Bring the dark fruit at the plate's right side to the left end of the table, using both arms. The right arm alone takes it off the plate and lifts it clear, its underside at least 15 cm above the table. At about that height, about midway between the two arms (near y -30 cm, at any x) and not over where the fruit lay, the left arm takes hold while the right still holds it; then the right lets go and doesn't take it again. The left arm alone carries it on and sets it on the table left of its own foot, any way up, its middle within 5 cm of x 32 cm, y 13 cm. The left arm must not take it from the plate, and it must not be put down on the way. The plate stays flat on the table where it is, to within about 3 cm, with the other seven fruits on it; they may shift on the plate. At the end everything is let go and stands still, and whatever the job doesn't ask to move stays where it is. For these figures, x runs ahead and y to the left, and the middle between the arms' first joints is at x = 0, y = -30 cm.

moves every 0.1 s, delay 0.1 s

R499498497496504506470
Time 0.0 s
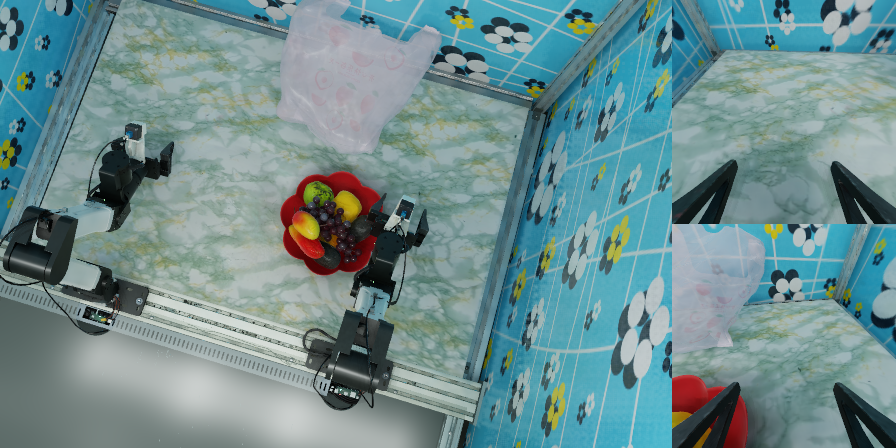C580 R544858329534535587593502463094 L391869370521548585597499476093

R499496495492508511470
R499490493490512515484
R499485495490514517500
R498491492487516519500
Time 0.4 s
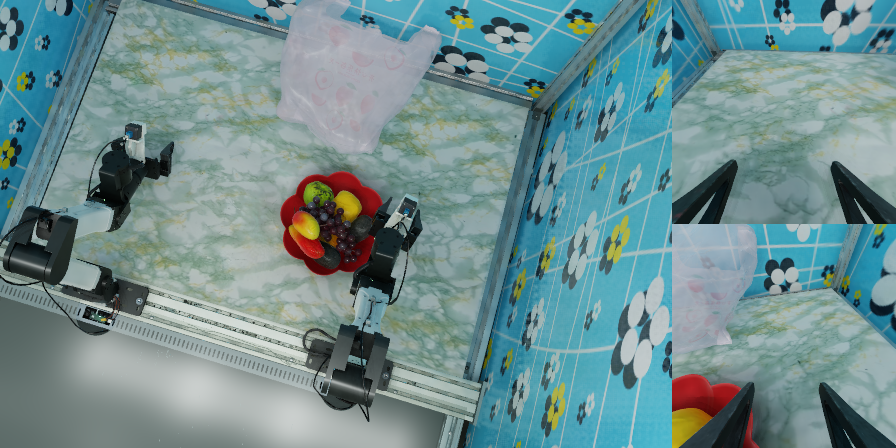C580 R543855328536545582589509456064 L391869370521548585597499476093

R498499487484517521500
R496501485482517521500
R495499484483517520500
R494497485484517520500
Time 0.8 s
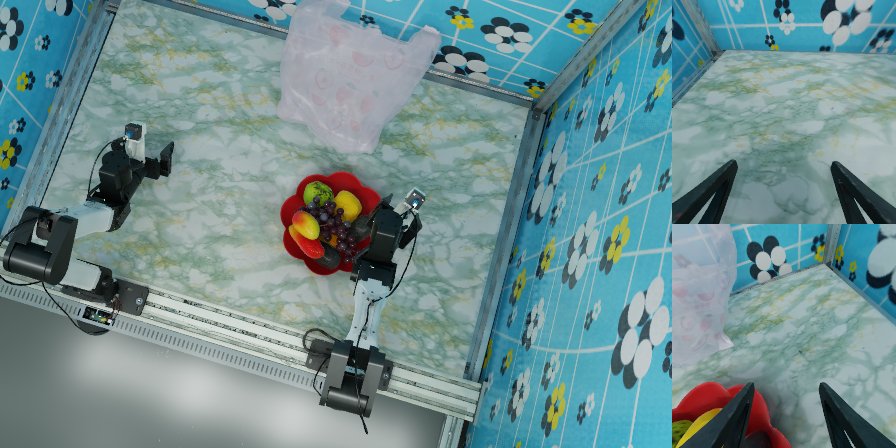C580 R542854327535563569580518443064 L391869370521548585597499476093

R493497485484517520500
R492500485483518520500
R489502485482517520500
R487503485482517520500
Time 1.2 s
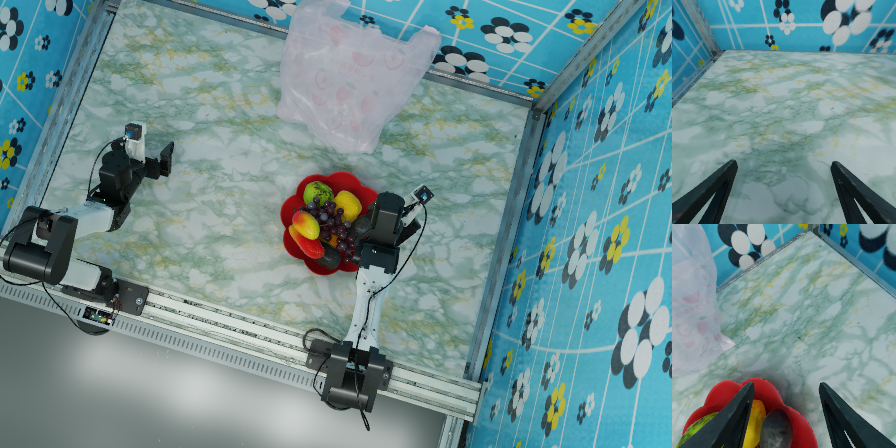C580 R540851325531577555567524429064 L391869370521548585597499476093

R486503485482516520500
R484503486482516521500
R483503487482516521500
R482504487482515521500
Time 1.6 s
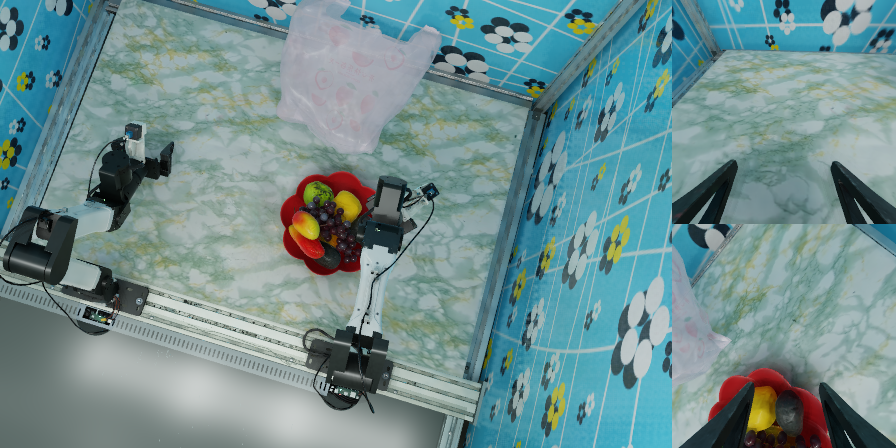C580 R537850325523589539551523417064 L391869370521548585597499476093

R481504486483515521500
R481505485482515521500
R481505484482516521500
R482505484482516521500
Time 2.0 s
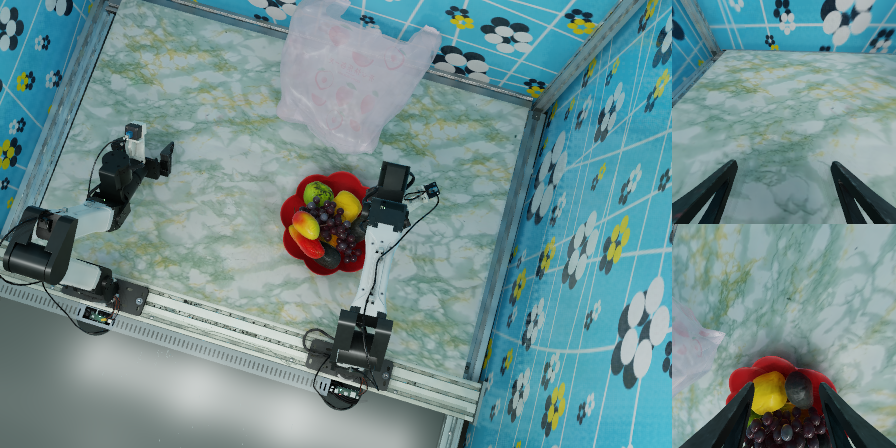C580 R533851325509597524536520409064 L391869370521548585597499476093

R483506483482516521500
R485506482482516521500
R485506482482516521500
R485505482482515520500
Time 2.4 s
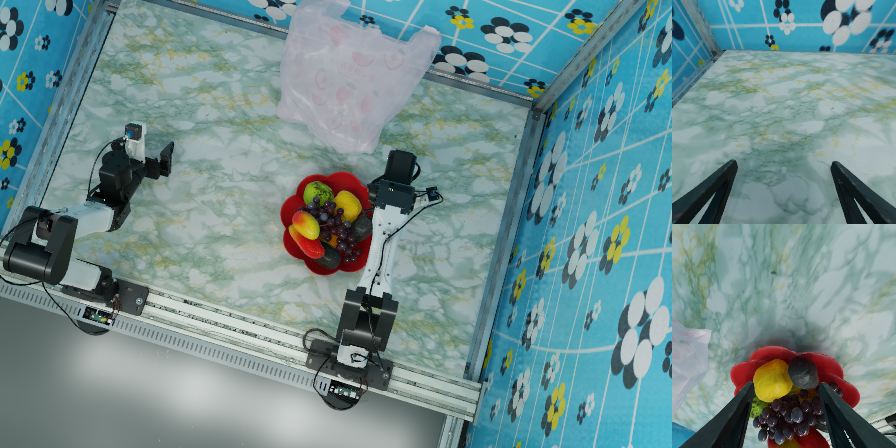C580 R529854323493599511520512403064 L391869370521548585597499476093

R486504482483514520500
R488502483485512516500
R488501482485511516500
R488501483485511516500
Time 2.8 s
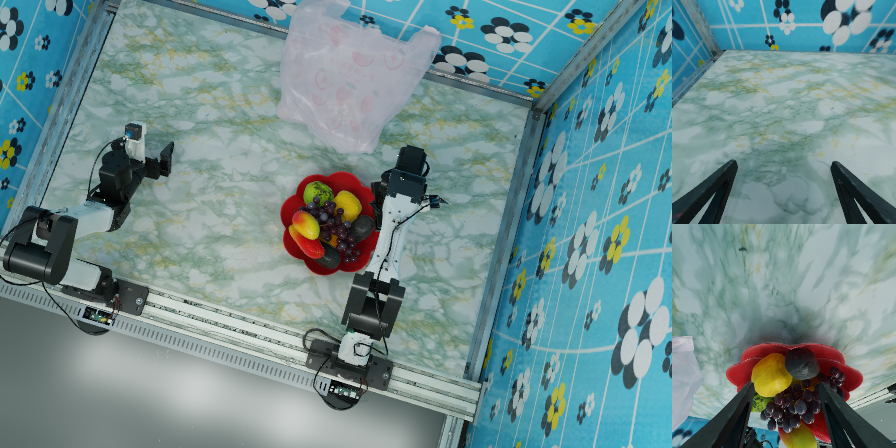C580 R527856321479598502508503400064 L391869370521548585597499476093

R489501484486510515500
R491500485488508511500
R492497487490505508500
R493495489493503505500
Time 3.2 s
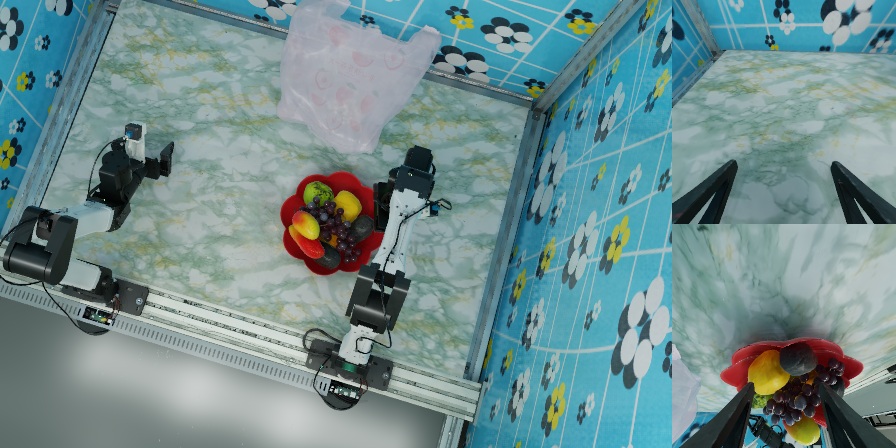C580 R526857320470595497501497400064 L391869370521548585597499476093

R495495490493503504500
R496497489493502504500
R496497489493502503500
R496497489493502503500
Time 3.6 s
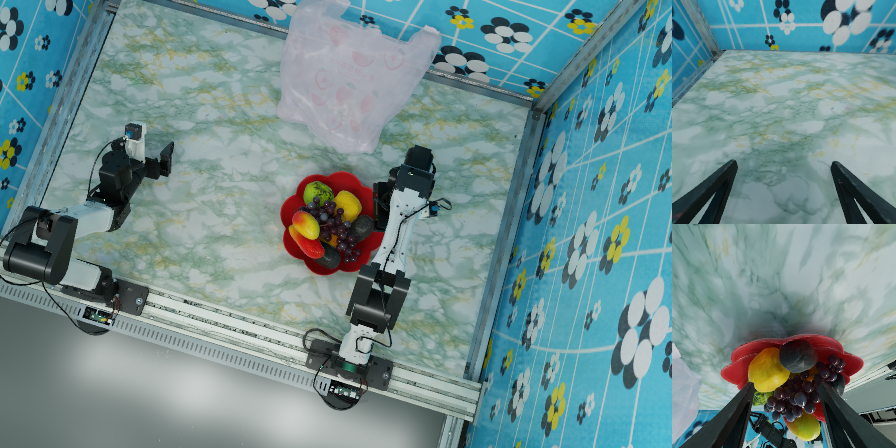C580 R526857320469595497501497400064 L391869370521548585597499476093

R496497489493502503500
R496497489493502503500
R496497489493502503500
R496497489494502503500
R497498490494502503500
R498499492495501502500
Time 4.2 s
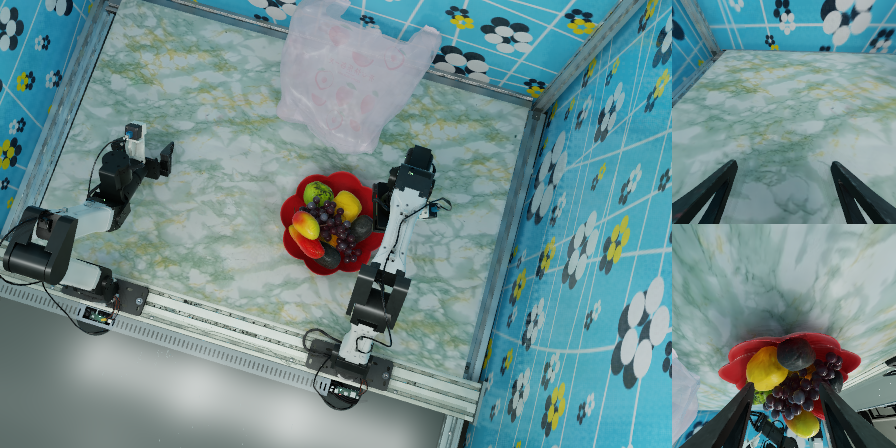C580 R525857319468595495500495400064 L391869370521548585597499476093

R498499493496501502500
R498499494497501501500
R498499494497501501500
R498499494497501501500
R498499494497500501500
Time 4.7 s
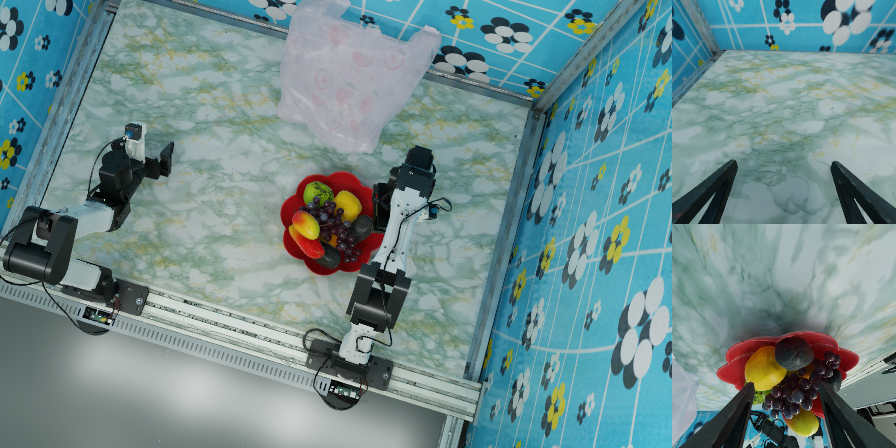C580 R525857319467594495499494400064 L391869370521548585597499476093

R499499494497500501500
R499499494497500501500
R498499494497500501500
R498499494497500501500
R499499494497500501500
R497509496495499502500
R497518497494498503500
R497518497494498502500
R494518496494497503500
R492516494494496503500
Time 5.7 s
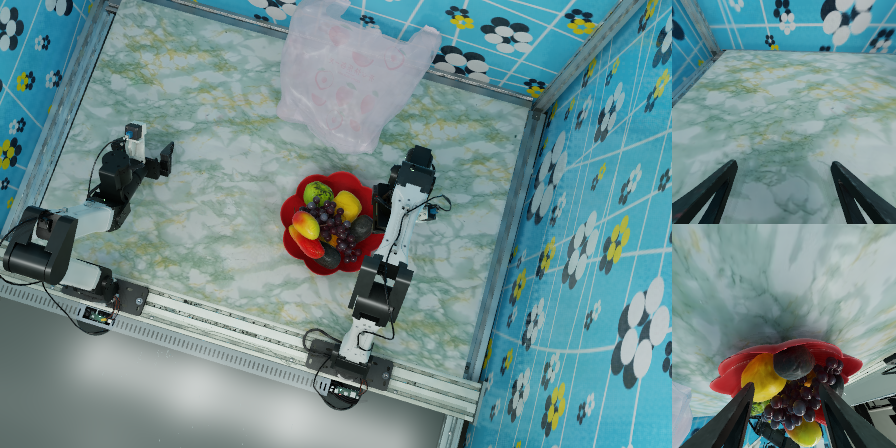C580 R525861319466594490499489401064 L391869370521548585597499476093

R492517492493496503500
R491517492493496503500
R490514491493496503500
R490512491494496503500
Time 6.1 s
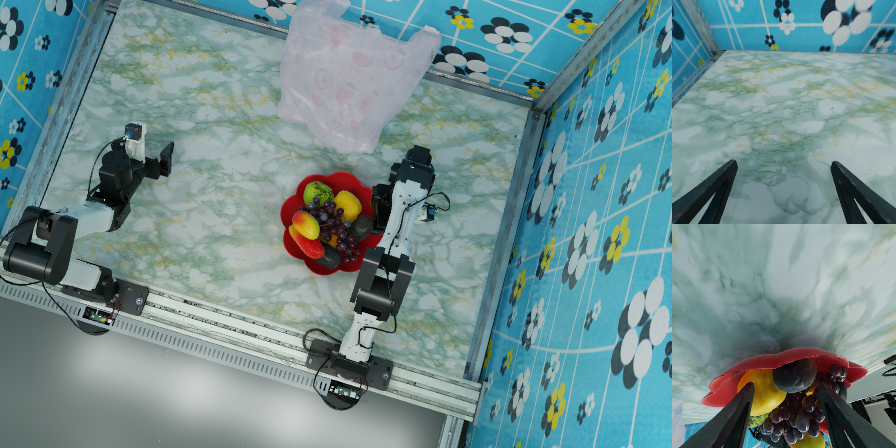C580 R525865319465592486500485401064 L391869370521548585597499476093

R491512490494496503500
R491512490493496503500
R490513489493496503500
R490511489494496502500
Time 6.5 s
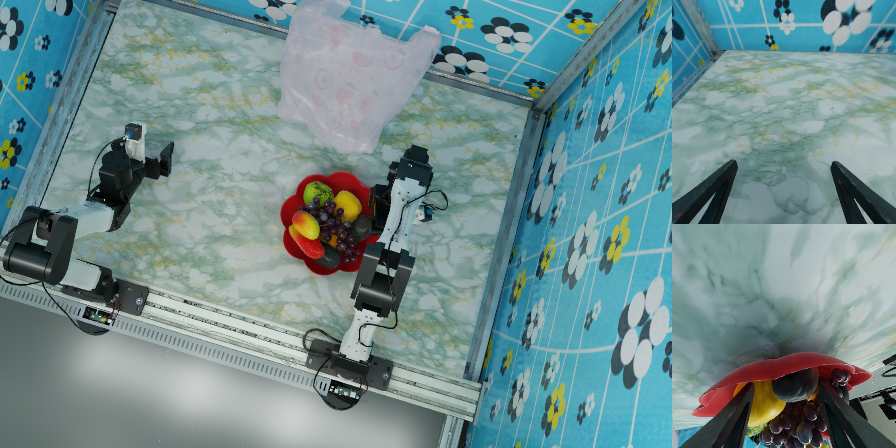C580 R524868319464591482502482402064 L391869370521548585597499476093

R492507490495497502500
R493504490496497502500
R494504490496497502500
R494504490496497502500
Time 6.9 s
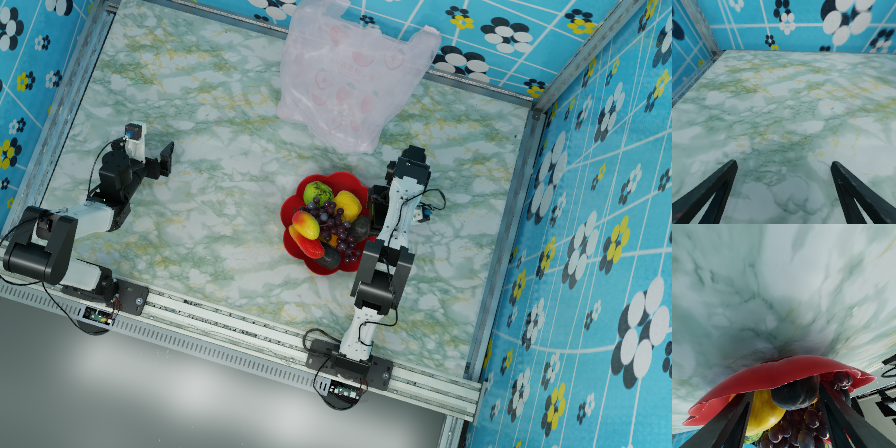C580 R523869318464591481503481402064 L391869370521548585597499476093

R494504490496497502500
R494504490496498502500
R494504490496498502500
R495503492496498501500
R495502493497498501500
R496502494497498501500
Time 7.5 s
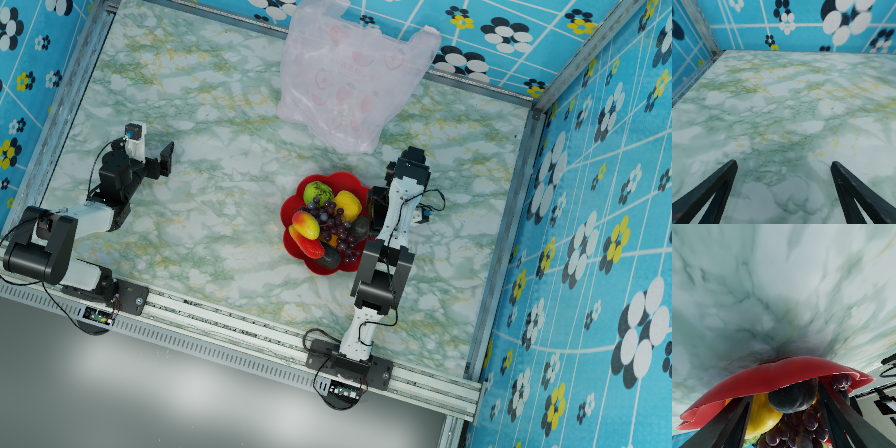C580 R522870318463591480503480402064 L391869370521548585597499476093

R496502493497498501500
R496502493497498501500
R496502493497498501500
R496502493497498501500
R496502493497498501500
R497502494497499501500
R498501495
R499500496
R499500496
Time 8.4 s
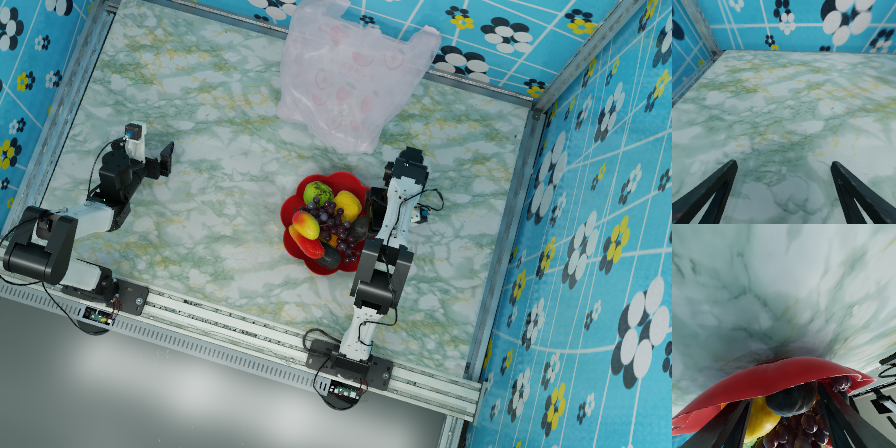C580 R522870317463591479504479402064 L391869370521548585597499476093

R499499496
R499499496
R499499496
R499499496
R499499496
R499500496
R500500497
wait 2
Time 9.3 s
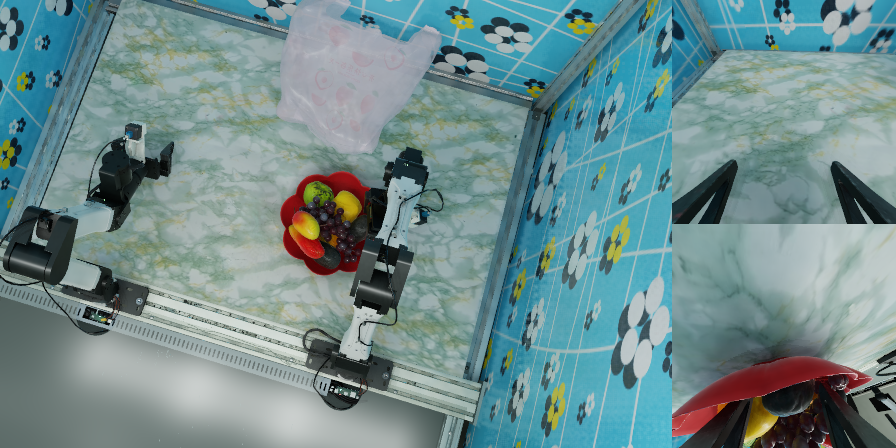C580 R521870316463590478505478403064 L391869370521548585597499476093

hold
R500500499500500500495
R500500499500500500495
R500500500500500500492
R500500500500500500492
R500500501500500500492
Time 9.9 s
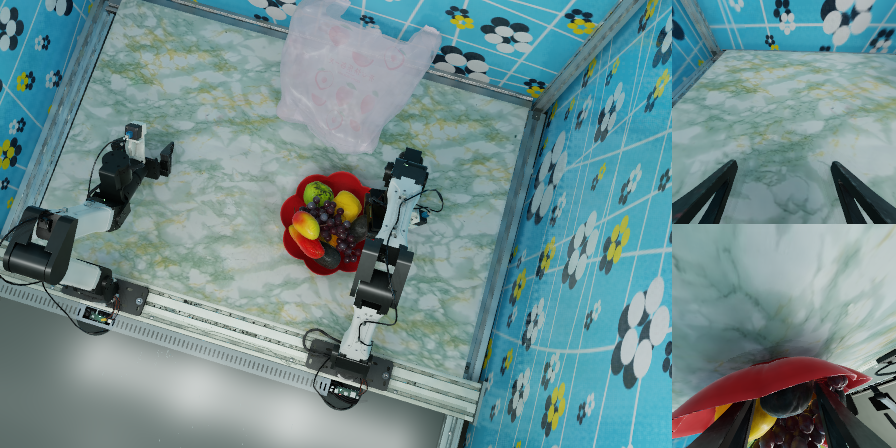C580 R521870316463590477505478403055 L391869370521548585597499476093

R500500501500500500492
R500499501500500500492
R501499501500500500492
R500499501500500500492
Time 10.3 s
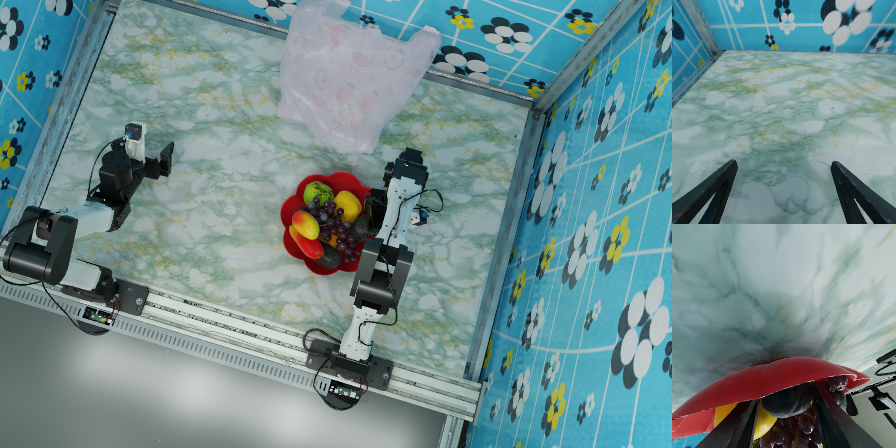C580 R521870316463590477505477403050 L391869370521548585597499476093

R500499501500500500495
R500499501500500500495
R500499501500500500506
hold
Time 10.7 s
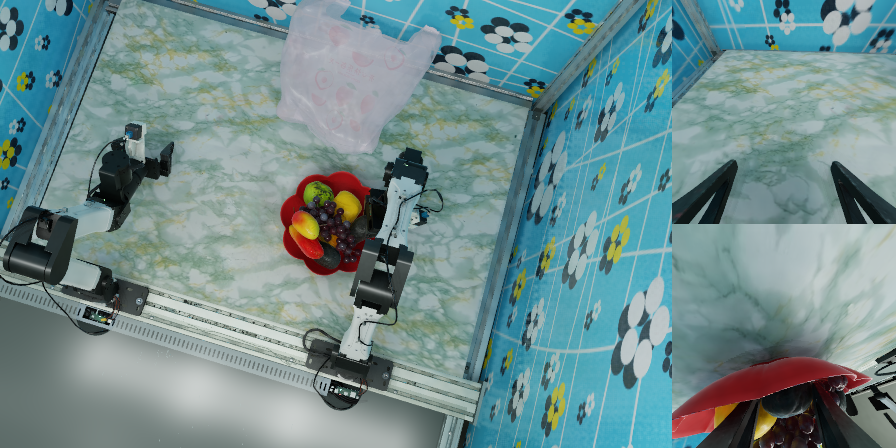C580 R521870316463590477505477403050 L391869370521548585597499476093

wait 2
R504496501502500500500
R507492502504501499500
R510487502505502499500
R513483502507502498500
R516476503509503497500 L507488494499507497492
R517470504512503496500 L515476488497514494492
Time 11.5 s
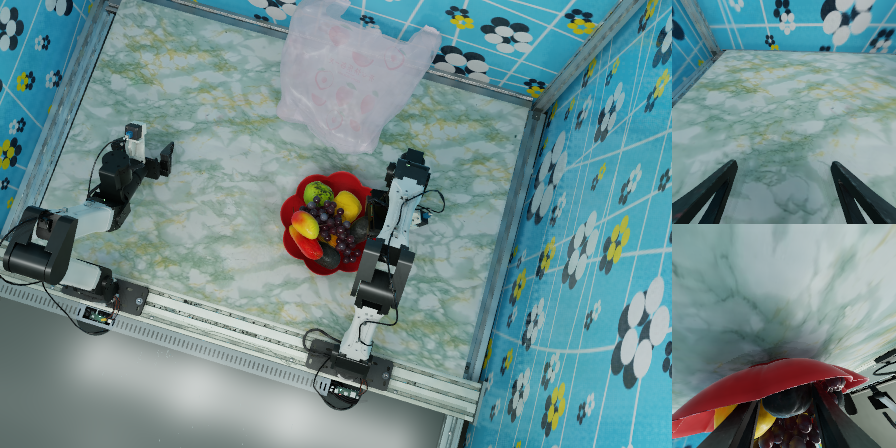C580 R523870315462590478504478403049 L391869370522549585597499476090

R514472505511503496500 L515476489498513494500
R514467507512502496500 L520472487497517493500
R516465509512502496500 L525476483494521493500
R514457509515502497500 L530471479492524492500
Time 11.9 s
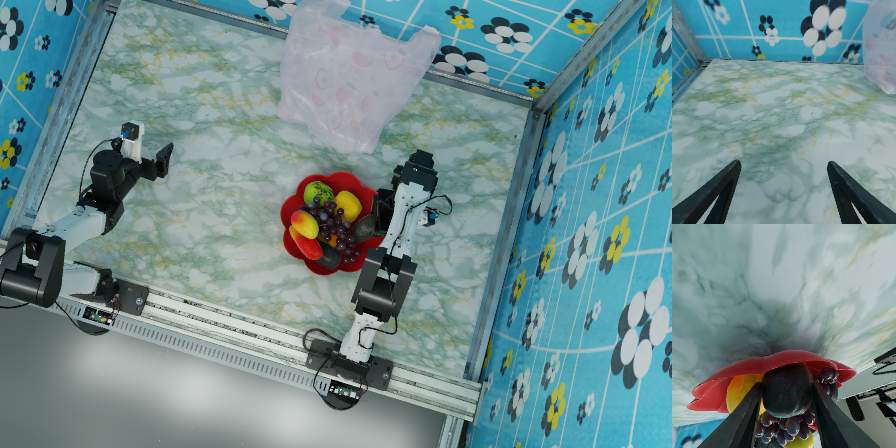C580 R526864316463592484502484401049 L395860366537547580592491463086

R511451506518501499500 L534465477493526490500
R506447503519499501500 L537467475492527490500
R503447502520498502500 L536471472491528490500
R493448504521498503500 L533475473492525491500
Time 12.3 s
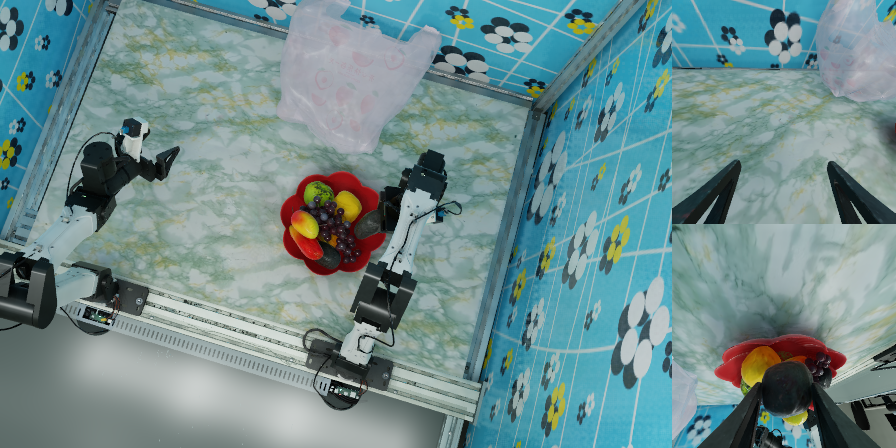C580 R528852317462593496502497400049 L405848362558545568580481444086

R484448504521497504500 L530477475493523492500
R477447505522497505500 L527478476494521492500
R481458506519498504500 L521481482496516494500
R474463509518497505500 L521480482497516494500
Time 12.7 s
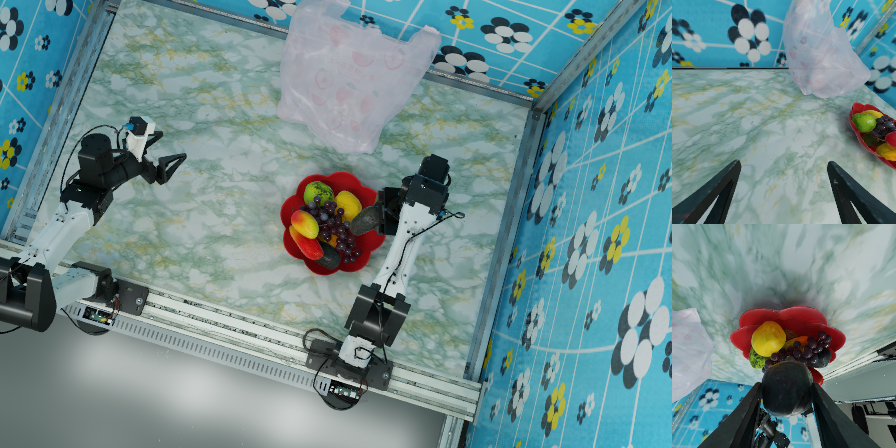C580 R524840316458590509503511401049 L411843358572543554568471433086

R467467511518495506500 L524479481497517494500
R460467513519495507500 L526475481497519493500
R468471512517497506500 L522479484498516494500
R468474514518499506500 L522482484497516494500
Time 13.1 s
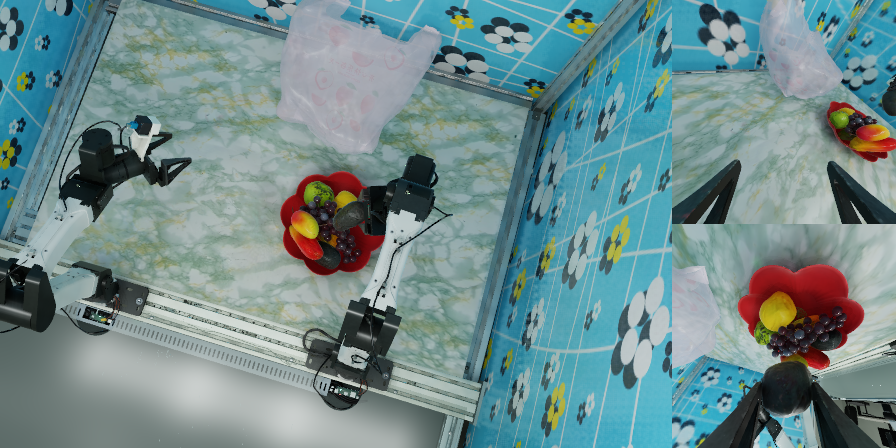C580 R513833317452586515509522403049 L417836354581540544557467425086

R466477518519499506500 L523485482496516494500
R460478521522499507500 L526482481496518493500
R467477521521500506500 L521483484497515494500
R469477524522501506500 L522482484496515493500
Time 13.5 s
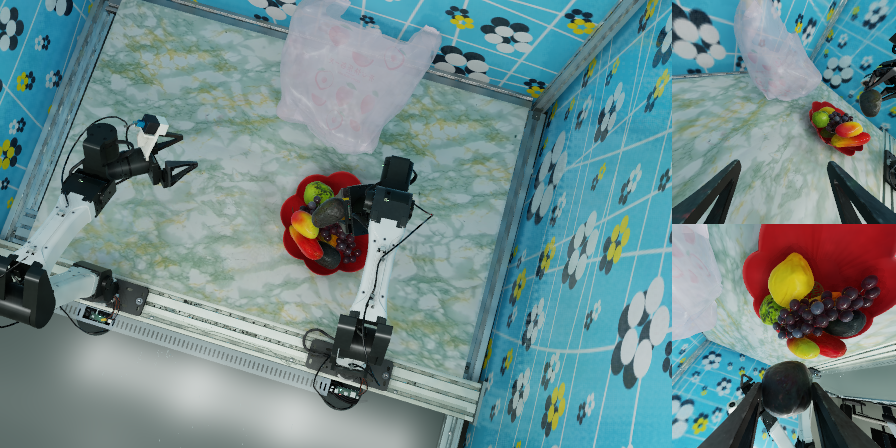C580 R501831318446582520511531406049 L423833351587536533546463419086

R467477528523501506500 L523483483496516493500
R460478530524499507500 L527481482495518493500
R468478528522499507500 L521483484495515494500
R469476531524500508500 L522483484495515493500
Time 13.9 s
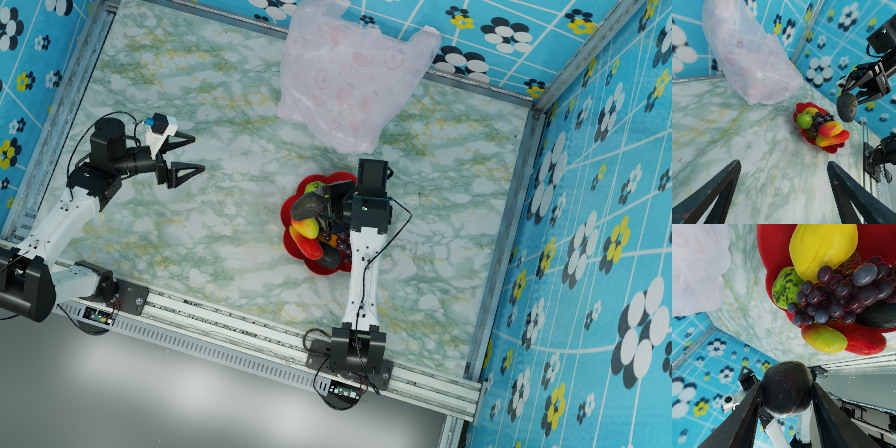C580 R490831322442577527512541410048 L430829348592532521533460415086

R468476533525500508500 L523485483495515493500
R463475534527500508500 L526485482494517493500
R467472531525499508500 L522484486496515493500
R473470531525500508500 L520484489498513493500
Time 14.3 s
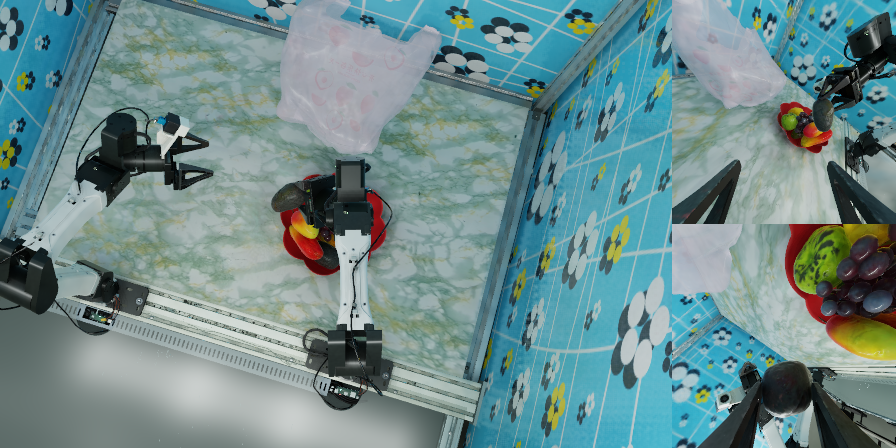C580 R480832327438571533512551415048 L437827345595529508521454414086

R478469530524501508500 L518486490499512493500
R479471528523500507500 L518488490499511494500
R481471525521500507500 L516488492499510494500
R485471524520500506500 L513488493499509494500
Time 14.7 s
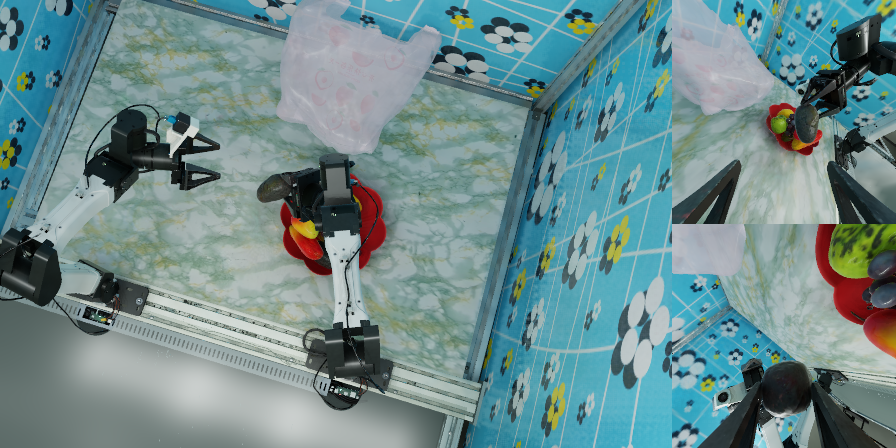C580 R473831332435565540510559420048 L441826343597525500512451414086

R488474521518500505500 L511488494500508495500
R489476519517500505500 L510489494500508495500
R489479518516500505500 L509489494500508496500
R490480518515500504500 L509490494500507496500
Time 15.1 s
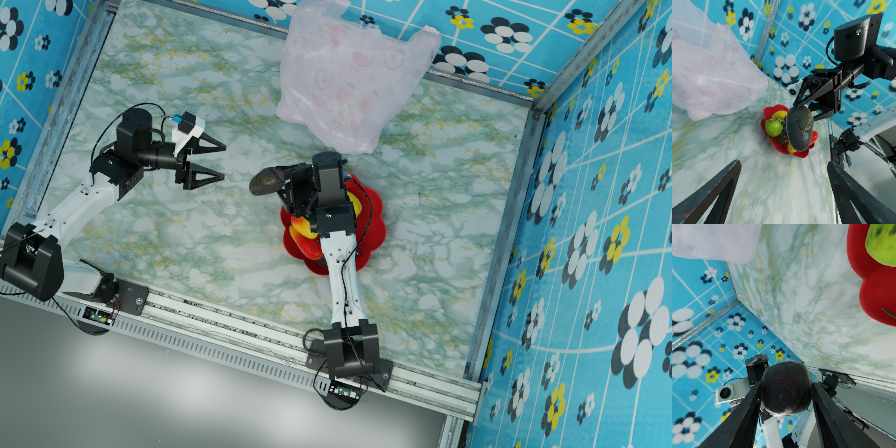C580 R470830334433560543509564424048 L444825343597523496508451413086

R490480518515500504500 L509490494500507496500
R492480517514500504500 L508491494500506496500
R494481515513501503500 L506492496500506497500
R497481514512501503500 L504492497500505497500
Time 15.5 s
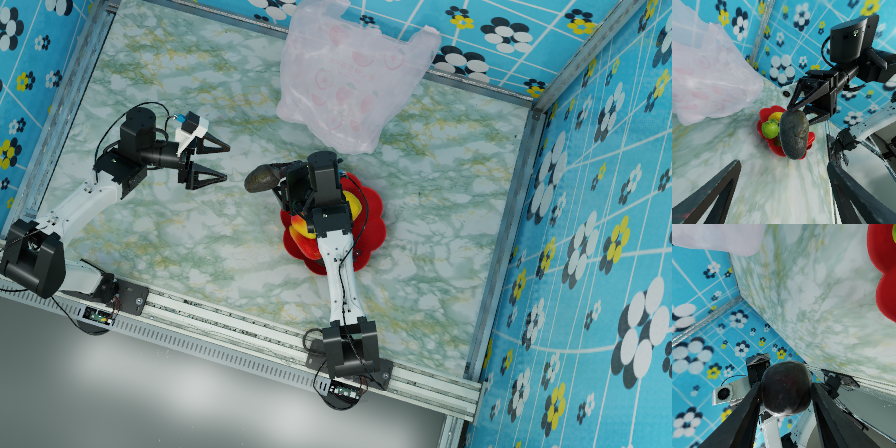C580 R468829336432558544508566426048 L445825342597521493505450413086

R497482513512501503500 L503492496500504498500
R498482512512501503500 L502493496500504498500
R498483512512501503500 L502493496500504498500
R499482512511501502500 L502493496500504498500
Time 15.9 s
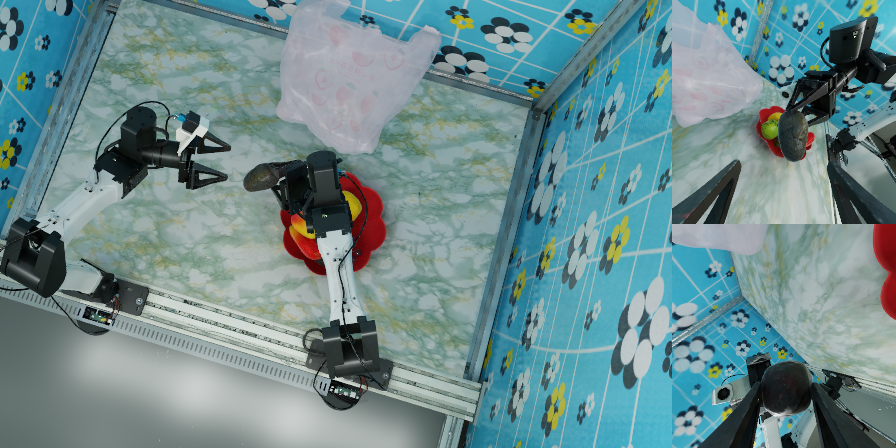C580 R468830336432558545508567426048 L446825342598521493504450413086

R499481512511501502500 L502493496500504498500
R499480512512501502500 L502493496500504498500
R498480512512501502500 L502494497500503498500
R498480512512501502500 L502497497
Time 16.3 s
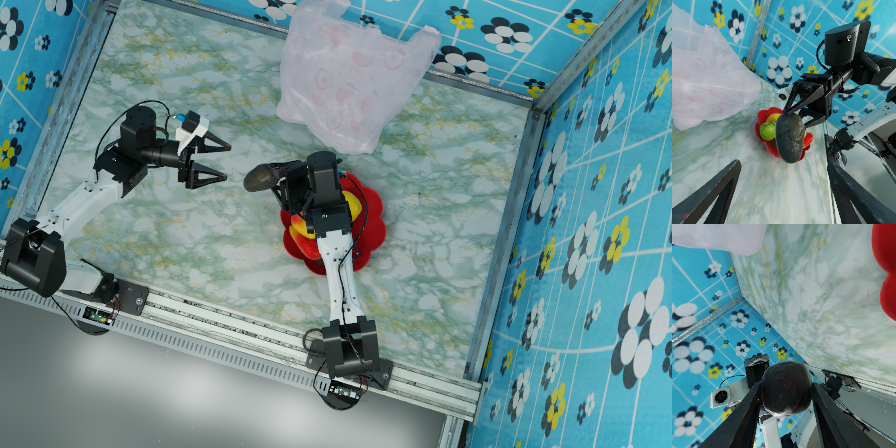C580 R468830336432558545508567426048 L446823342598519491502451413086

R499480512511501502500 L501500498
R499480512511501502500
R499480512512501502500
R500500500500500500500 L500500500
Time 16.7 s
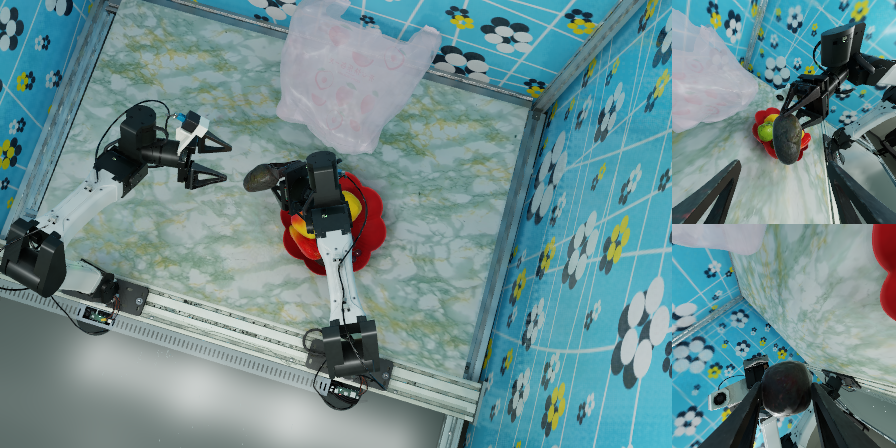C580 R468830336431558544508567426048 L446822341598519490501451413086

hold
hold
R499490505506500501500
R499485508508500501500
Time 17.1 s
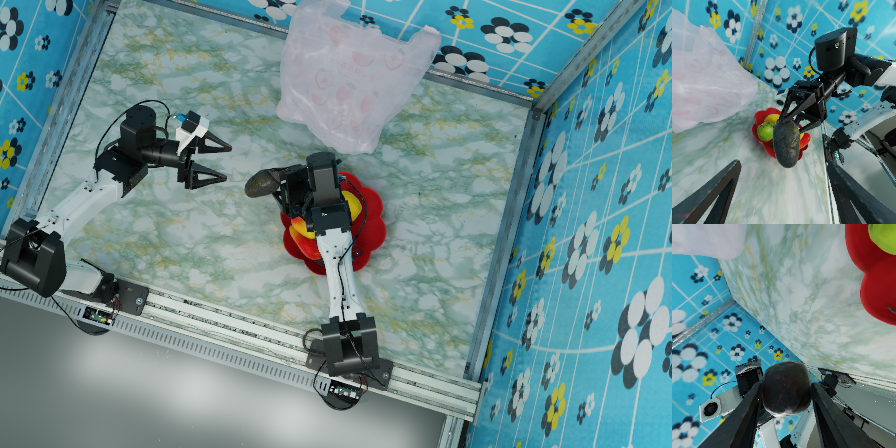C580 R468833334432562540509561421048 L446822341598519490501450413086

R499485508509500501500
R499485508509500501500
R499477512510501502500 L500500501497500500500
R499471516511502503500 L501501501495501501500
R500466518512502503500 L501501502494501501500
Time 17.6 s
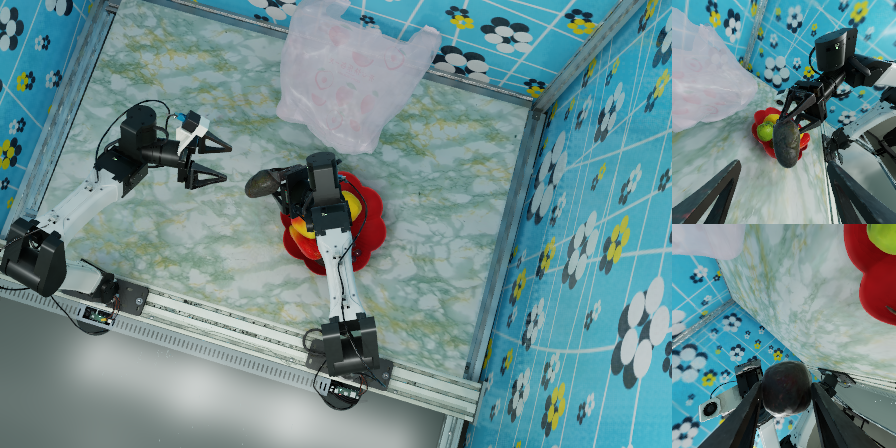C580 R468833334432562540509561421048 L446823341598519489500449414086

R500463520512502504500 L500500502494501501500
R500465519512503504500 L499501500493501501500
R500471517510503504500 L499502499493501501500
R500473516510502503500 L499503499493501502500
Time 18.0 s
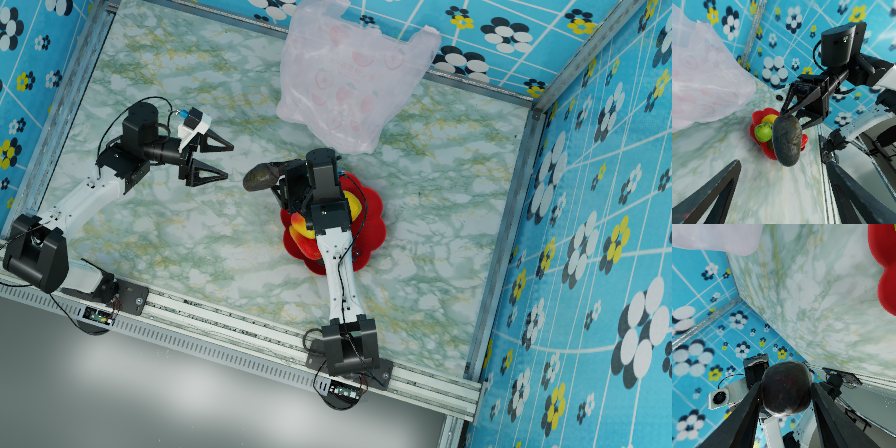C580 R468829336432559543507564423048 L447822342598518487499446416086

R501471517510502503500 L499503500494501502500
R501469518511502503500 L499502500494501502500
R501471516510502503500 L498503499494501502500
R500475513509502503500 L498504499495500502500
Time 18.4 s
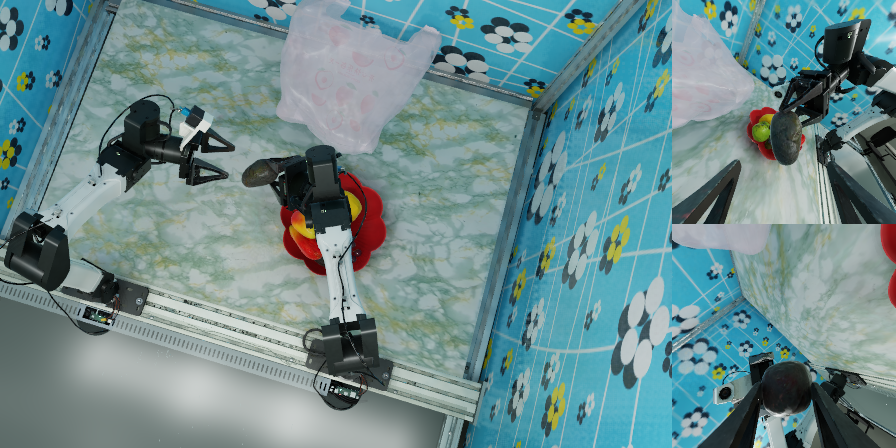C580 R468826338431558545506565425048 L447822342597518485498443418086

R500478511509502503500 L498504499496500501500
R501480511508502502500 L498503500496500501500
R501480511509501502500 L498503500497500501500
R501480511509501502500 L498503500
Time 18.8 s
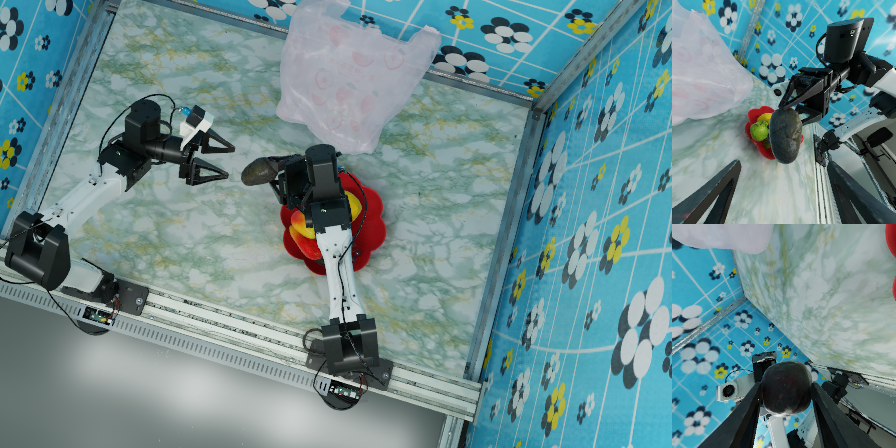C580 R468825338431557545505565424048 L447822342597518484497442419086

R501480511509501502500 L498503500
R501480511509501502500 L497503500
R501480511509501502500 L497503500
R500480511509501502500 L498503500
R500480511509501502500 L498503500
R501482509508501502500 L497503500
R501485508507501502500 L498503500
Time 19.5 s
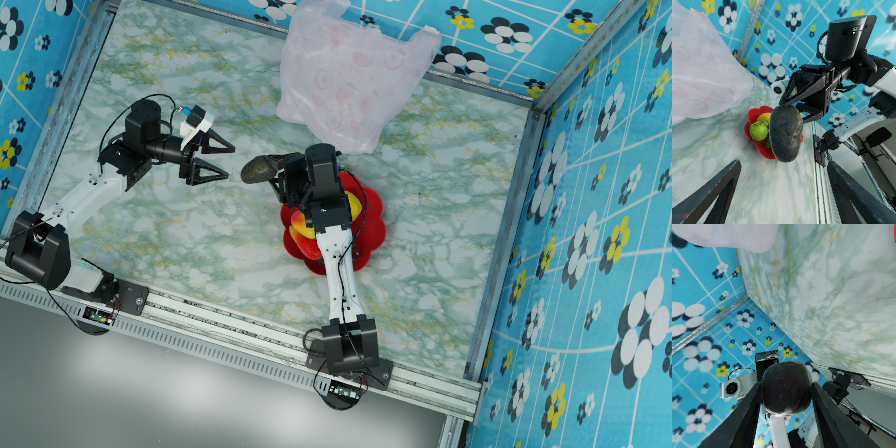C580 R467824339431556546505567426048 L447822342597517484497441419086

R501486507507501502500 L498503500
R501486507506501501500 L497503500
R501486507506501501500 L497503500
R501487506506501501500 L498503500
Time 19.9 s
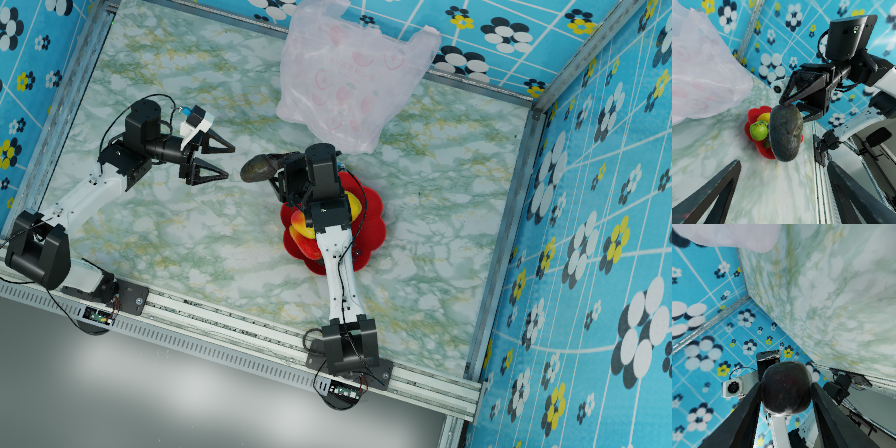C580 R467824339431556546505567426048 L447822342597517484497441419086

R501487506506501501500 L498503500
R501488506506501501500 L498503500
R501488506506501501500 L498503500
R501488506506501501500 L498503500
R501488506506501501500 L498503500
R501488506506501501500 L498503500
R501489505505501501500 L498503500
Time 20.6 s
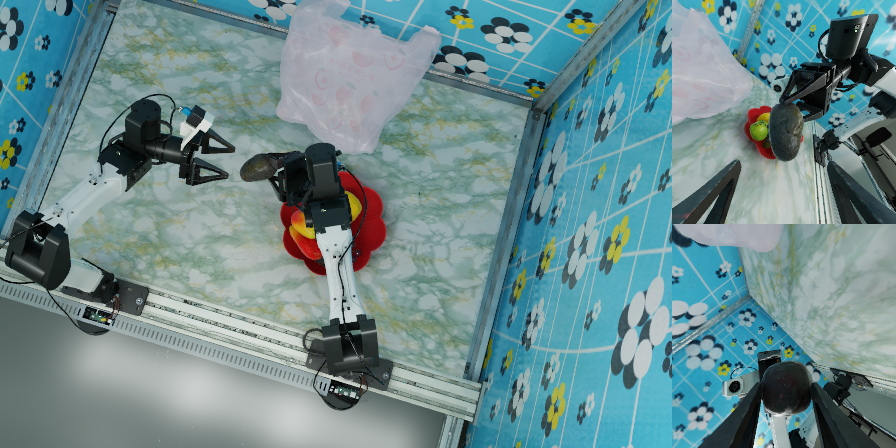C580 R467823340431555547504568427048 L447822342597518484497441419086

R501491503504501501500 L498502500
R501493502 L499502499
R502494501
R502495500
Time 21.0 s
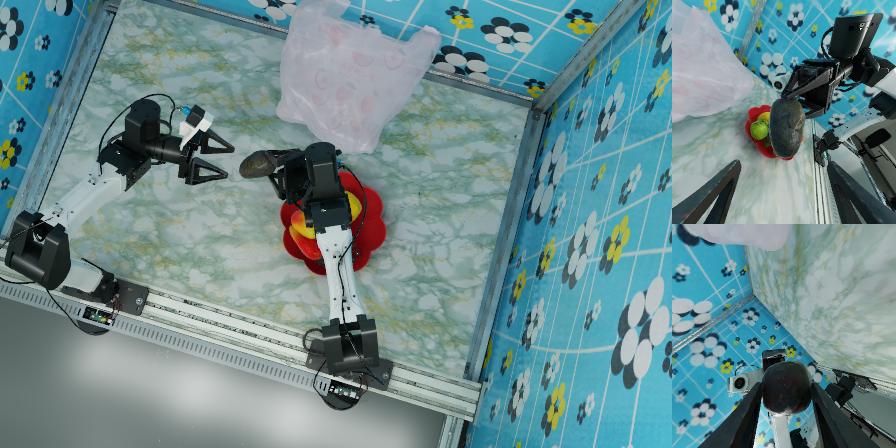C580 R467822341431553549503570429048 L447823342597518484498440420086

R502495500
R502495499
R502495499
R502495500
R502495499
R501495499
R501495499
R501495499
R501495499
R501495499 L513499499
R501495499 L523498499
R501495499 L530497500
R501496499 L528495504
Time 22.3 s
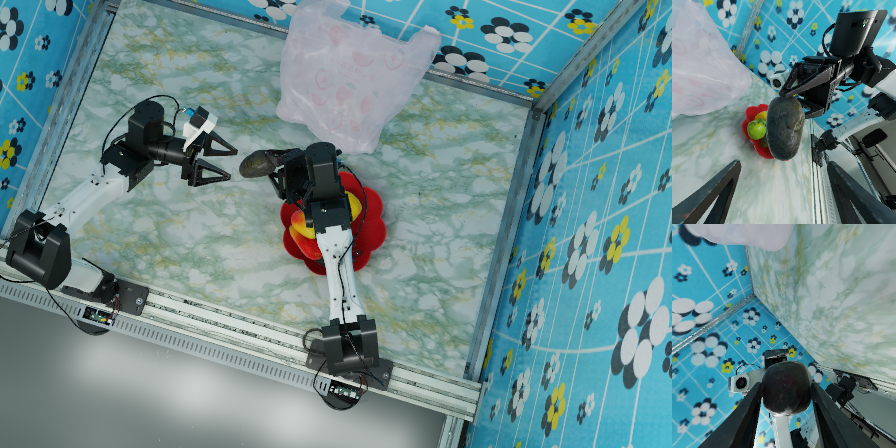C580 R467821341431553549503570429048 L451824339596519481497437422086

R501498500 L524492509504496499500
L521490510505496498500
L520491509505496498500
L518492508505497498500
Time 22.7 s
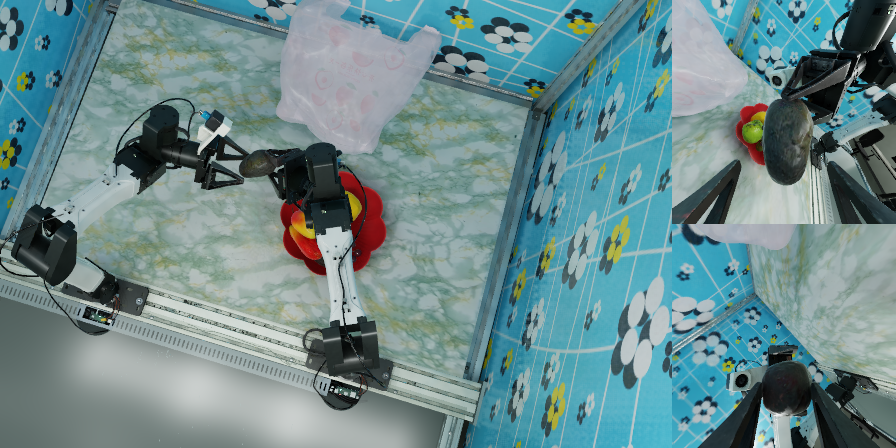C580 R467821341431552550503571430048 L456825339596520481498436423086

L516491509505497498500
L516490509505497497500
L516490509506497497500
L516491508506497497500
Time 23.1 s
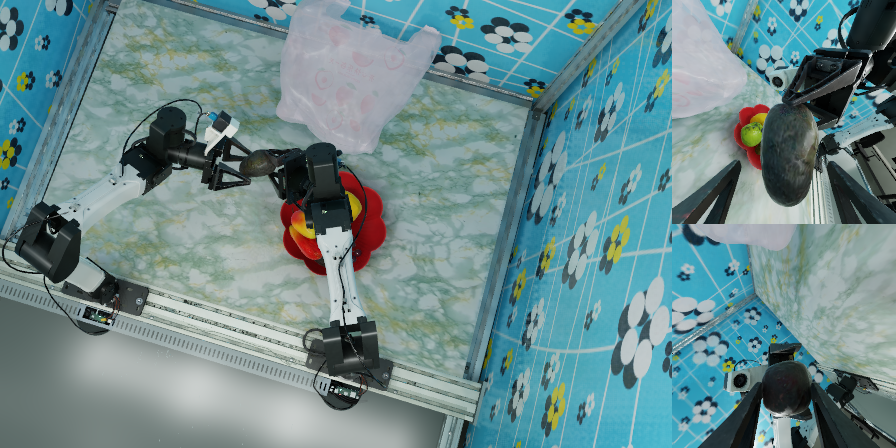C580 R467821341431552550503571430048 L459826339596520481498436423086

L513491508505497497500
L511489509505497497495
L508489509505497497495
L508489509506497497492
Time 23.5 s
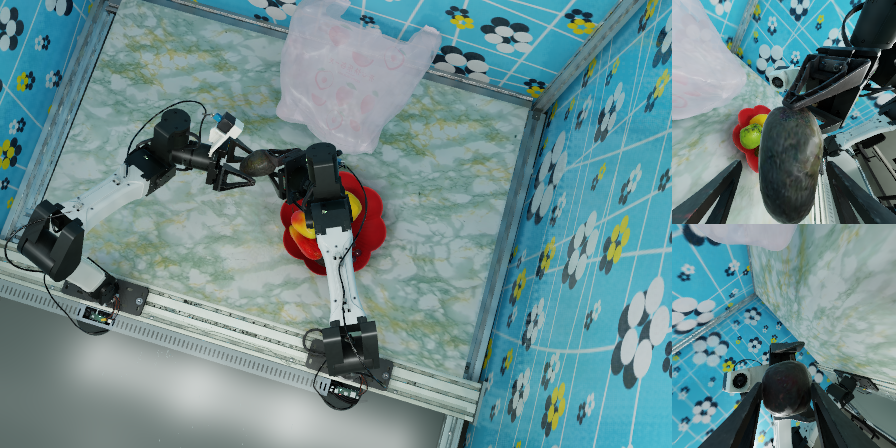C580 R467821341431552550503571430048 L461826339596520482499436423081

L507489508506497497492
L507489508505498497492
L507489507505498497492
L507489507505498497492
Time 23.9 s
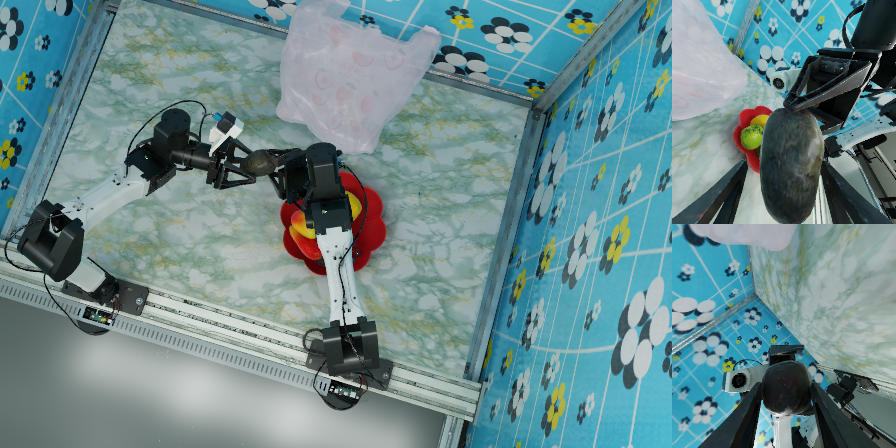C580 R467821341431552550503571430048 L461826339596520482499436423069

L507490507505498497492
L507489507505498497492
L507490507505498497492
L507490507505498497492
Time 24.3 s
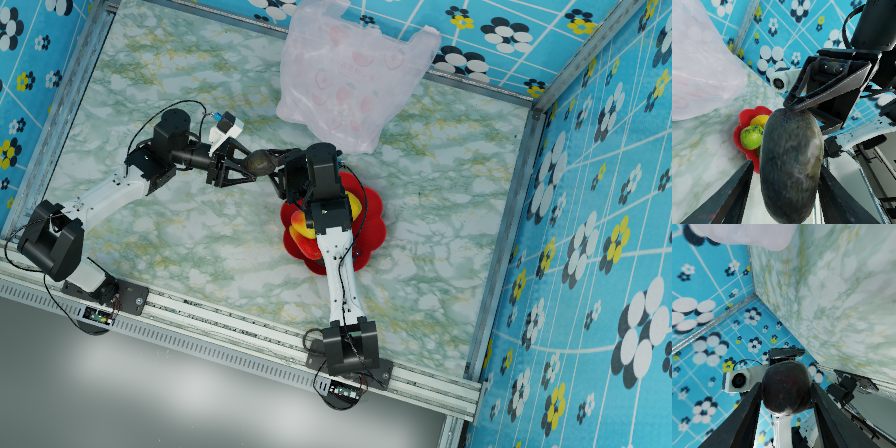C580 R468821341431552550503571430048 L461826339596520482499436423057

L507490507505498497492
L506491508505498498492
L506491508505498498492
R498499498 L505492509504497498492
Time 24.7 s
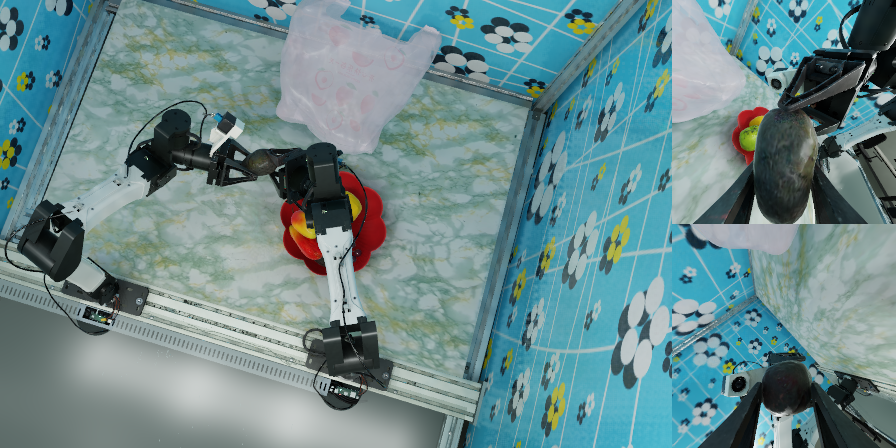C580 R468821341432553551503571430048 L461826338596519482498437422047

R498499498 L505492509504497498492
R499499498 L505492509504497498492
R499500498 L505492508505498498492
R499500498 L505492508505498498495
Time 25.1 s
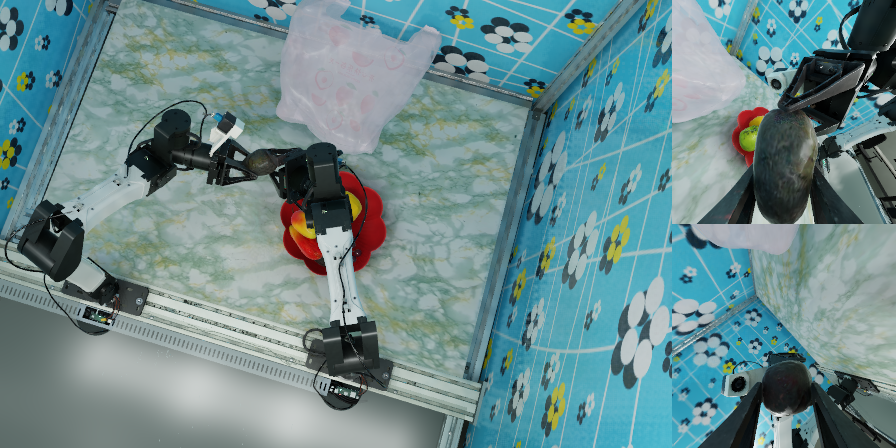C580 R468821341432553551503571430048 L461825339596519482498437422045

R498500498 L505493508505498498506
R498500498 L505493508504498498500
R498500498 L505493508504498498500
R498500498 L505493508504498498500
R498500498 L504493508504497498500
R498500498 L504493508504498498500
R497500497 L504493507504498498500
R497500497 L504493507504498498500
R498500497 L504493506504498498500
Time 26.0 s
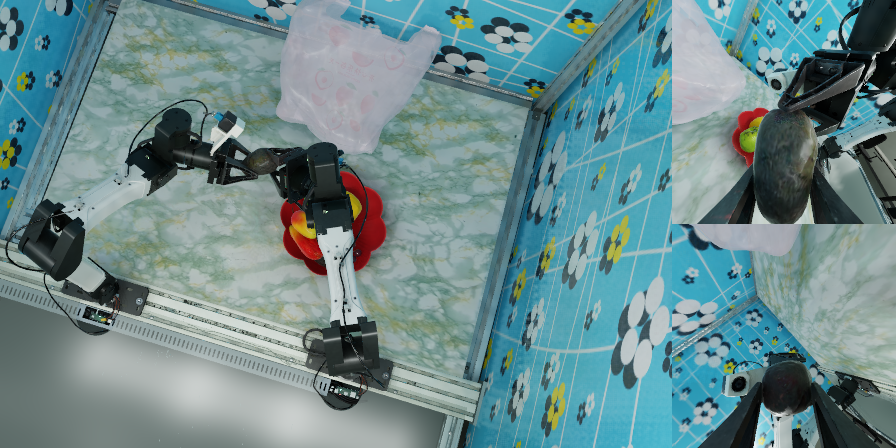C580 R468820342432552551502572430048 L462825339596519482498437422045

R499500498 L503493507504497498500
R499500498 L503493507504497498500
R498500497 L503494507504497498500
R498500497 L503493507504497498500
R498500497 L503494507504497498500
R498501498 L503494507504497499500
R498501497 L503494507504497499500
R498501497 L503494507504497499524
R498501497 L503494507504498499524
R498501498 L503494506504498498514
R499501498 L502496503503499499500
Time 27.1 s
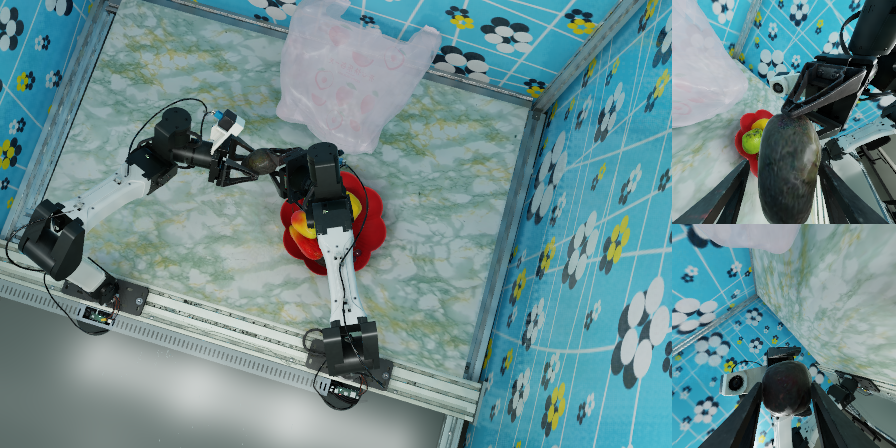C580 R468820341431552551502571430048 L462824340597519484499439421068

R500502499 L501499501
hold
hold
hold
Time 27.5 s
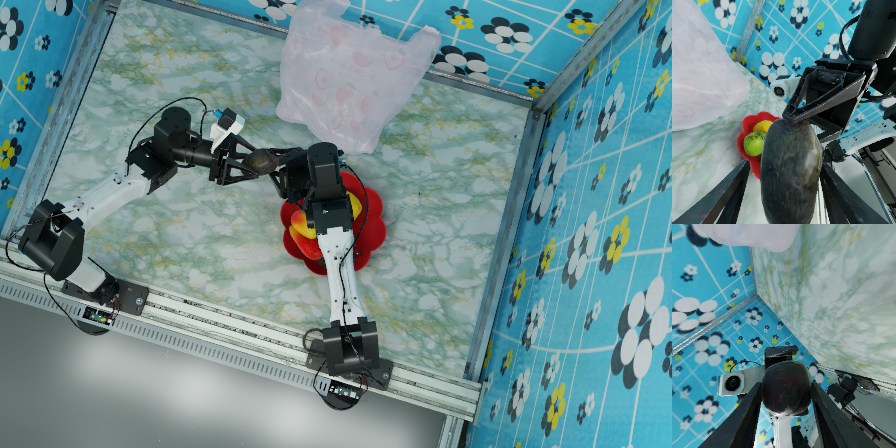C580 R468820341431552550502571430048 L462824341597519485500440420068

R500502499
R501502499
hold
hold
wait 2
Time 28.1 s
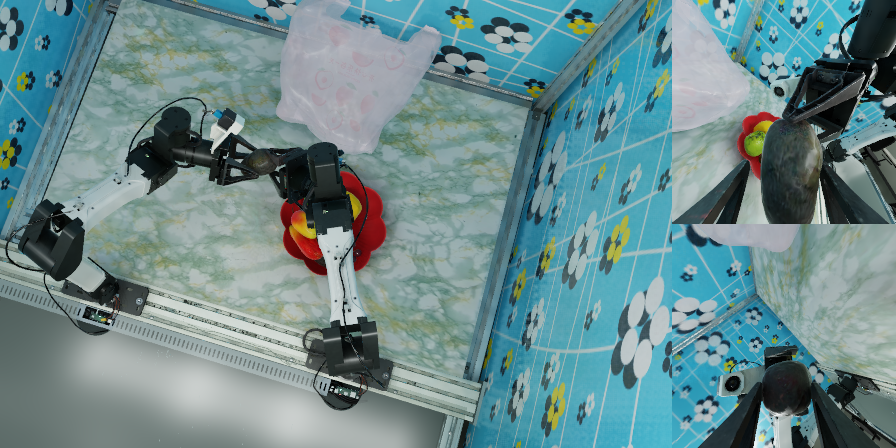C580 R468820341431552550502571430048 L463824341597519485500440420068

hold
hold
hold
hold
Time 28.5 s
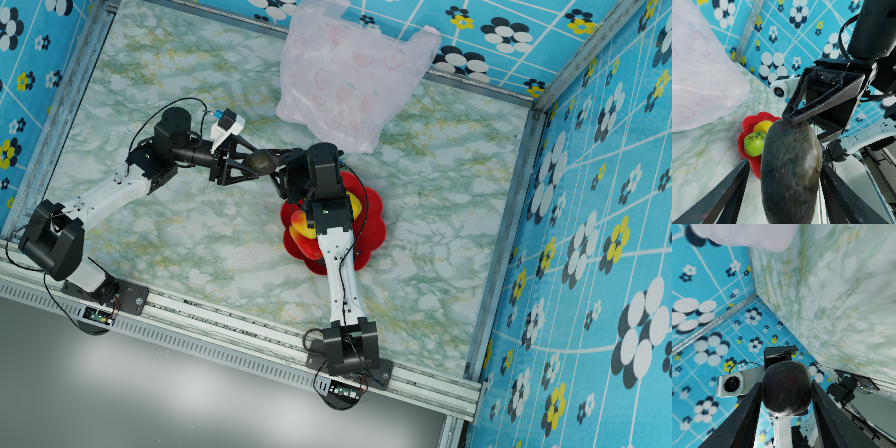C580 R468820341431552550502571430048 L463824341597519485500440420068

L503494502500500499500
L505488504500500498500
L505489504
L503494503
L501500501497500500495
L500502500497500501495
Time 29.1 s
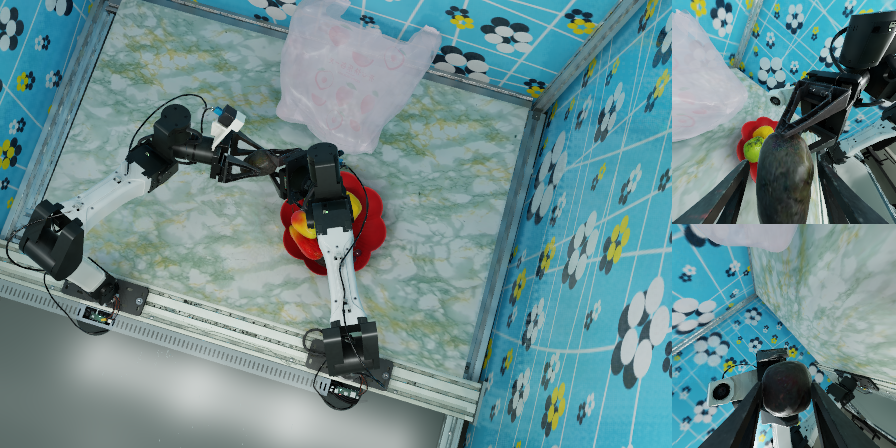C580 R468820341431552550502571430048 L464820342597517485498442419066

L500502500497500500492
L500502500497500500492
L500502500498500500492
L500503500498500501492
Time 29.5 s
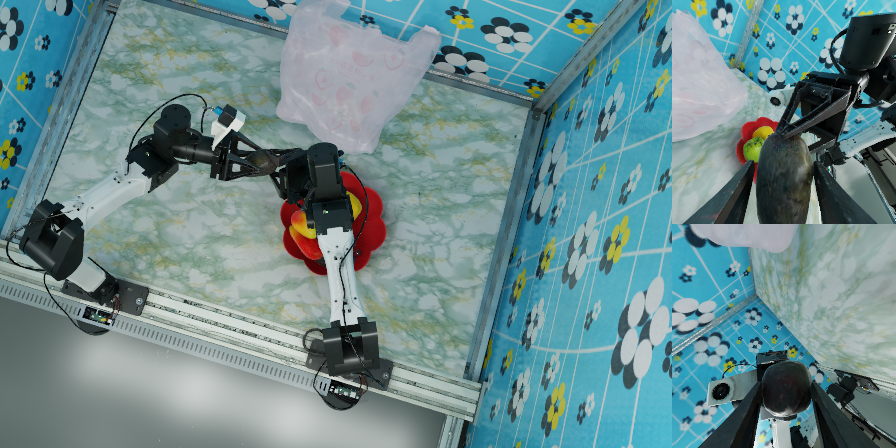C580 R468820341431552550502571430048 L464820342598517486498442419055

L500503500497500501492
L500503500497500501492
L500503500497500501492
L500504500497500501492
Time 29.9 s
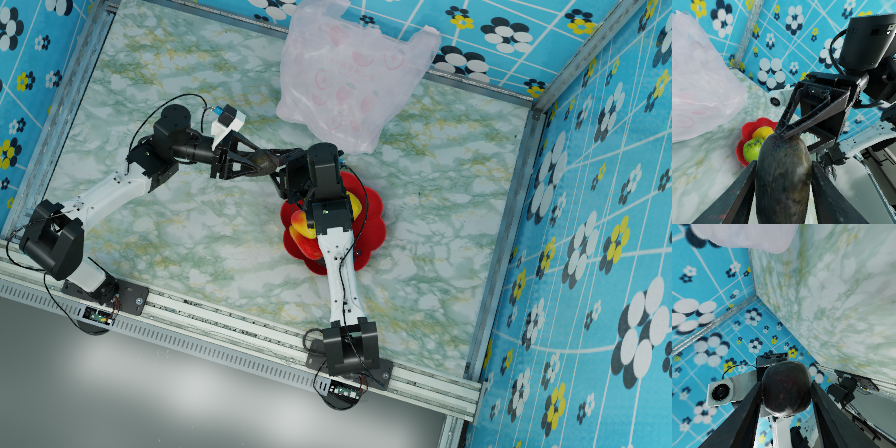C580 R468820341431552550502571430048 L464820342598517486498442419049

L500503500497500501495
L500503500498500501495
L500503500498500501506
L499503500
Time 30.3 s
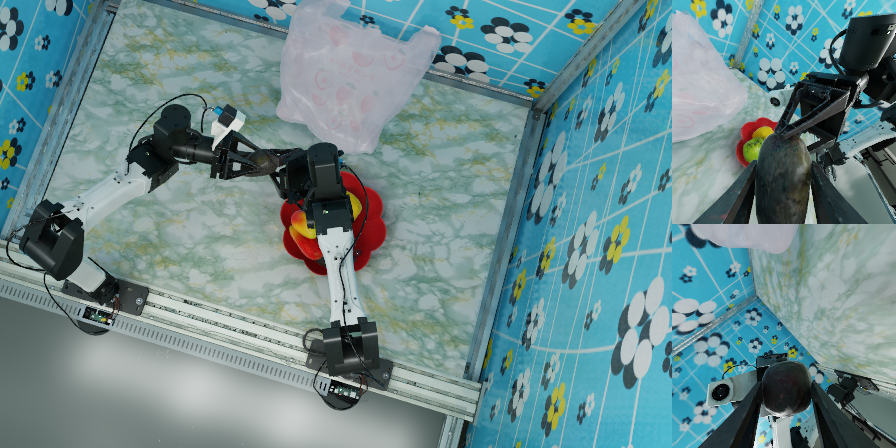C580 R468820341431552550502571430048 L464820342598517486498442419049

L499503500
L500503500
L500503500
R499500500500500500506 L500503500
L499503500
L499503500
L500503500
L500503500
L499503500
L499503500
L499503500
R500500500500500500540 L499503500
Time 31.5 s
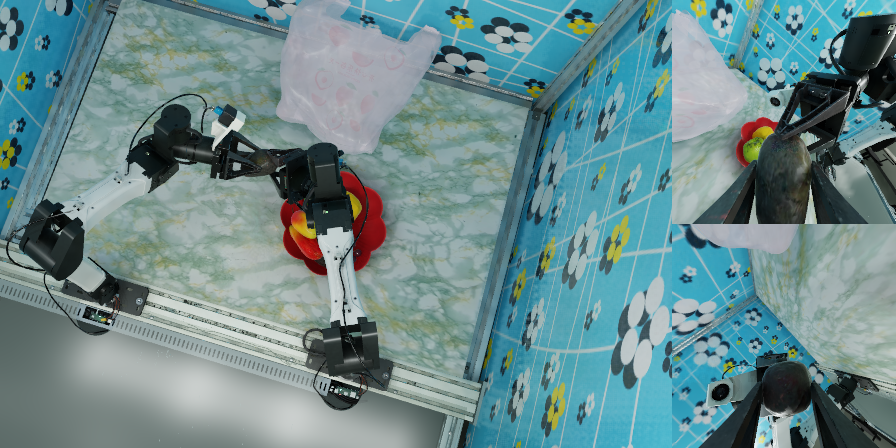C580 R468820341431552550503571430047 L464820342598517486498442419049

R500500500500500500540 L499503500
R500500500500500500524 L499503500
L499503500
L499502500
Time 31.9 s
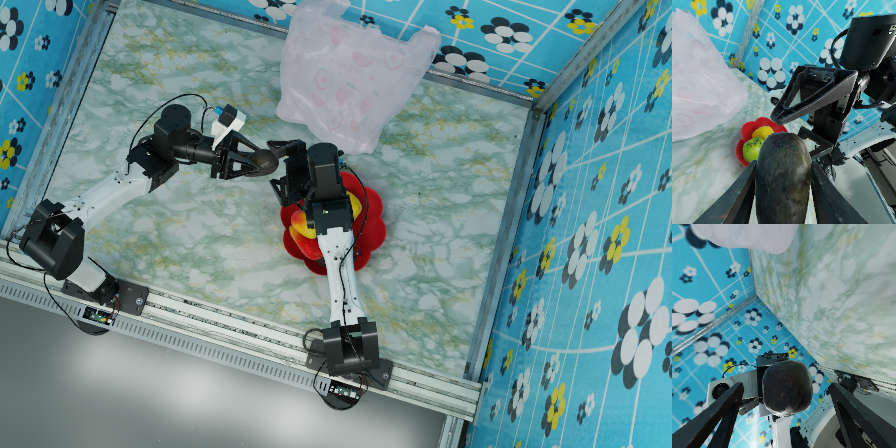C580 R468820341431552550503571430086 L464820342597517486498441419049

L499502500
R504496497501501500500 L485501502499498502500
R509492494502502501500 L470499505500495504500
R513488491503503501500 L457498506500493505500
R511489494503503501500 L462495502502495504500
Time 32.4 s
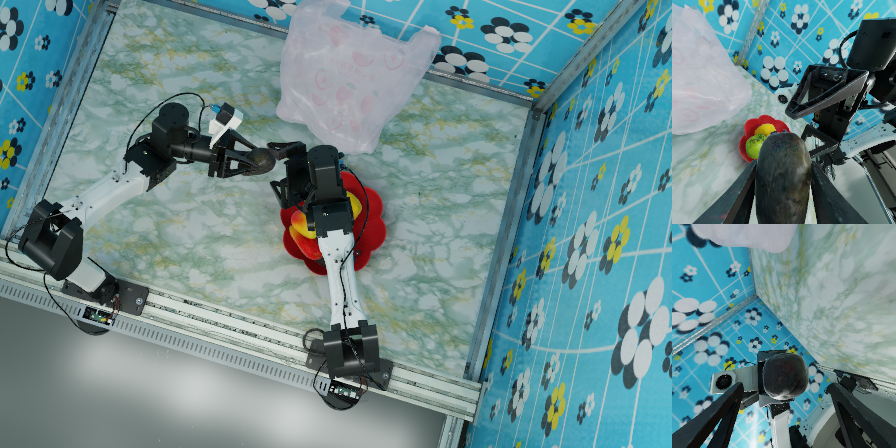C580 R469819339431552551502572431086 L458821345597520490504439421049

R513489495503504502500 L462496499503494505500
R514491495503504502500 L461501498502492508500
R516490494503505502500 L454505499501489510500
R512490497503504502500 L464505500501491508500
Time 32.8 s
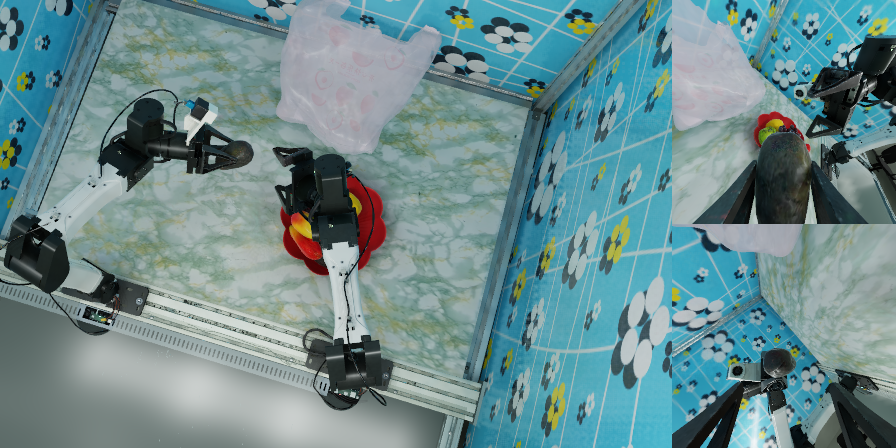C580 R473816336433550555500574433086 L447818347597525499514442420049

R511487497504504503500 L464508501501490509500
R512488497504504503500 L462514502501489510500
R516488495504505503500 L454515503501487512500
R512488498504504503500 L464510501502490509500
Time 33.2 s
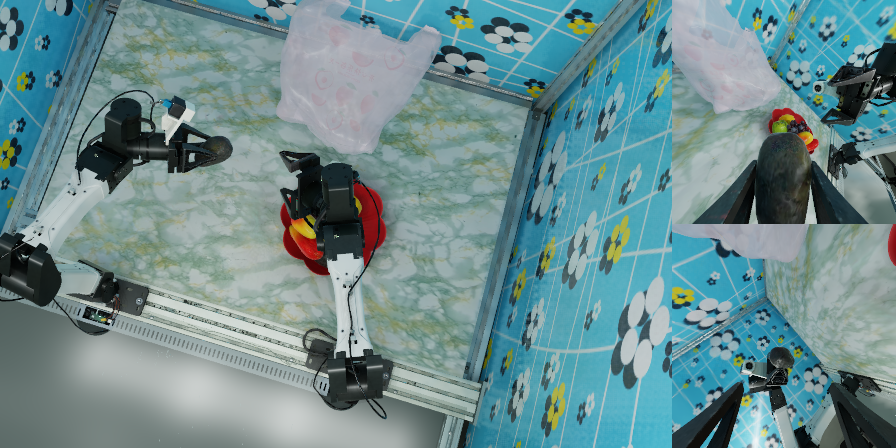C580 R476813333435547559497577436086 L435819349594532511528444422049

R506491500502503502500 L465511500502490509500
R502496503 L463515501501490510500
R501499504 L455517503501487512500
R502499504 L465513502501490509500
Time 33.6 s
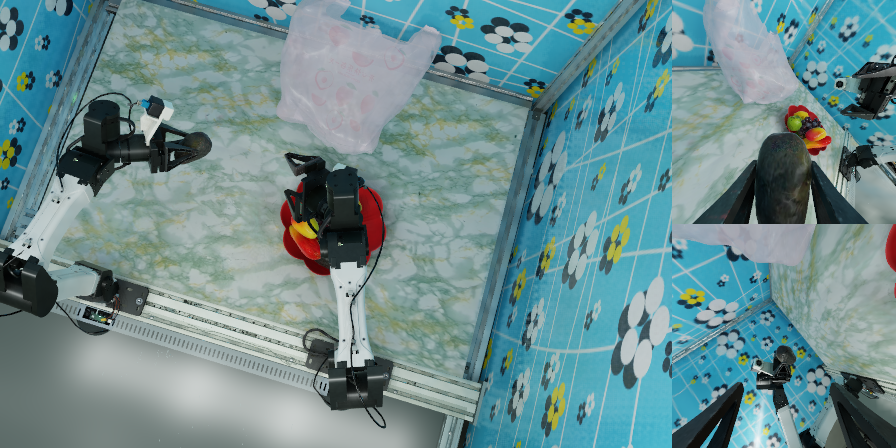C580 R478811332435545561495578438086 L424821352589539523542449425049

R502499504 L466515499501491510500
R501499504 L464517499501490510500
R501499504 L456519502501487511500
R502499504 L466515500501490509500
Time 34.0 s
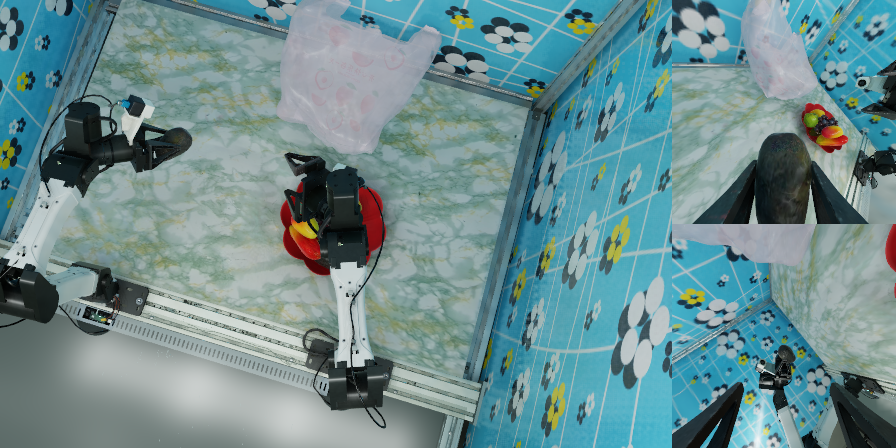C580 R478811332435545561495578437086 L413824354582546534555454430049

R502499504 L467516500501491509500
R501499504 L465519501501490510500
R501499504 L457522502501487511500
R501499504 L467517500501490509500
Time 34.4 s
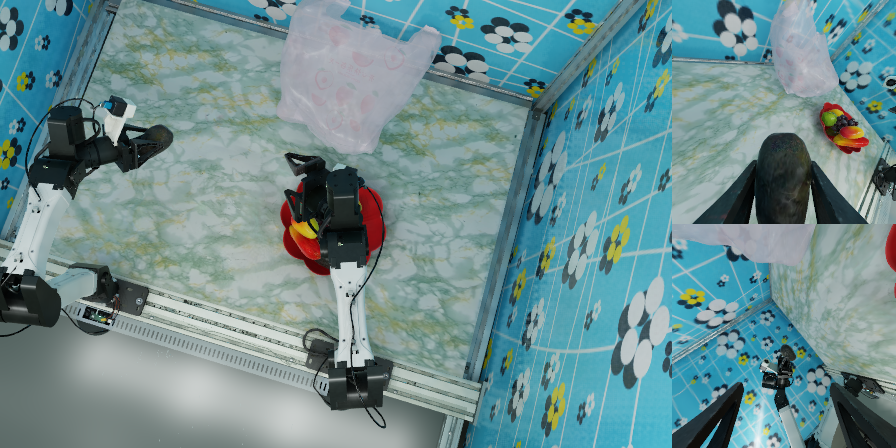C580 R478811332435545561495578437086 L402827357573552544566459437049

R502499504 L469517500502491510500
R502499504 L467519501502490510500
R501499504 L458523503502487511500
R501499504 L468518501501490509500
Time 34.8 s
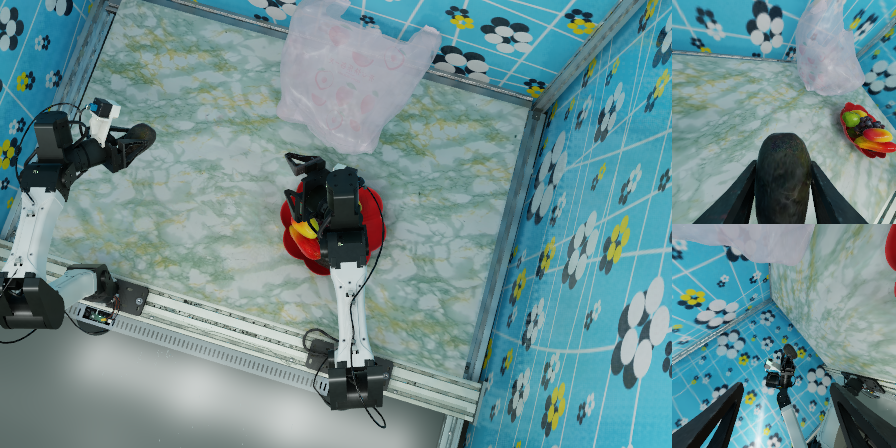C580 R478811332435545561495578437086 L392832358563557552576466445049

R501499504 L470518502502491509500
R501499504 L468519504503490510500
R501499504 L460524506504487512500
R501499504 L470517505504490510500
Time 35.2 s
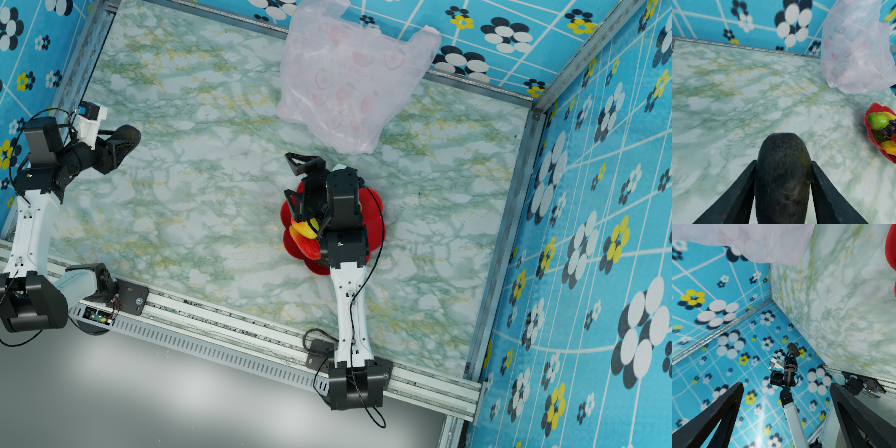C580 R478811332435545561494577437086 L382839360552562558585471455049

R501500504 L471516507505490510500
R501500503 L468517508506489511500
R501501503 L461524509506486512500
R501501503 L470517507505490510500
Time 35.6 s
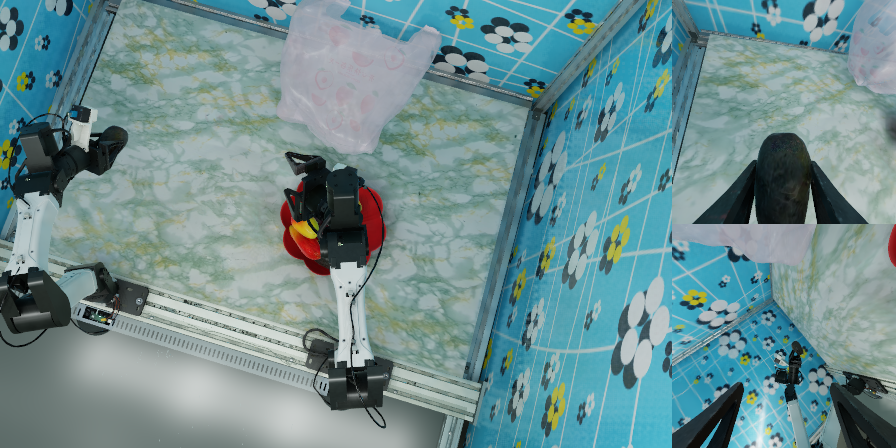C580 R478811333435544562494578437086 L373846361540566564591479465049

R501501503 L472518509506490510500
R501501502 L470521511506489511500
R501501502 L465532510505486512500
R501501502 L472524507504489510500
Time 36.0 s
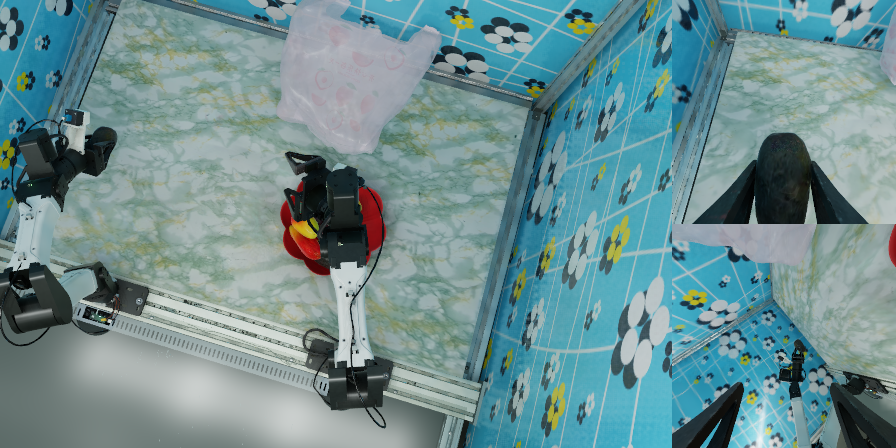C580 R478811333435544562494578437086 L365853363527567569596488474049

R501501502 L475524508505490509500
R501501502 L476524510506490509500
R501501502 L474535509505489508500
R501501502 L479527507504491507500
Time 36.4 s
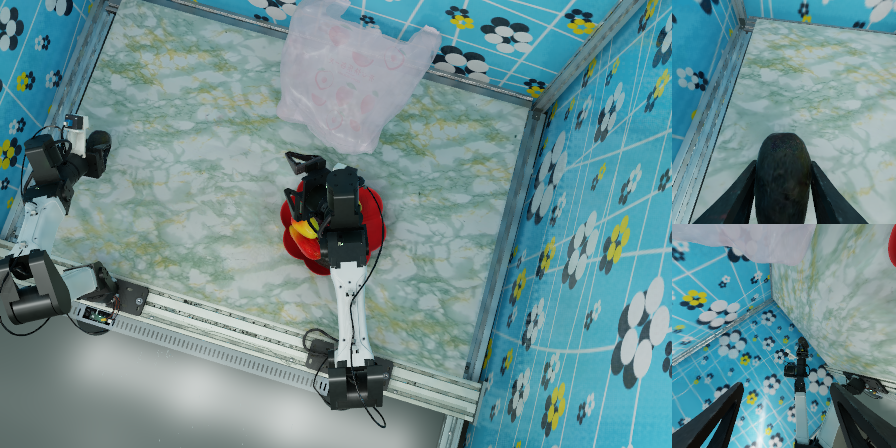C580 R478811333435545562493577437086 L360864364517569570598495482049

L484520507506494505500
L489516508508496504500
R500498501 L492518506507497503500
R500498500 L493519503504498502500
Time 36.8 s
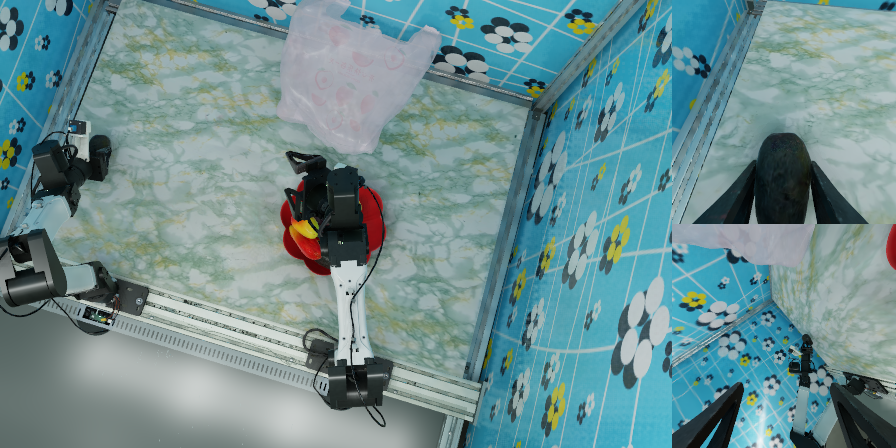C580 R478811333435545562493577437086 L357872365513568572599498485049

R500498500 L494511503504498502500
R500498500 L495514498
R500498500 L496514493499498501536
R500498500 L497514491497498501536
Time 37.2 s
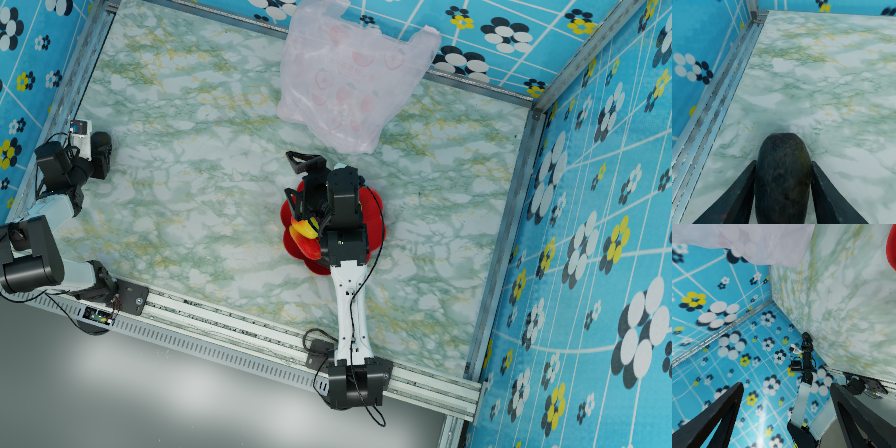C580 R478811333435545562493577437086 L356873368512564576599500485064

R500498500 L497511491497498501521
R500498500 L496505495
R500498500 L496504495
R500498500 L497504495
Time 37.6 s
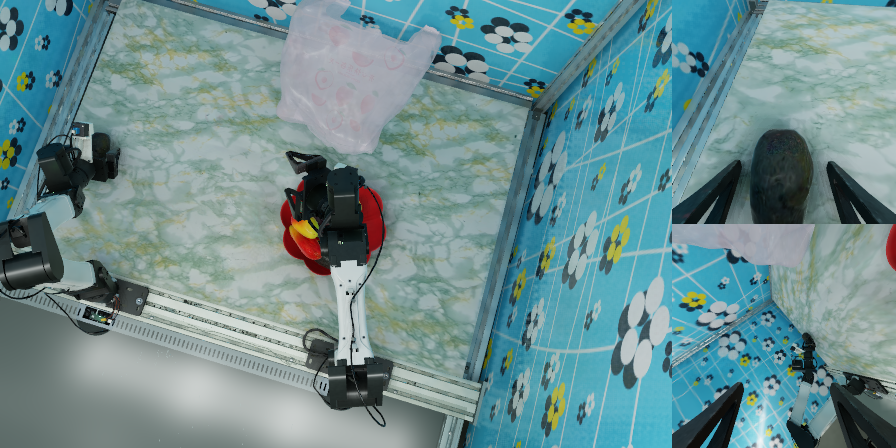C580 R478811333435545562493577437086 L356875366512566575599499485085

R500498500 L496491488
R500498500 L495479481
R500498500 L494470476
R500498500 L496478479
R500498500 L499488479496500499500
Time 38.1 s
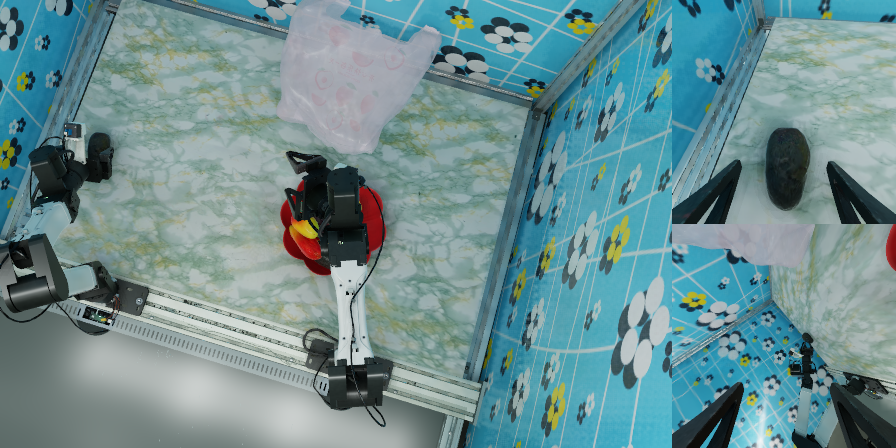C580 R478811333435545562493577437086 L354865363508562578599502488085

L501493480495501499500
L501487483497501499500
L500484487
L500486491
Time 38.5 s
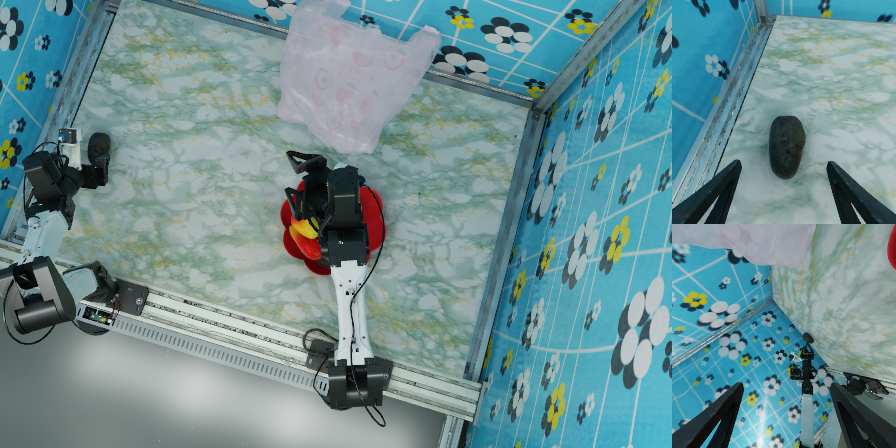C580 R478811333436545562493577437086 L354863358509565575599500488085

L500488492
L501489492
L501488493
L500487494
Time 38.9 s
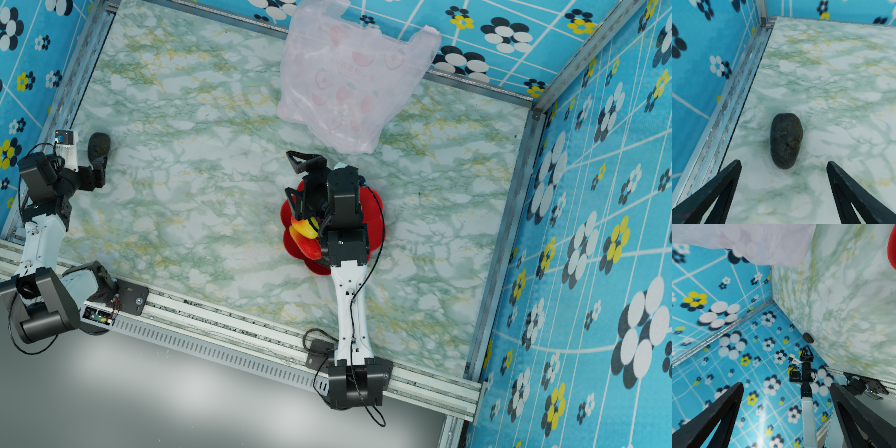C580 R478811333436545562493577437086 L354860356509566575599500488085

L500488495
L500490496
L500493497
L500494498
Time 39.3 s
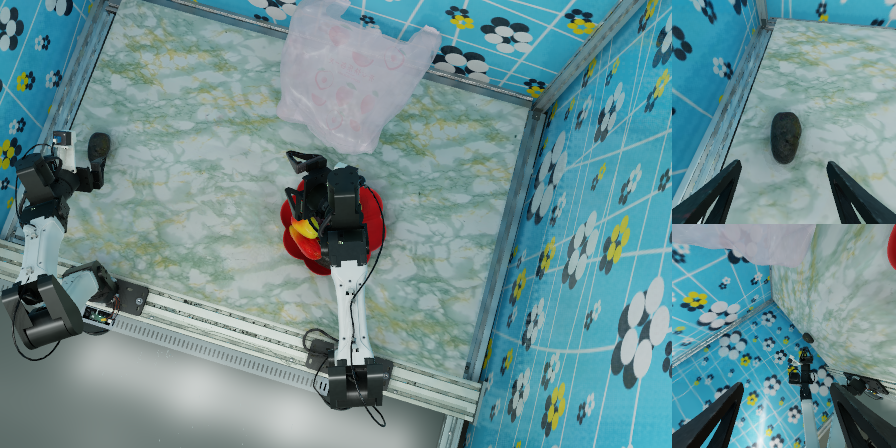C580 R478811333436545562493577437086 L354859355509566574599499488085

L500494499
L500493500
L500493500
L500493500
L500493500
L500493500
L500493500
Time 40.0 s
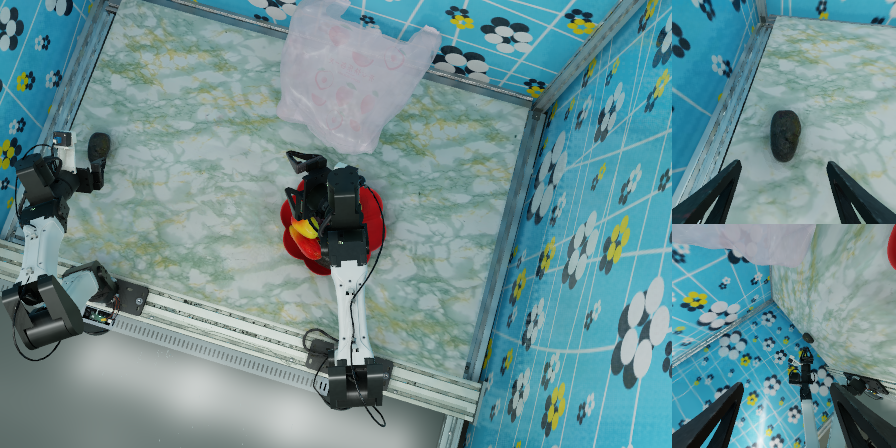C580 R478811333436545562493577437086 L354859355510567574599499488085

L500493501
L500495501
L500498501
hold
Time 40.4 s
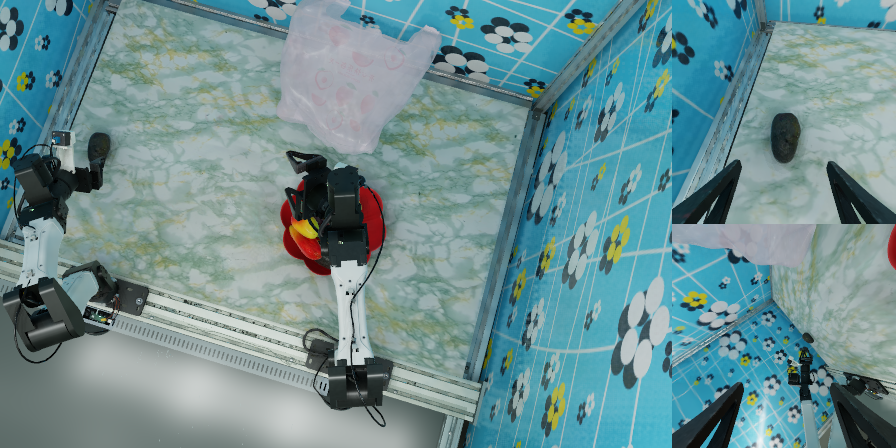C580 R478811333435545562493578437086 L354857355510566575599500487085

hold
hold
hold
hold
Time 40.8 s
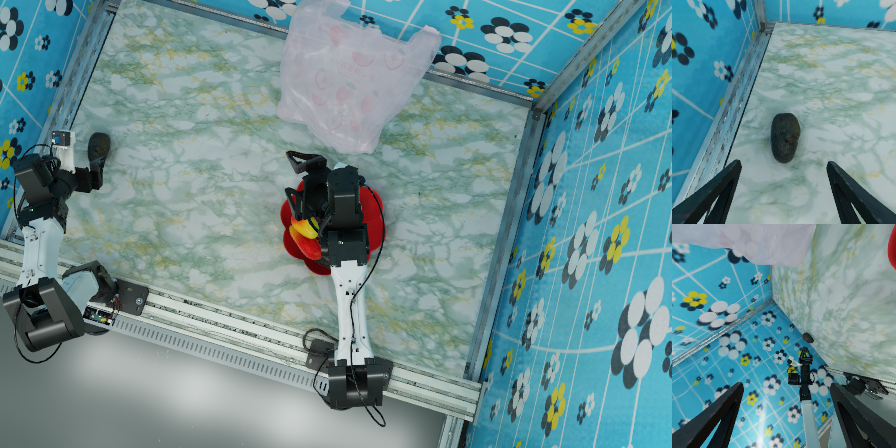C580 R478811333435545562493578437086 L354857355510566575599500487085

hold
hold
hold
hold
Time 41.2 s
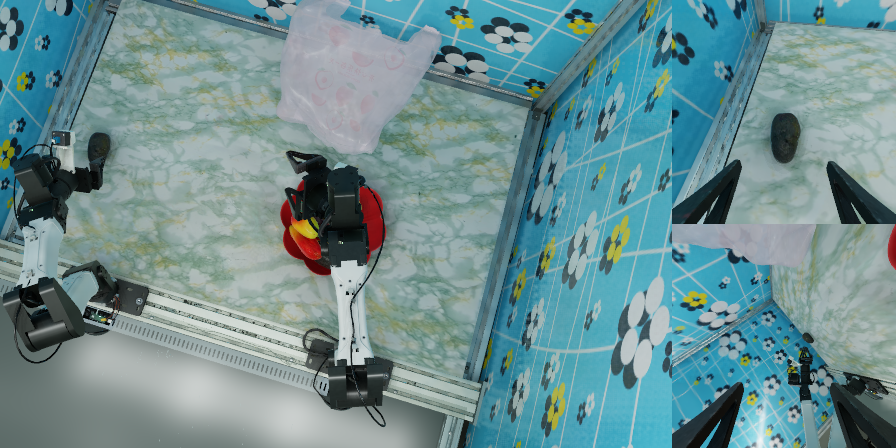C580 R478811333435545562493578437086 L354857355510566575599500487085

hold
hold
hold
hold
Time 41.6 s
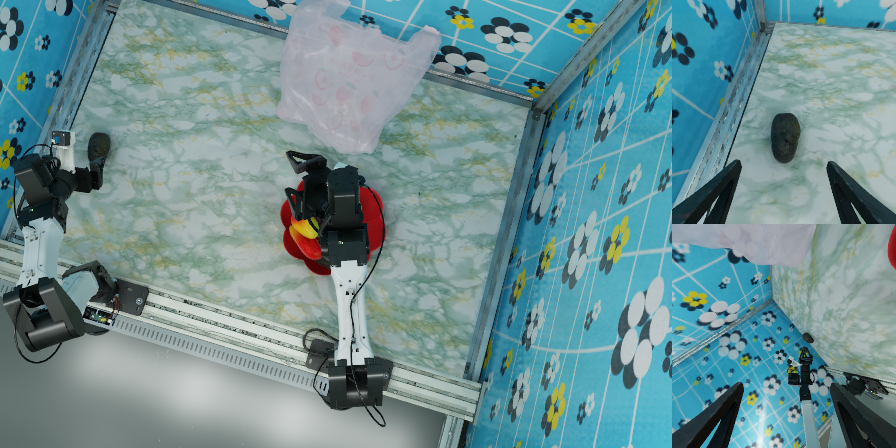C580 R478811333435545562493578437086 L354857355510566575599500487085

done
